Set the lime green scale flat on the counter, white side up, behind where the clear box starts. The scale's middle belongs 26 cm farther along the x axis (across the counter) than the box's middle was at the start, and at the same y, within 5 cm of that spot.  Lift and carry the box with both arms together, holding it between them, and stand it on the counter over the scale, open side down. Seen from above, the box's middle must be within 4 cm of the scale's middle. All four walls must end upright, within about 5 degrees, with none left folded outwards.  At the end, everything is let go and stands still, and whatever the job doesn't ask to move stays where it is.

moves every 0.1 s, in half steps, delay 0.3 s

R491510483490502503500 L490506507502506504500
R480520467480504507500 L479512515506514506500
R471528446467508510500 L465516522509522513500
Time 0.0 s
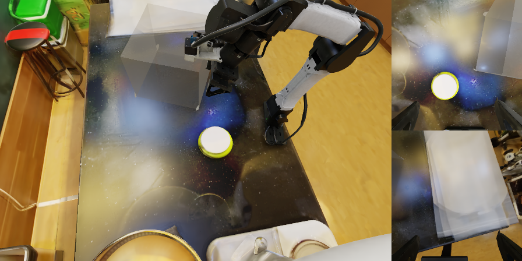C563 R524615526450587506507498600092 L510618349453588504507499600092

R466526426457508514500 L458518530511530515500
R479512437463508512500 L471514526511524511500
R479512435461508514500 L471514526511526513500
R474514428457510516500 L461516524513530515500
R483510439463506512500 L471512520511526513500
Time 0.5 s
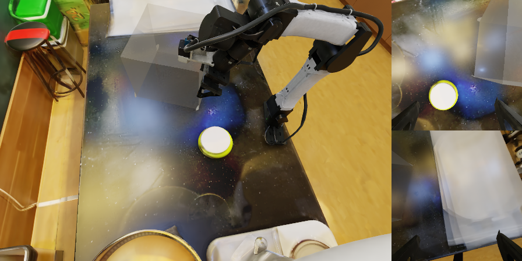C563 R518622520448585496510511599092 L504621350450586511515496599092

R483514435460508508473 L469516522511528513460
R474514430455508512473 L461518522513532517460
R483508441463506510487 L471514518511526513460
R485512437460506508500 L469518520513528513460
R478510431455506512500 L461516522513532517467
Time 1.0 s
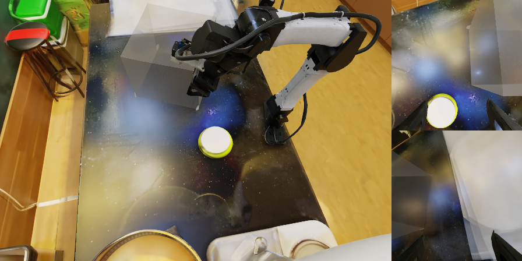C563 R512628510440578482514532594072 L497625353445580522528493596062

R474518420447506511500 L453522521515534519486
R476524417444508507500 L453530523517538519500
R478524417442508505500 L457526526517538521500
R480522419442508505500 L458524528517540523500
R480520423440508503500 L460522532517540523500
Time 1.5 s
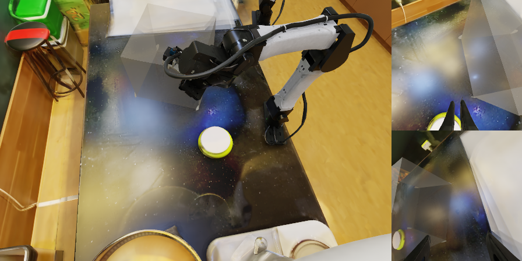C563 R504634498432565467513555582066 L488631354442574536543490590005

R482524425440506501500 L460524534519540523500
R482528427442506499500 L462524538519540523500
R482540427442506495500 L466524540519538523500
R484544431442506493500 L467522546519538523500
R481544437444506491500 L471522553519538523500
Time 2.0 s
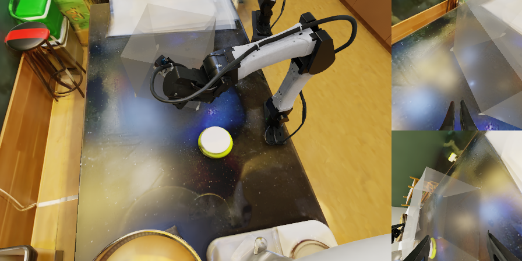C563 R496638483423541451506581558066 L478639357443563553562490578005

R483544445447506489500 L475520557517538521500
R485540453453506489500 L483518563517536519500
R488536463462508490500 L487510559515532517500
R489528473470508490500 L493504552513526515500
R491520479476506493500 L498502546511522513500
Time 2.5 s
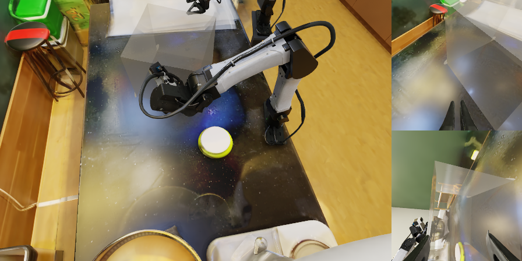C563 R491643469421517441500596527066 L470646363448551568577493564005

R491514485480506495500 L500502542511520511500
R493514486482504497500 L500502538510518507500
R495512486486504497500 L500504534510516507500
R497514486488504497500 L498502532508514506500
R497510488488502497500 L500500532508514506500
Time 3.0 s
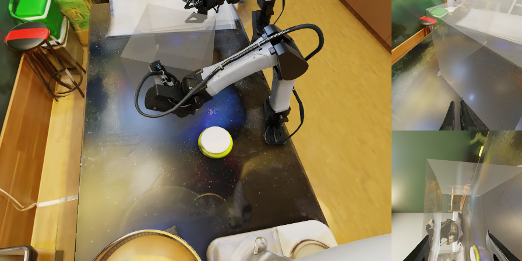C563 R489647464420507441502600509066 L467648369452544576584497554005

R495510488488502499500 L500502530508514506500
R496508492492502498500 L503500526508512504500
R498508494 L505500520506510502500
L505498518506508502500
R500502496 L505498516506508502500
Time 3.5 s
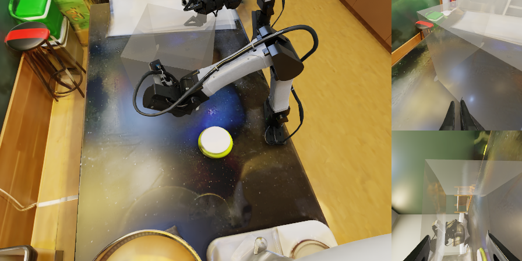C563 R488649462419502442501600502066 L466649373455541579586498551005

R500502496 L505498516506508502500
R500502496 L505496516506508502500
L503498514504506502500
L502498508
L502500504
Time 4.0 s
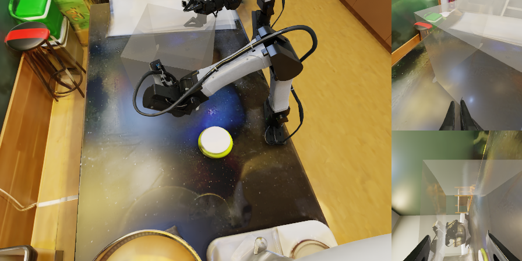C563 R488649462419502442502600500066 L467650374456540580587498549005

hold
hold
hold
hold
R495498480 L503500518
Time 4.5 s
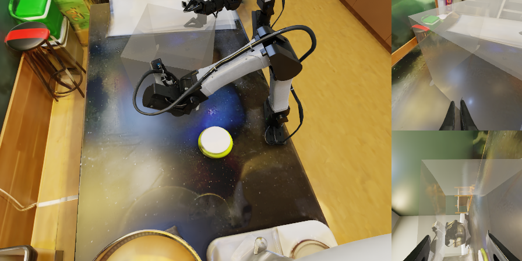C563 R488650461418503442503600500066 L467649375457538582588498547005

R490498461 L508500538
R486496457 L512498543
R478484465 L512490535500496496500
R486478469498498506500 L515476527502498498500
R496478466498492506500 L520470533504504496500
R504478460498486504500 L526466541508510496500
R511476447498478506500 L533464556510518497500
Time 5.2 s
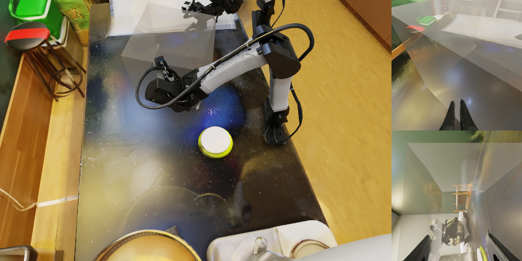C563 R488652455419504441504600501066 L468653382460538583590497544005

R513476449498478506500 L533464554510518499500
R513478449498478506500 L531462552510516501500
R513470447498476508500 L529456552510518503500
R513462447497476510500 L529452552512518503500
R515444447497476512500 L529436552512518505500
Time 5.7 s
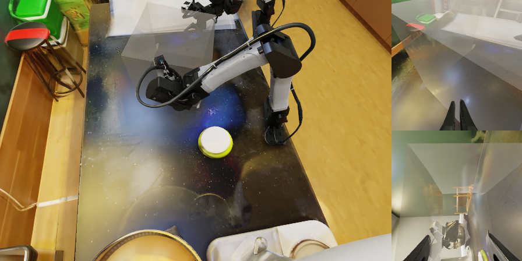C563 R487652455418504443504600500066 L469653383460539583589495545004

R515428447495476514500 L529422552512518507500
R517414447495476514500 L527406552512518507500
R519402445495474516500 L525392553514520509500
R521400445495474518500 L523388555513522513500
R523404445495474518500 L523390555515522515500
R523420447495474518500 L525404555515522517500
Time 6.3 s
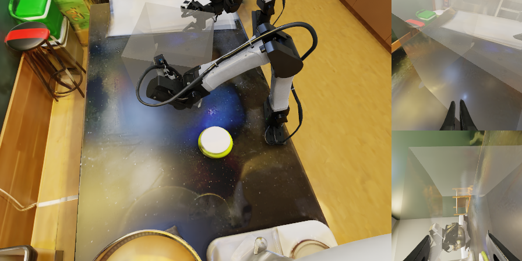C563 R486650455417506444506600501066 L470652383460541582588492546004

R523430447495474516500 L527414556515522515500
R523436447495474516500 L529420554515522513500
R523434445495474516500 L527420554513522513500
R523434445495474516500 L527420554513522513500
R523436447495474516500 L527420554515522515500
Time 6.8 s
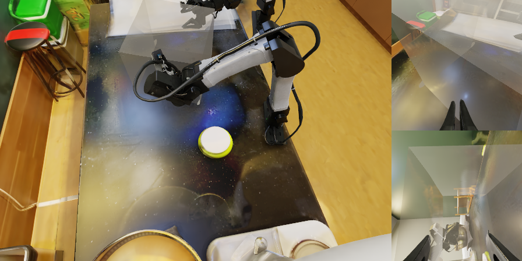C563 R486646455417505444506600500066 L469648383460541582588493546004

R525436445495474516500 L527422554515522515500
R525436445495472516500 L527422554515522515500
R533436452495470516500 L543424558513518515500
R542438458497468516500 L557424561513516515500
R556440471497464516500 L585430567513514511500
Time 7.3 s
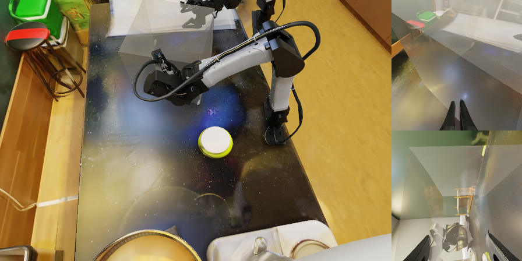C563 R486645455417505444506600500066 L469648383460541582588492546004

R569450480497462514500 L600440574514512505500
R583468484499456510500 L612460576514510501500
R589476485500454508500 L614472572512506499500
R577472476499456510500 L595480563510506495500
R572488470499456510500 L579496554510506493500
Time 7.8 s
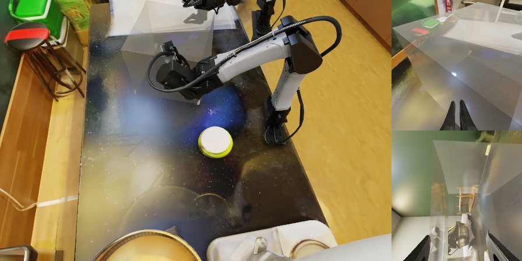C563 R489642458418502443503600500066 L476642386455537581587501549004

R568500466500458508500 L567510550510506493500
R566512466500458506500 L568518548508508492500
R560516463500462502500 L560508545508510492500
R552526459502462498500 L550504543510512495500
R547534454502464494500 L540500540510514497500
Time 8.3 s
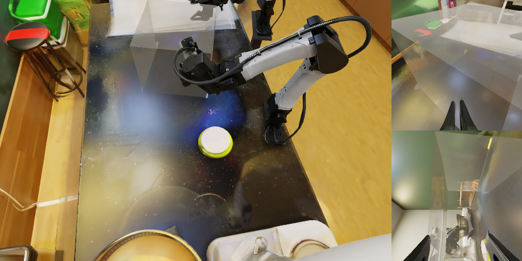C563 R496642464422499437500600499066 L489644390449536578584501554004

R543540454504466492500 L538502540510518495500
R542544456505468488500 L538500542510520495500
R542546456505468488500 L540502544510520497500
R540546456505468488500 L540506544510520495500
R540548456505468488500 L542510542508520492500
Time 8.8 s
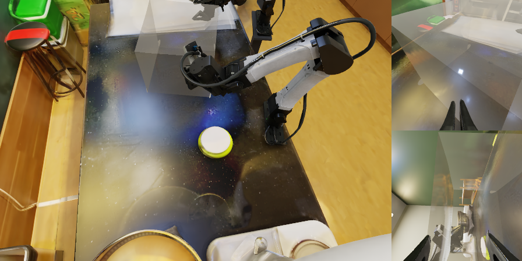C563 R498643464424496435496600498065 L491648391447538576582500558004

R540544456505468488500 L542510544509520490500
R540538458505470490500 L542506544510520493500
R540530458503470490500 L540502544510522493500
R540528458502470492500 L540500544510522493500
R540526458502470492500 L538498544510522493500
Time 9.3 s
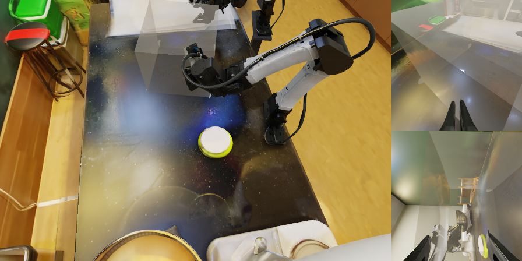C563 R499647464424498435498600499065 L492650391446537575581501558004

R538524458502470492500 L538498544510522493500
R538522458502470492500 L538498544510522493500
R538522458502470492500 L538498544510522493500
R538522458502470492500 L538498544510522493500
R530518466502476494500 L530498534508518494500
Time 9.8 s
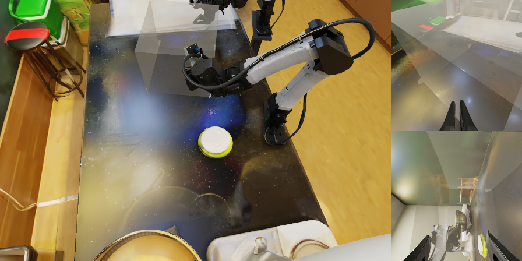C563 R499648464424498435498600499065 L492650391445537575581501558004

R521512475502482494500 L523498525506512494500
R515508485502488496500 L515498517504508496500
R506504492500494498500 L508500508502504498500
R504502506500496500500 L504500496502502500500
R501500520502500502500 L501500482
R490502532 L506504454496496494500
R480504539502500504500 L512504429491488487500
R478502535 L504490428488486495500
R473498525504496506500 L502468426484486503500
R465488518503496510500 L506460422482486505500
R457482518503496512500 L509462412480484505500
R467482512503496512500 L497462436481488513500
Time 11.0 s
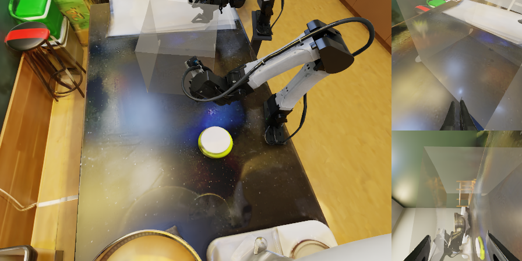C563 R497651470423499436500600499065 L497658382450548572578489562004

R478480507503496510500 L502468434479488511540
R484480503503498510500 L516476427478484503540
R484480505503498510500 L521480411474480499540
R486484507504498508500 L506472432478486507527
R486482507504498508500 L510476432476488507515
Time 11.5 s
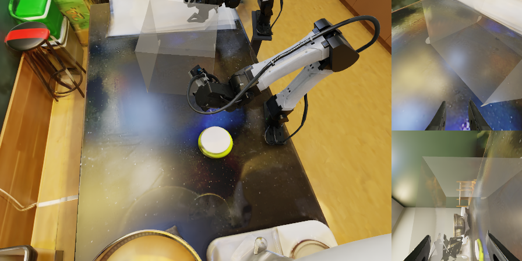C563 R492651473424498435498600499065 L503659370449557565571486568034

R488482505504498508500 L522482427476486501500
R488482503504500508500 L533488414472482496500
R490484503502500508500 L516480433474488503500
R490484505502500508500 L520484435472488502500
R492488506502500506500 L530490430472486496500
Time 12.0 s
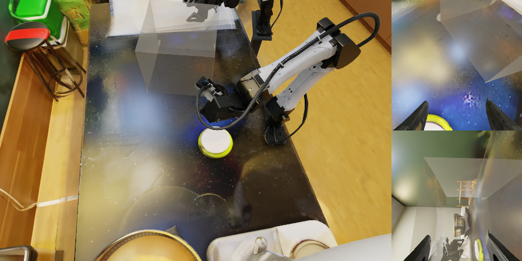C563 R491651473424498435498600500065 L510661358450567555563484576070

R496490502 L542496418472482492500
R498494500 L526492435474488497500
L529494437472490496500
L540500434472486492500
L552506425471482488500
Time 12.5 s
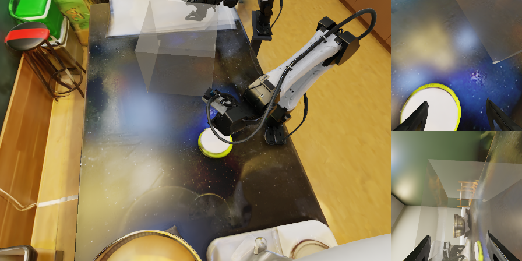C563 R490650473424496435495600500065 L518664347452576544554486583070

L539502442476488491500
L545514450477488489500
L555522449477486485500
L565530449477484483500
L554524459481488485500
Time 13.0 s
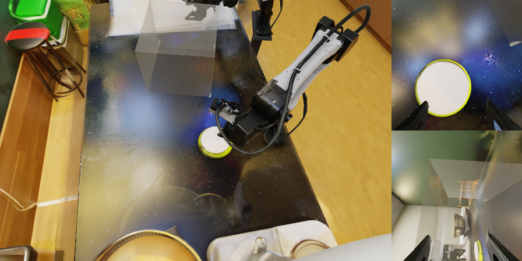C563 R490649473424496435494600501065 L526667337454583532546491588070

L542528472485492489500
L533530480488496491500
L529530482490496493500
L525524483490496495500
L521520485492498496500
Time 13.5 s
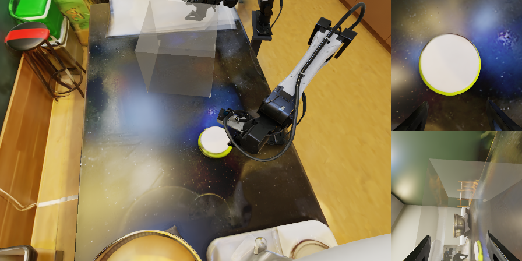C563 R490649473424496435494600501065 L534673331459588522539495592070

L519516487494498498500
L517514485494496498500
L517516487494496496500
L515514489494496496500
L515512489494496496500
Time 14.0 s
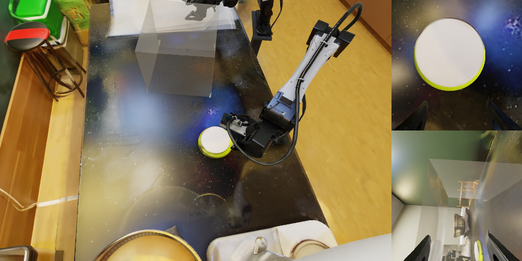C563 R490649473424496435494600501065 L537678330460589520538496592070

L515508489496496496500
L511504489496496498500
L509502490
L509500490
L509500490
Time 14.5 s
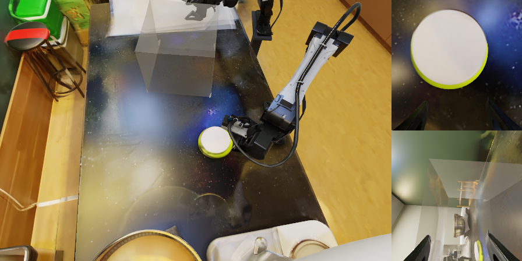C563 R490649473424496435494600501065 L539680330460590520538497592070

L507498490
L506498494
L504498494
L502498496
hold
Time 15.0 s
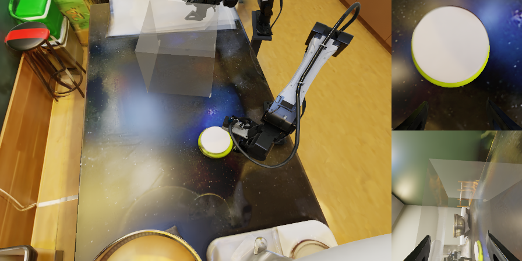C563 R490649473424496435494600501065 L539681329460590519537497593070

hold
hold
hold
hold
L494516502498496496500
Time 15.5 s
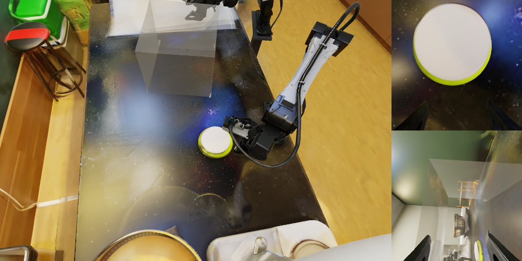C563 R490649473424496435494600501065 L540681328461590517537498593070

L488534503496494492500
L477542511499490488500
L469544516503486484500
L467532518505484486500
L469522518505484488500
L465512518504486492500
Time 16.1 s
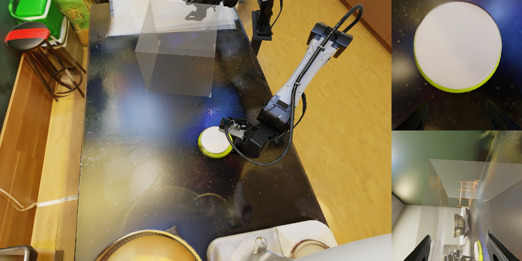C563 R490649473424496435494600501065 L536684328462591513536502593070

L457510520506486494500
L439506521506486498500
L421500522504486500500
L429492514504488502500
L423490512504488502500
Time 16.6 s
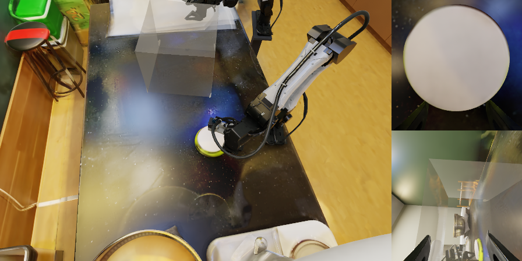C563 R490649473424496435494600501065 L529688332465593512532500595070

L415490511502488504500
L403490515502490506500
L403490517502490506500
L401490517502490506500
L403490517502490504500
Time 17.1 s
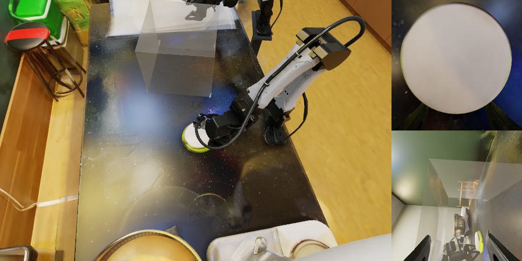C563 R490649473424496435494600501065 L515689337464592512529499596070

L401490517502492506500
L397490518502492506500
L399490519500494506500
L399490523500496508500
L397490522500496508500
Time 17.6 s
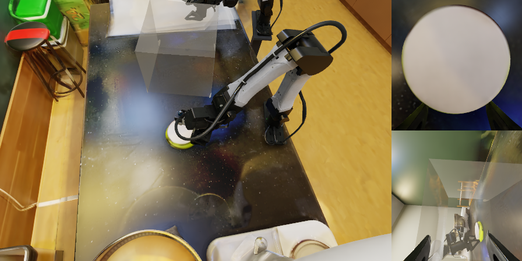C563 R490649473424496435494600501065 L498689341462591513527498596070

L399492523502498508500
L399492525502500508500
L398492529501504510500
L400494531501506510500
L400494533502512508500
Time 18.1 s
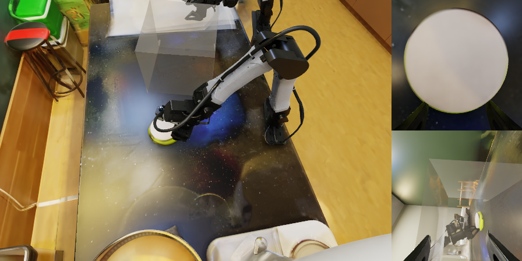C563 R490649473424496435494600501065 L480688345459590513527498596070

L400496535504518508500
L406496537504522508500
L410496541505534510500
L411496547505546510500
L417498550505554512500
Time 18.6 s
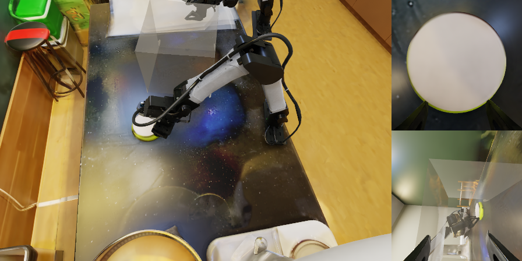C563 R490649473424496435494600501065 L462688349456588516532499595070

L423498554507560512500
L431498558507562512500
L433498562509564515500
L436498573511562515500
L437498583511560515500
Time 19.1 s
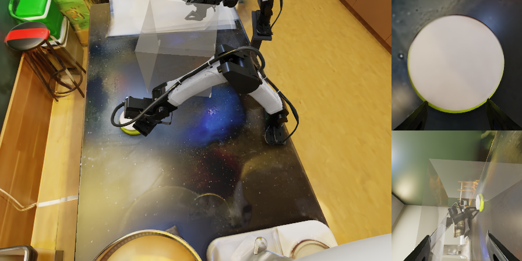C563 R490649473424496435494600501065 L448688353459587529554498584070

L443500595511548515500
L450500603513540517500
L462500604513526513500
L471502601514518509500
L482506573510510505500
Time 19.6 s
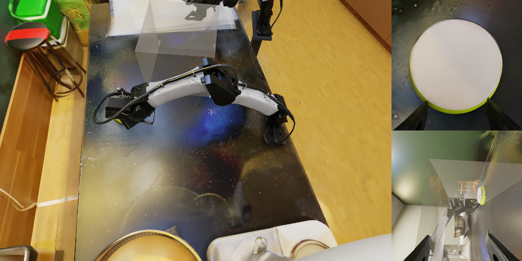C563 R490649473424496435494600501065 L436687363466583544577498563070

L482508567510504503500
L483510561510500501500
L483512561510498501500
L487514553508500498500
L491516548506500498500
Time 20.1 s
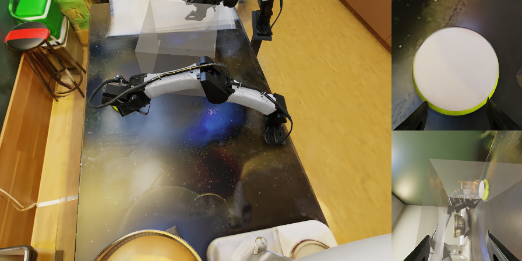C563 R490649473424496435494600501065 L431686376465579550582500557070

L492516542506500498500
L492518540506498498500
L494520542
L496522540
L496524538
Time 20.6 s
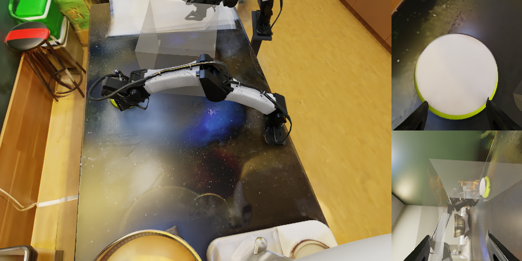C563 R490649473424496435494600501065 L429685382463577551582500558070

L492522534504498498500
L492522528
L497524522
L501526516
L501526514
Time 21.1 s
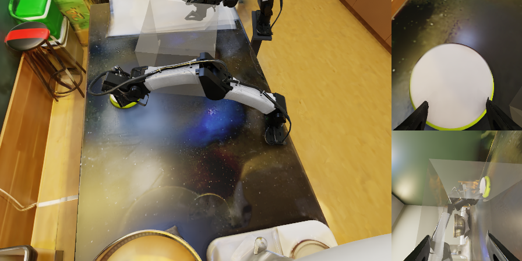C563 R490649473424496435494600501065 L428685387462576553581500558070

L501528514
L501528514
L501524512
L503522510
L504522508
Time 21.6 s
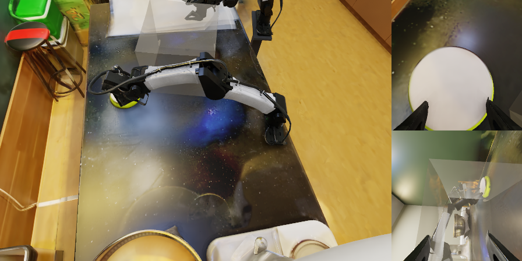C563 R490649473424496435494600501065 L427685388462576553581500559070

L504520506
L506520504
L506520502498500494500
L508520502498500494500
L508520500
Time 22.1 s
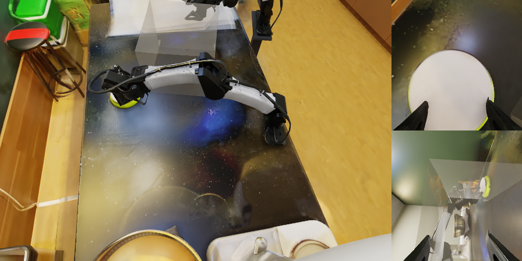C563 R490649473424496435494600501065 L427685389461575553581500559070

L508520498498500494500
L508520498498500494500
L508504498498500494500
L506490496498500494500
L511482485496494494500
L513474473492490496500
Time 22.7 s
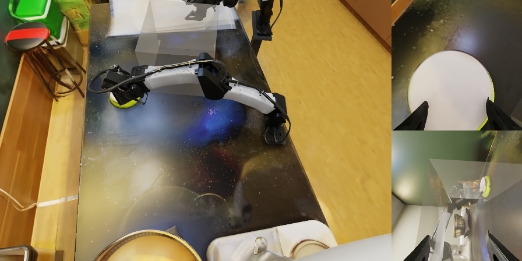C563 R490649473424496435494600501065 L426685389461575554581500559070

L522476461490484493500
L529476449488480491500
L523476453490482493500
L519484451490482495500
L517488451490480497500
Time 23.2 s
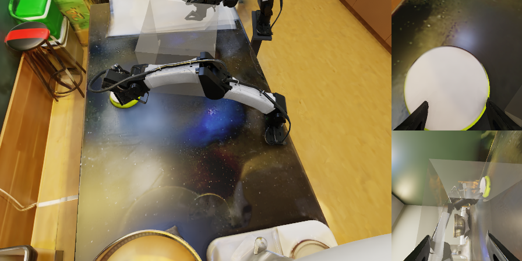C563 R490649473424496435494600501065 L429684389464577552580497560070

L519492449490480495500
L514490455492482496500
L510496460492486496500
L508502462494488496500
L506508464492488496500
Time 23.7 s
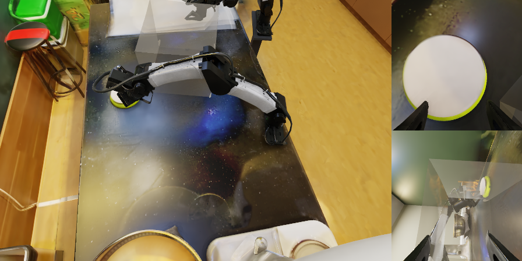C563 R490649473424496435494600501065 L432685386463579548577497564070

L506514464492488496500
L506520464492490496500
L508520464492490496500
L510518464492490494500
L512518465492490492500
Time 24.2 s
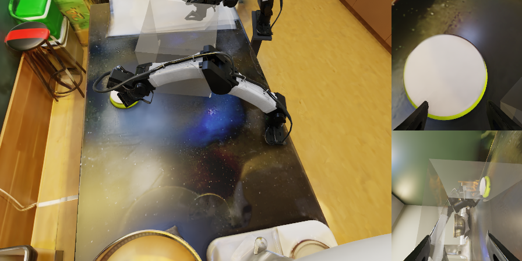C563 R490649473424496435494600501065 L432685386462579547576498565070

L512518467492490492500
L512518467492490494500
L512518465492490494500
L512518465492490492500
L512518465492490492500
L512518465492490492500
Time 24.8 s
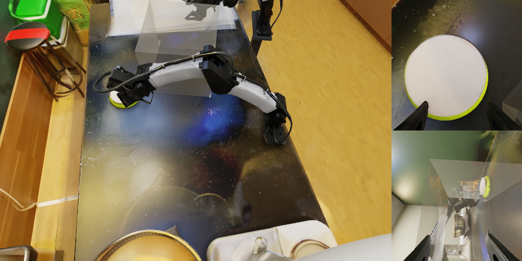C563 R490649473424496435494600501065 L432685386460579547575499566070

L510502464492490494500
L510488464492490492500
L510476458494492494500
L506464454496494498500
L501466444
L498466430498496504500
L495468436498496506500
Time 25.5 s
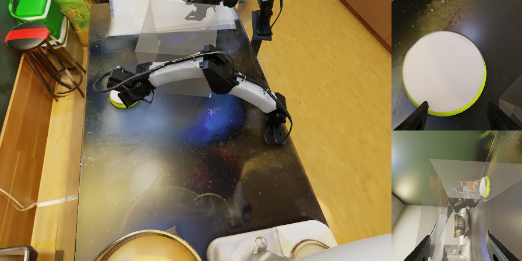C563 R490649473424496435494600501065 L433684385463581546575497566070

L489474451497500512500
L490482471499504512500
L493488482499506510500
L497488484500504508500
L497492486502504508500
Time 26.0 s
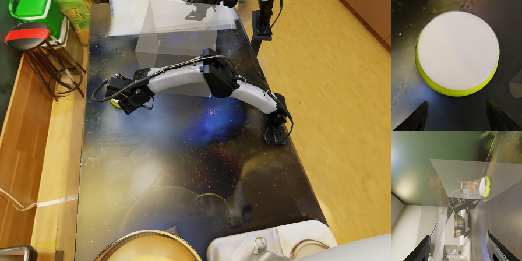C563 R490649473424496435494600501065 L434685377464582544573495569070

L495492488502502508500
L497492488502502506500
L497494488502502506500
L497492490502502506500
L497486490502502506500
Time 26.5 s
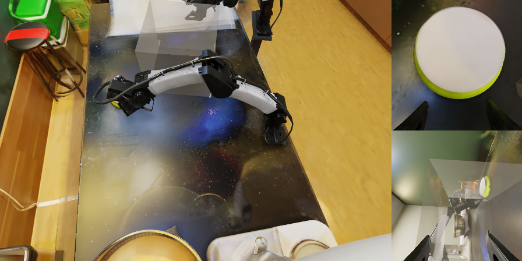C563 R490649473424496435494600501065 L434688377463582544573497568070

L497480490502502506500
L497476490502502506500
L497476490502502508500
L497476488502502508500
L497474490502502506500
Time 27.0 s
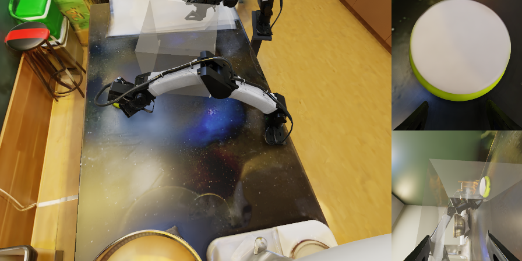C563 R490649473424496435494600501065 L434690377464582544573496568070

L494468494502502508500
L492466496502502508500
L492468494502500506500
L494470496
L494470498
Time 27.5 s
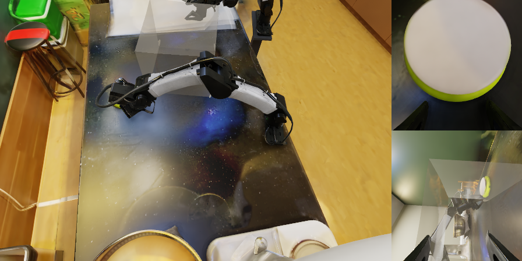C563 R490649473424496435494600501065 L434692377464582545575496567070

L494476500
L498486502
L498498500
hold
hold
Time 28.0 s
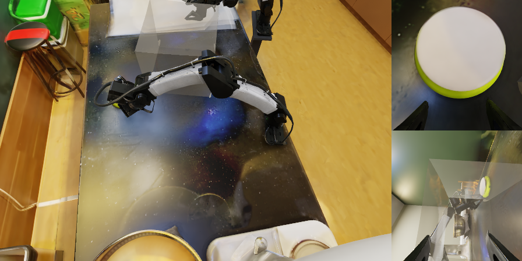C563 R490649473424496435494600501065 L434688376462581545575498566070

hold
L496498500
hold
hold
hold
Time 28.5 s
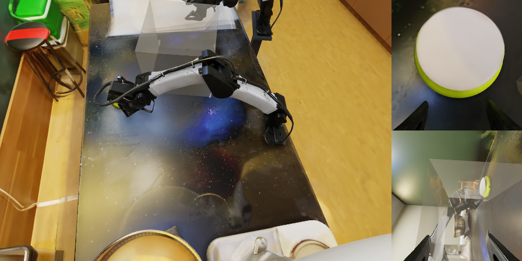C563 R490649473424496435494600501065 L434688376462581545575497566070

L500504500
L500506500
L500506500
L502506500
L502506500
L497506510
L493506518
L489506523
L490516528
L494532536498500494500
L498542540497500490500
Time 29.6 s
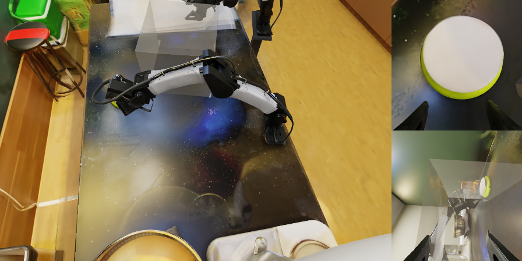C563 R490649473424496435494600501065 L432684376460580545575499567070

L498544538497498490500
L496540534496498492500
L499538524498498492500
L499538522498498492500
L501540520496498492500
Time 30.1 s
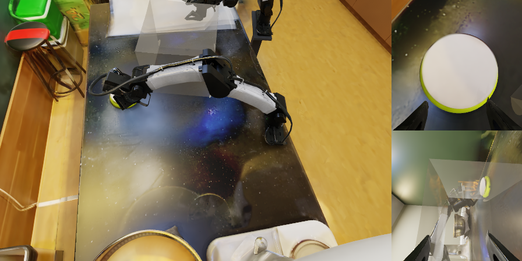C563 R490649473424496435494600501065 L429683382459579546575500566070

L501540524496498492500
L500540528496498492500
L500540528496498492500
L501540526496498492500
L503542518496498492500
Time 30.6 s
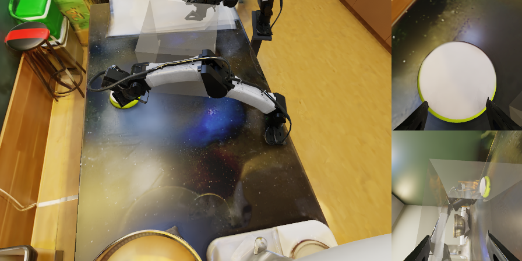C563 R490649473424496435494600501065 L428682385459579546575500567070

L505542512498498494500
L506540508498498494500
L508542508496500492500
L514544507497500490500
L512544507497500490500
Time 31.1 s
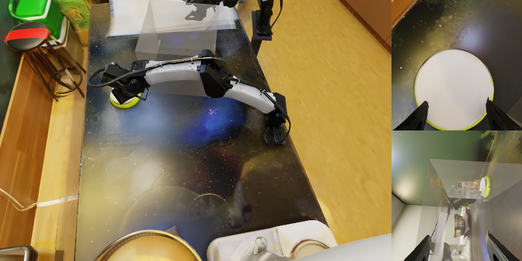C563 R490649473424496435494600501065 L426682388458579546574500567070

L508538506496500492500
L508532506498500494500
L506522502
L506522502
L506522500
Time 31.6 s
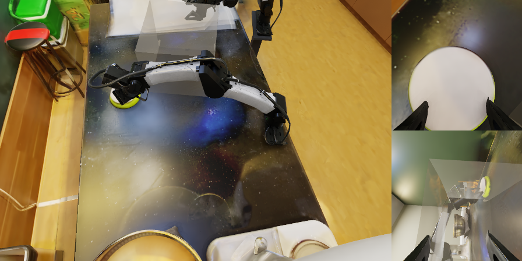C563 R490649473424496435494600501065 L427685388460580545574500567070

L506520500
L506520500
L506520500
L508502498
L510484495
L517474481
L520464467
L525466449
L527466439
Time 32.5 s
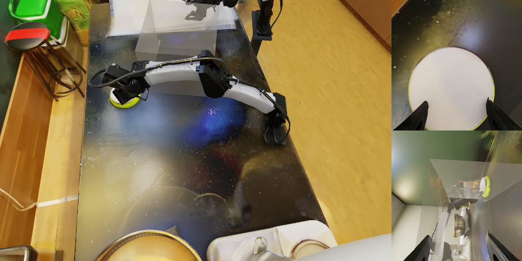C563 R490649473424496435494600501065 L427685389460580545574499567070

L524468427
L522470419
L514472433
L507484446498496504500
L500486464498498508500
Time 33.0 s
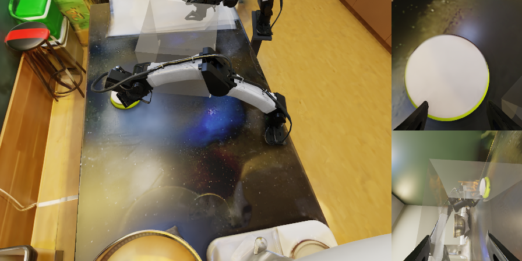C563 R490649473424496435494600501065 L433684384464581547576496565070

L491476475499500512500
L489462481499502514500
L483458485499502516500
L483460487499502516500
L485464487499500514500
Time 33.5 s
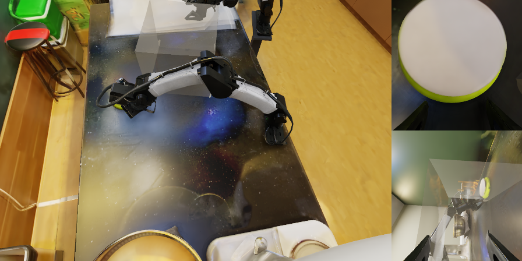C563 R490649473424496435494600501065 L436692377467583545574493567070

L489470487499500510500
L493476488500500508500
L493478488500500508500
L495478488500500506500
L497478488
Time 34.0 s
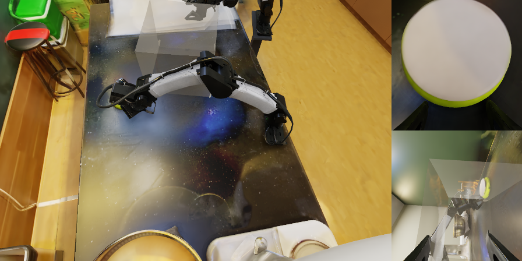C563 R490649473424496435494600501065 L435692377464582545574496567070

L497478488
L497478488
L497478488
L497478488
L497478488
L498478492
L498478494
L498478496
L496478496
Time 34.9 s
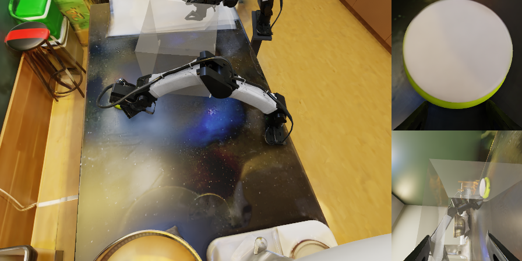C563 R490649473424496435494600501065 L434692377463581545574497567070

L496480496
L494480498
L494480498
L494480500
L494482502
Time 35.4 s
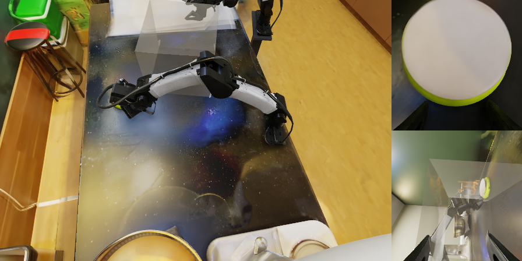C563 R490649473424496435494600501065 L435692377464582545575496566070

L494486504
L496492504
L496496502
L496496502
L496496502
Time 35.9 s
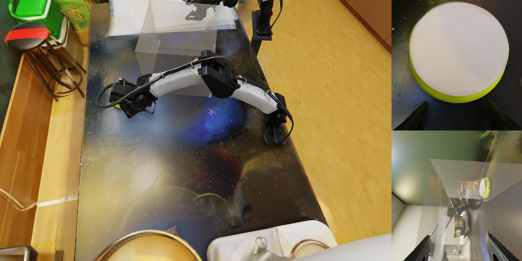C563 R490649473424496435494600501065 L435690376463581545574497567070

L496496502
L496496502
L496496502
L496496502
L493498510
L489498515
L487498515
L487504519
L493516526
L496524528
L498536530498500492500
L498546528499498490500
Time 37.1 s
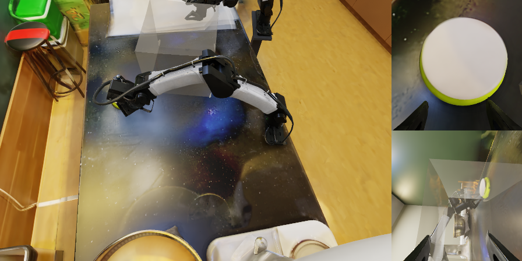C563 R490649473424496435494600501065 L432686377459580545574500567070

L499552524499498490500
L501558524499498488500
L501558524497498488500
L501556524497498488500
L501554526497498488500
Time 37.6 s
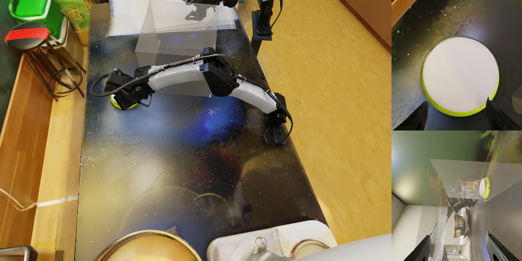C563 R490649473424496435494600501065 L430683381458578546575501566070

L501554524497498490500
L501556524499498490500
L501556522499498490500
L499556522499498490500
L499556524497498490500
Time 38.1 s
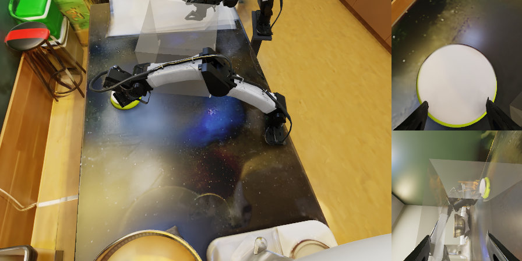C563 R490649473424496435494600501065 L428683384458578546575501567070

L501556520497500488500
L505556514497500488500
L506556508497498490500
L508556506497498490500
L508556506497498490500
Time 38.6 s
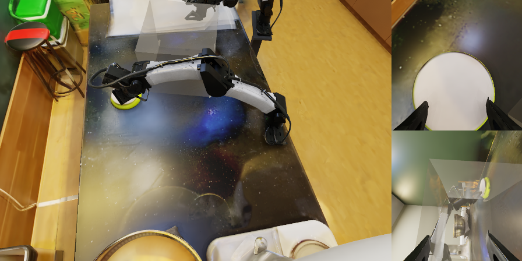C563 R490649473424496435494600501065 L427683388458578546575501567070

L508556506497498490500
L508550506499500490500
L506540504498500492500
L508540502496500492500
L510540503496500492500
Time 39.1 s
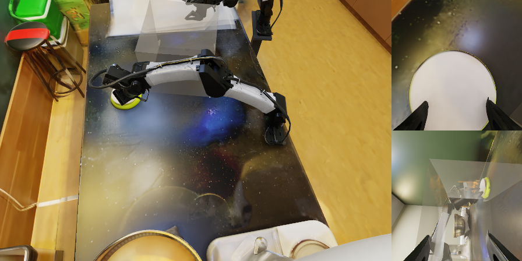C563 R490649473424496435494600501065 L427685388459579546574500567070

L512540501496500492500
L512538503496500492500
L510520503498500496500
L508502502498500498500
L506476502500500502500
L504448502500500506500
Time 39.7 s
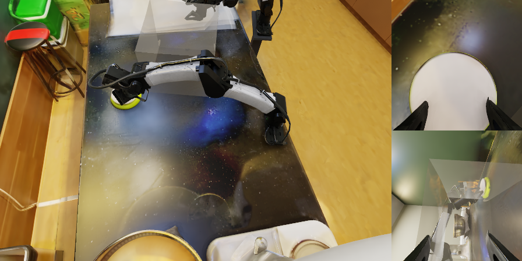C563 R490649473424496435494600501065 L426685389458578546574500567070

L503432484501500510500
L502414468501500512500
L505416440500498508460
L504416420500496508460
L497416402500494508460
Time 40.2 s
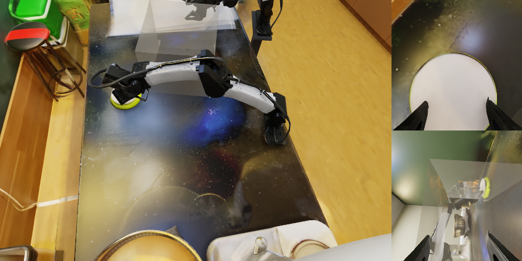C563 R490649473424496435494600501065 L426685389458578546574500567070

L496418398500494508477
L493428409499494510490
L488448423499498512500
L493458450499500510500
L491472473499502510500
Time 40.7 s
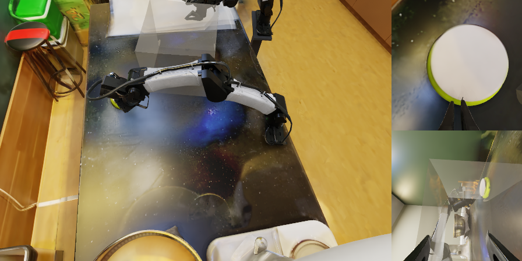C563 R490649473424496435494600501065 L429683375462582542571496571006

L491490485502500508500
L493502488502498506500
L501514488
L503508488
L501500488500498500500
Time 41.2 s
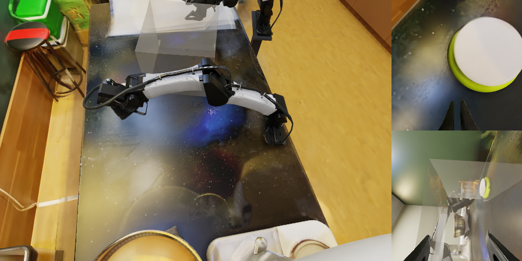C563 R490649473424496435494600501065 L428682367459582540569499572006

L501500490
L499504490
L498506492500498500500
L500508492
L500506494502496498500
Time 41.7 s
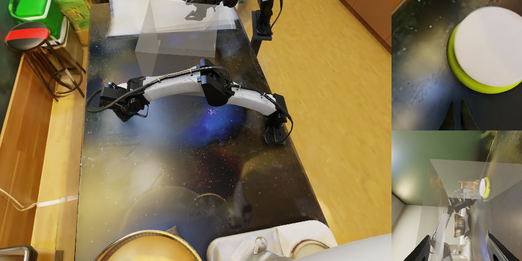C563 R490649473424496435494600501065 L428686367460583539569499573006

L500496494
L498488496
L498486496
L500488496
L500488496
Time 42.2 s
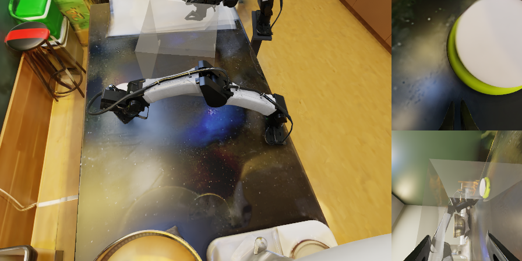C563 R490649473424496435494600501065 L428689366461584538568498573006

L500488496
L498482496
L498480496
L498480498
L498482500
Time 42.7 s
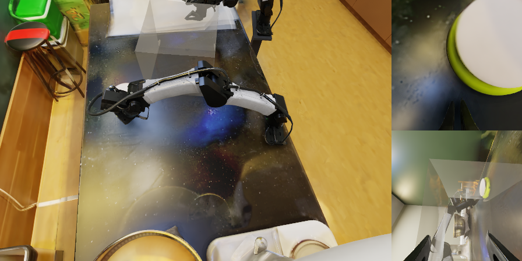C563 R490649473424496435494600501065 L429690366461584538567497574006

L496480500
L496480500
L496480500
L496480502
L496482502
L498488500
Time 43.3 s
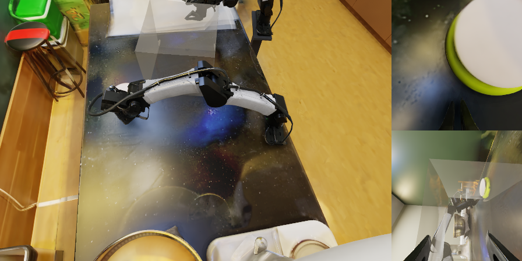C563 R490649473424496435494600501065 L429690367462584539568497574006

L498494500
hold
hold
hold
L501502510500502500500
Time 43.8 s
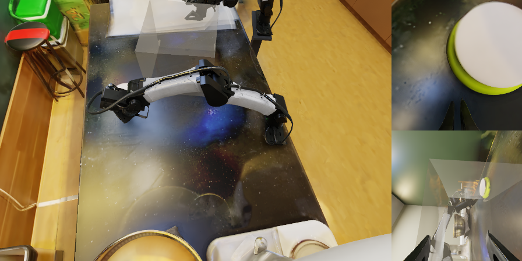C563 R490649473424496435494600501065 L428688367460583539568498574006

L501502520500504500500
L502504528500506500500
L504504536500508500500
L506504546500510500500
L505504548500510500500
L506504546498510500500
L506504544498510500500
L506504542498510500500
L508504542498508500500
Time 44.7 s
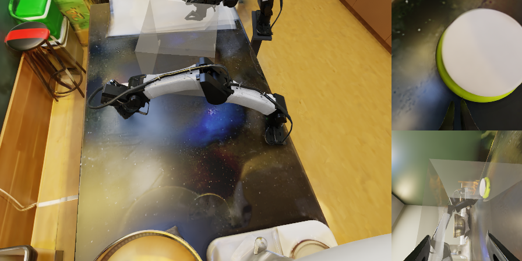C563 R490649473424496435494600501065 L429688372461583541570498571006

L508504544500508500500
L507504546500510500500
L508506534498508500500
L508506532498508500500
L508506530498506500500
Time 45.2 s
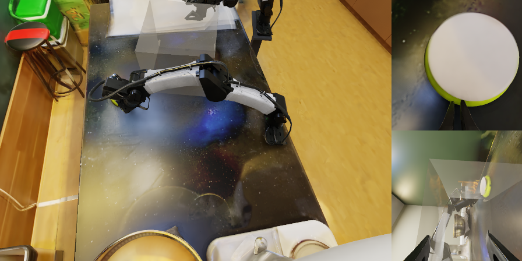C563 R490649473424496435494600501065 L429688379463583542573498568006

L508506530498506500500
L510506529498506498500
L509504527498506498500
L509504527498506498500
L508504528498506500500
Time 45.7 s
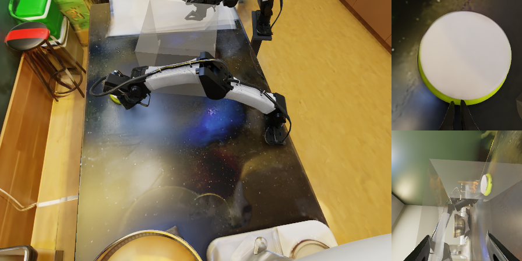C563 R490649473424496435494600501065 L430688383464582543575498566006

L507502526498506500500
L505504522
L505504516
L503504512
L503504512
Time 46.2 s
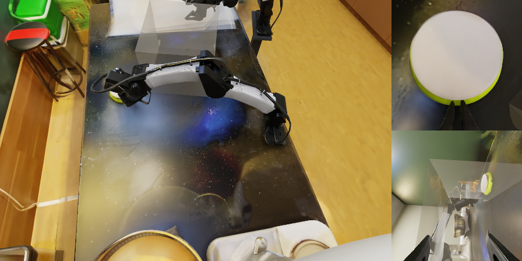C563 R490649473424496435494600501065 L431688386465583544576498564006

L503504512
L503502510
L502502506
hold
hold
L498502496
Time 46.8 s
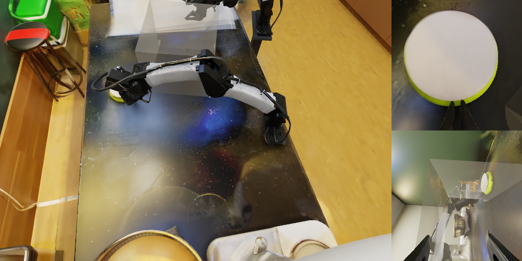C563 R490649473424496435494600501065 L432688388466583545577498563006

L498500496
L498502496
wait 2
L503486482506500504500
L508470466512500509500
L535444450521502513500
L556418435529502518500
L579404440535502520500
L596404459537504522500
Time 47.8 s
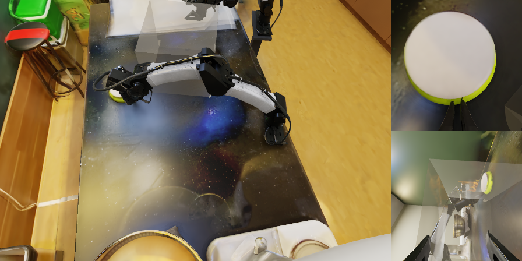C563 R490649473424496435494600501065 L432688388464582545578500563006

L613416482539508518500
L620428497539508516500
L624436511541508514500
L627440517541508512500
L617452520540506508500
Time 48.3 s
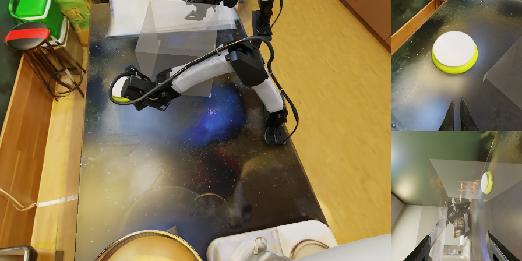C563 R490649473424496435494600501065 L446667375448563558577505564006

L605462524538506504500
L591478525534504500500
L569494518526504493500
L557504519523502491500
L549508521520502493500
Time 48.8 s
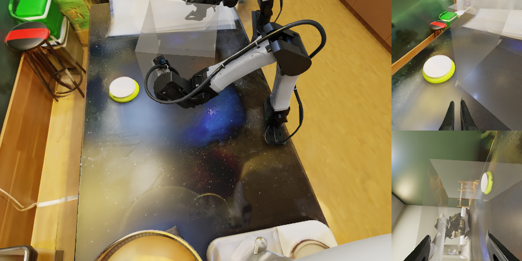C563 R490649473424496435494600501065 L466652379441539571579508561006

L549510523519502491500
L543512522517502489500
L539512524515504491500
L535514522513504491500
L533516520511504491500
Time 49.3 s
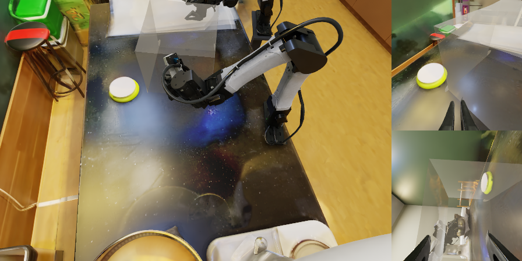C563 R490649473424496435494600501065 L474648381439529574578505562006

L533516518510502493500
L531516518510502493500
L529518516511502491500
L523520511509502488500
L520522507507502488500
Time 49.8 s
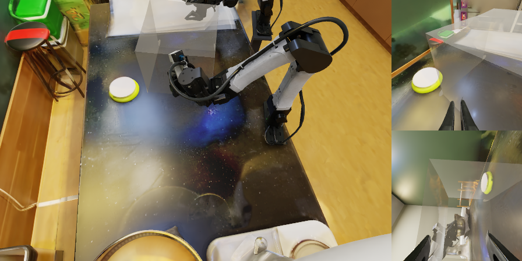C563 R490649473424496435494600501065 L477647384439525576579505562006

L518520505505502490500
L518522505504502492500
L518520505504502492500
L518522505505502490500
L514516505502502492500
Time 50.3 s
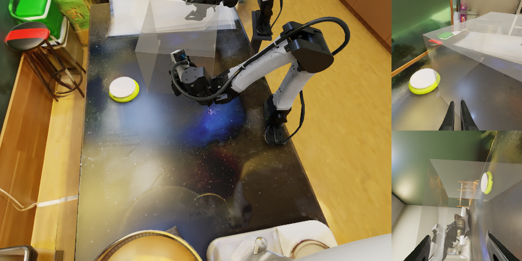C563 R490649473424496435494600501065 L478646385439523576579503562006

L510508505
L506504504
L504504502
L502504500
hold
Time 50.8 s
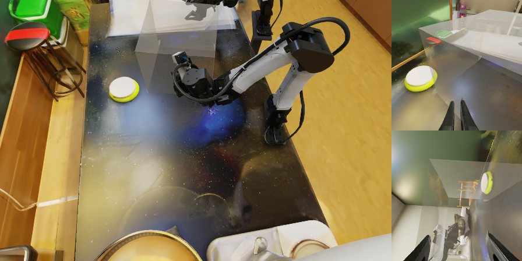C563 R490649473424496435494600501065 L480649386440524577579500561006

hold
hold
R497500482 L501500520
R494502464 L504500540
R492500460 L502500544
R490500461 L496498530
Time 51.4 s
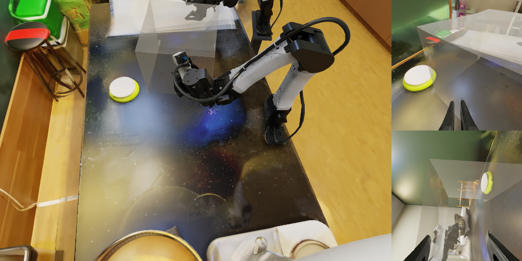C563 R490649473424496435494600501065 L481649386441524577579499561006

R494502466502498500500 L501498524502498500500
R502506460502490500500 L508496528502506500500
R511506451502482500500 L518494537504516500500
R519506439502474500500 L527492550506524500500
R521506439502474500500 L527492550506524500500
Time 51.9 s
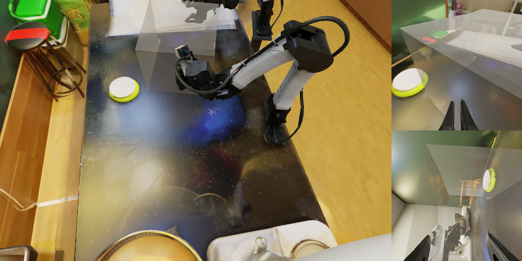C563 R490648468424495435494600500065 L482649394443524578581498559006

R523506441502474500500 L527492548506524500500
R523496441502474502500 L527482548506524502500
R523486441502474502500 L527474550506524504500
R523454441502474504500 L527440550506524506500
R527420441500474508500 L525408549506526508500
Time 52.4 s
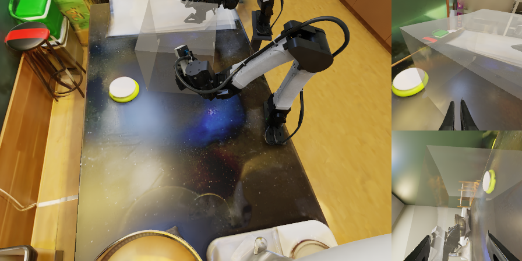C563 R489648468424495435493600500065 L482649394442524578580498560006

R531386442499474512500 L523374549507526512500
R531364440499472516500 L517348549507526518500
R531376440499472516500 L519358549507526518500
R533396440499472514500 L521378549507526518500
R535434440499472510500 L523418549507526514500
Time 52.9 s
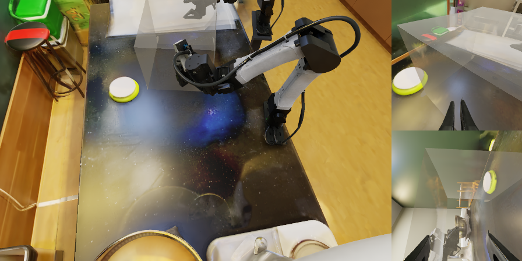C563 R488641468423499436497600501065 L483642394443527577579495561006

R535456440499472510500 L525442549507526512500
R533468440499472510500 L525452549507526510500
R533470440502472508500 L525454549507526510500
R533470440502472508500 L525454547507526510500
R533468440500472508500 L525454549505526510500
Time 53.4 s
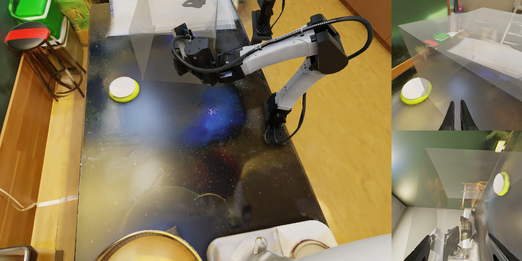C563 R488630468423496437495600501065 L482631394442525577579497561006

R533468440499472510500 L525454549505526512500
R533468440499470510500 L525454549505526512500
R533468440499470510500 L525454547507526512500
R535468440499470510500 L525454547507526512500
R522468431499470510500 L514454543507526512500
R510468424499470510500 L502454538507526512500
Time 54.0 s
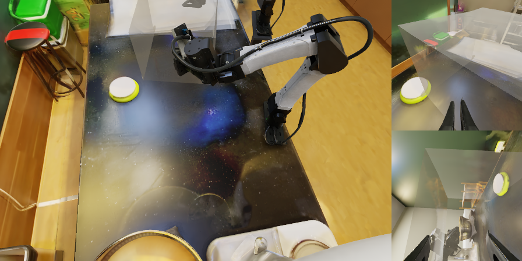C563 R488630468423497437495600501065 L482631394442525577579496561006

R487470411500470508500 L478456529507526512500
R471480398502468506500 L459466522507526510500
R462486390502468506500 L449474517508528508500
R460486388502468506500 L447476519508528508500
R468484388502468506500 L455472524507530510500
R468484386502470506500 L456472528507532510500
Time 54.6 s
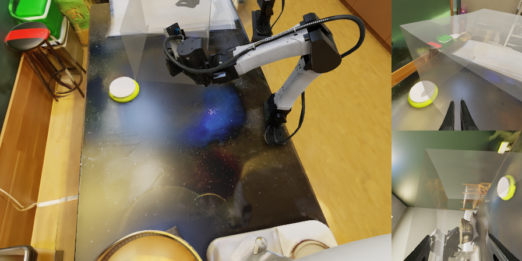C563 R480628465423495437493600500065 L474628391440523576578498563006

R468484382502468506500 L454472528507532512500
R470486380502468506500 L454474530507532512500
R471490378502468504500 L454478534507532510500
R471490374502468504500 L452478535507532510500
R475490372502468504500 L456478538507532510500
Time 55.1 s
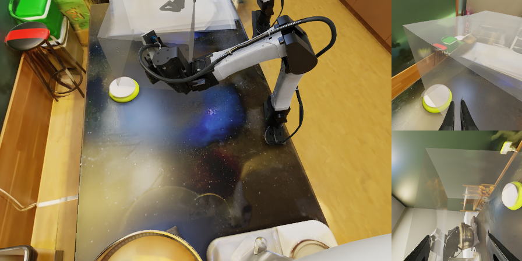C563 R464627457423495436493600500065 L458628383438521575577497564006

R477494369502468504500 L456480538508534508500
R475494364502466504500 L454480540508534508500
R479496363502466506500 L456480544508534508500
R482500359502466506500 L455484546508534508500
R484504355502466504500 L453488548508534508500
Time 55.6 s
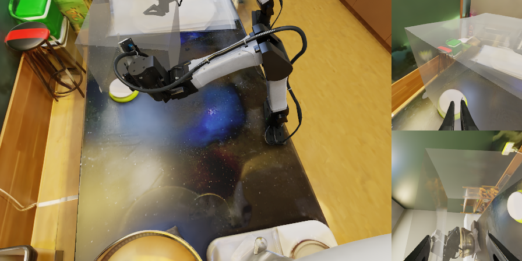C563 R450627451423495436493600500065 L445627377436519575576499565006

R488504353502466504500 L455490552508534506500
R496526354502466504500 L463514556508534506500
R504546354502464504500 L469534560508534506500
R525542365502464502500 L490530572508534504500
R533542366502464502500 L496530576506534502500
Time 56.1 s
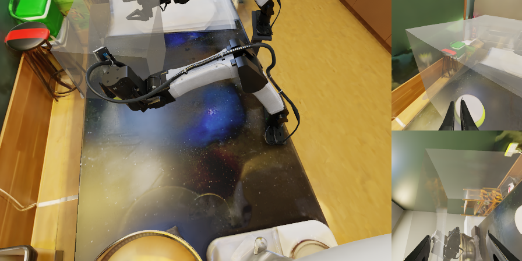C563 R432627443423494436492600500065 L427627369435517574575500566006

R545546370502464502500 L508534581506534504500
R553556373502464502500 L512544583506534506500
R559550375502464502500 L519540585506534504500
R561542377504464500500 L525536585506534498500
R563550377504464498500 L527544586506534496500
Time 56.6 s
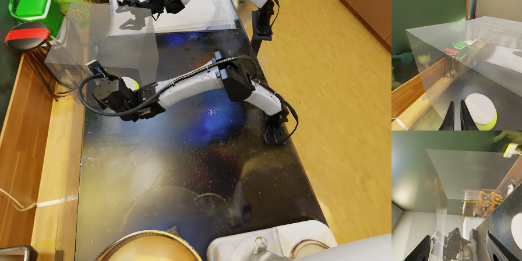C563 R424635440423493436492600500065 L420635365435515574575501566006

R563540377504464500500 L527536588506534498500
R565540377504464498500 L527536588506534496500
R565544377504464498500 L527540588506534496500
R565538377504464498500 L527532586506534496500
R565552377504464496500 L527544588506534494500
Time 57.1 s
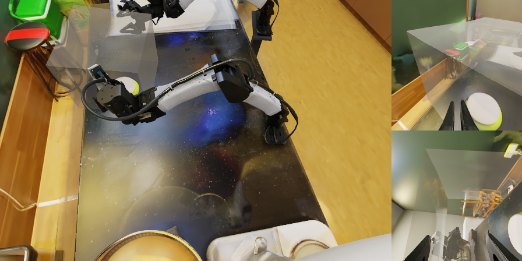C563 R424639439424493436491600499065 L419639365434514574575502566006

R565548377504464496500 L527542588506534494500
R565546379504464496500 L527538588506534494500
R567538379504464496500 L529532588506534496500
R567544379504464496500 L529534588506534496500
R567544379504464496500 L529534588506534496500
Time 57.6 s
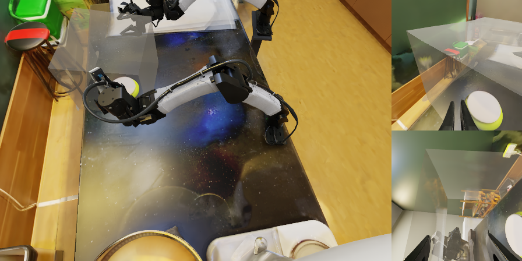C563 R423642439423493436491600500065 L419641365434514574575501566006

R567542379504464496500 L529532588504534496500
R569540380504464496500 L527530588504534496500
R569538380504464496500 L527528588506534496500
R569538380504464496500 L527526588506534496500
R567544379504464496500 L527534588506534496500
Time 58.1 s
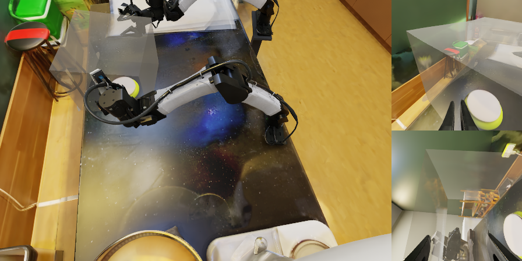C563 R423643439423493436491600500065 L419643365434514574575501566006

R567544379504464496500 L527532588504534496500
R567544379504464496500 L529532588504534496500
R567542379504464496500 L529530588506534496500
R569538380504464496500 L529526588506534498500
R569538380504464496500 L529526588504534498500
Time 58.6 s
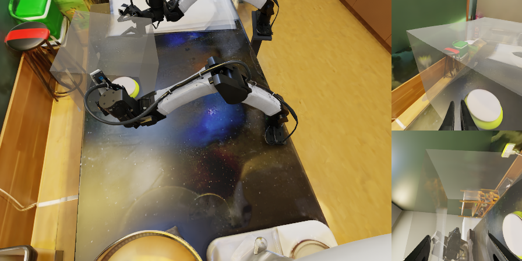C563 R423644439423493436492600500065 L419644365434514574575500566006

R569538380504464496500 L529526588504534498500
R569536380504464496500 L527526588504534498500
R569536380504464496500 L527524588504534496500
R567544379504464496500 L527532588506534496500
R567542379504464496500 L527528588504534498500
R569540380504464496500 L527528588504534498500
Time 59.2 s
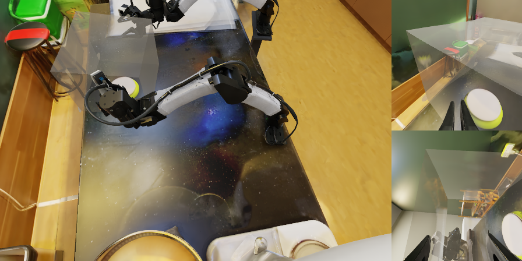C563 R423645439423494436492600500065 L419644365434515574575500566006

R569538380504464496500 L529526588504534498500
R569538380504464496500 L529524588504534498500
R569536380504464496500 L527524588504534498500
R569536380504464496500 L529524588504534498500
R569536380504464496500 L527524588504534498500
R569536380504464496500 L527524588504534498500
R569536380504464496500 L527524588504534498500
R569536380504464496500 L527524588504534500500
R569536380504464496500 L527522588504534500500
R569536380504464496500 L527522588504534500500
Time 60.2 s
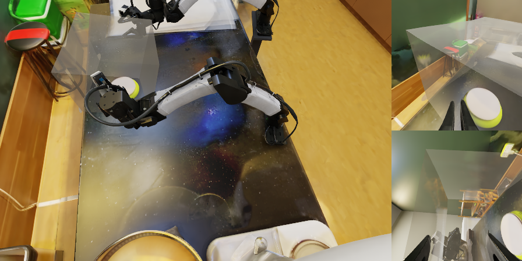C563 R423645439423494436492600500065 L419645365435515574575499566006

R569536380504464496500 L527522588504534500500
R500500500500500500500 L500500500500500500500
hold
R505502490 L502502506
R507502486 L502500506
R507502484 L500500506
R507502484 L500500504
R507502486 L500500504
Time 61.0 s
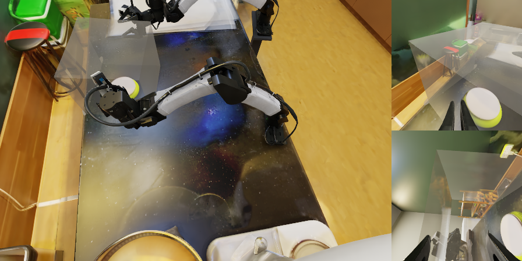C563 R423645440423494436492600500065 L419645365435515574575499566006

R510498507 L503496486
R515496525 L506494466
R520488543 L511484449
R521466559 L513472437
R522428571498500506500 L516452425498498508500
R520404583497504510500 L516434421495498512500
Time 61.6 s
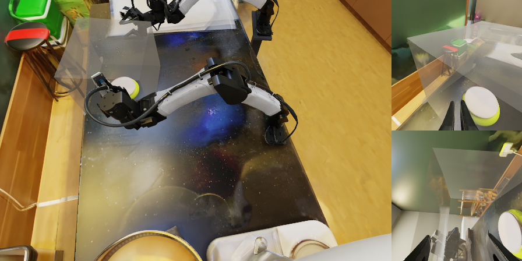C563 R425649439424496435494600500065 L420646365436516575576496565006

R524394583495504510527 L520408423495498516540
R528400578498504508527 L524388427493500520540
R521426557498502504513 L517400447493500522540
R512450539 L508420466493500522540
R505474526 L501448480493500518535
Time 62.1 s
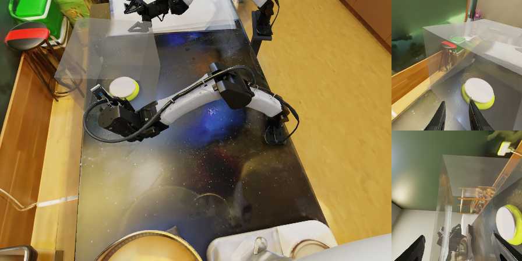C563 R429644448425496434494600501079 L424647354437519576575490565027

R503488522 L499462484495500514516
R501486522 L499462484495498514500
R499484524 L497464484495498512500
R499480522 L497468488495498510500
R499478518 L498476492496498508500
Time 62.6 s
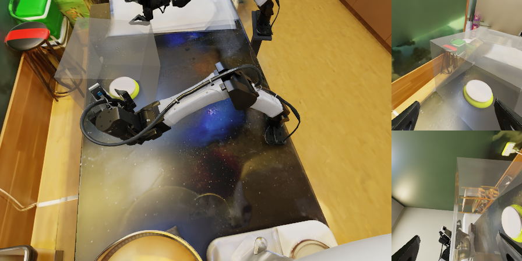C563 R432636452426494433492600500091 L426638349437516576576493565091

R500484508 L500488492
R500496502 L500496494
R500504498 L500498494
R500506500
R500506498
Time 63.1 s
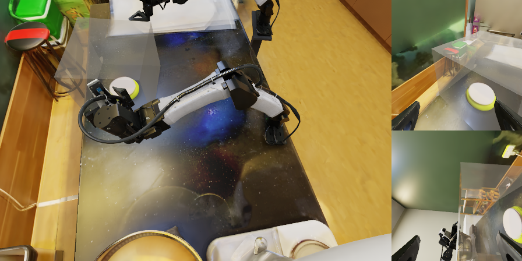C563 R432633455425494434492600500091 L426634348436515575576499565091

R500504498
hold
hold
hold
hold
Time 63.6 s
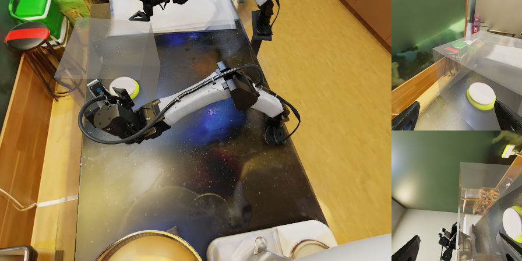C563 R432634455425494434492600500091 L426634348436515575576499565091

hold
hold
hold
hold
hold
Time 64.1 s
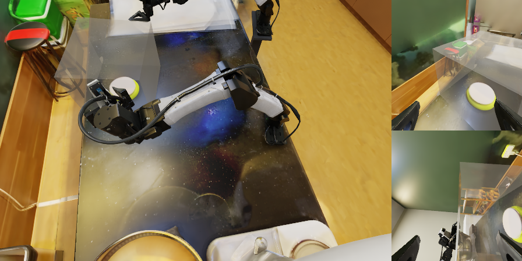C563 R432634455425494434492600500091 L426634348436515575576499565091

hold
hold
hold
hold
hold
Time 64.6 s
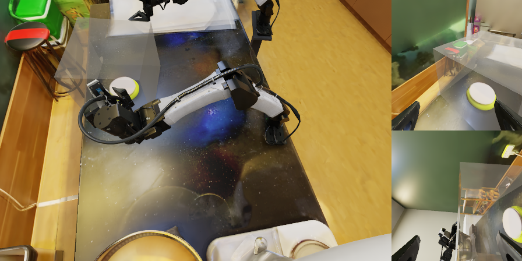C563 R432634455425494434492600500091 L426634348436515575576499565091

done
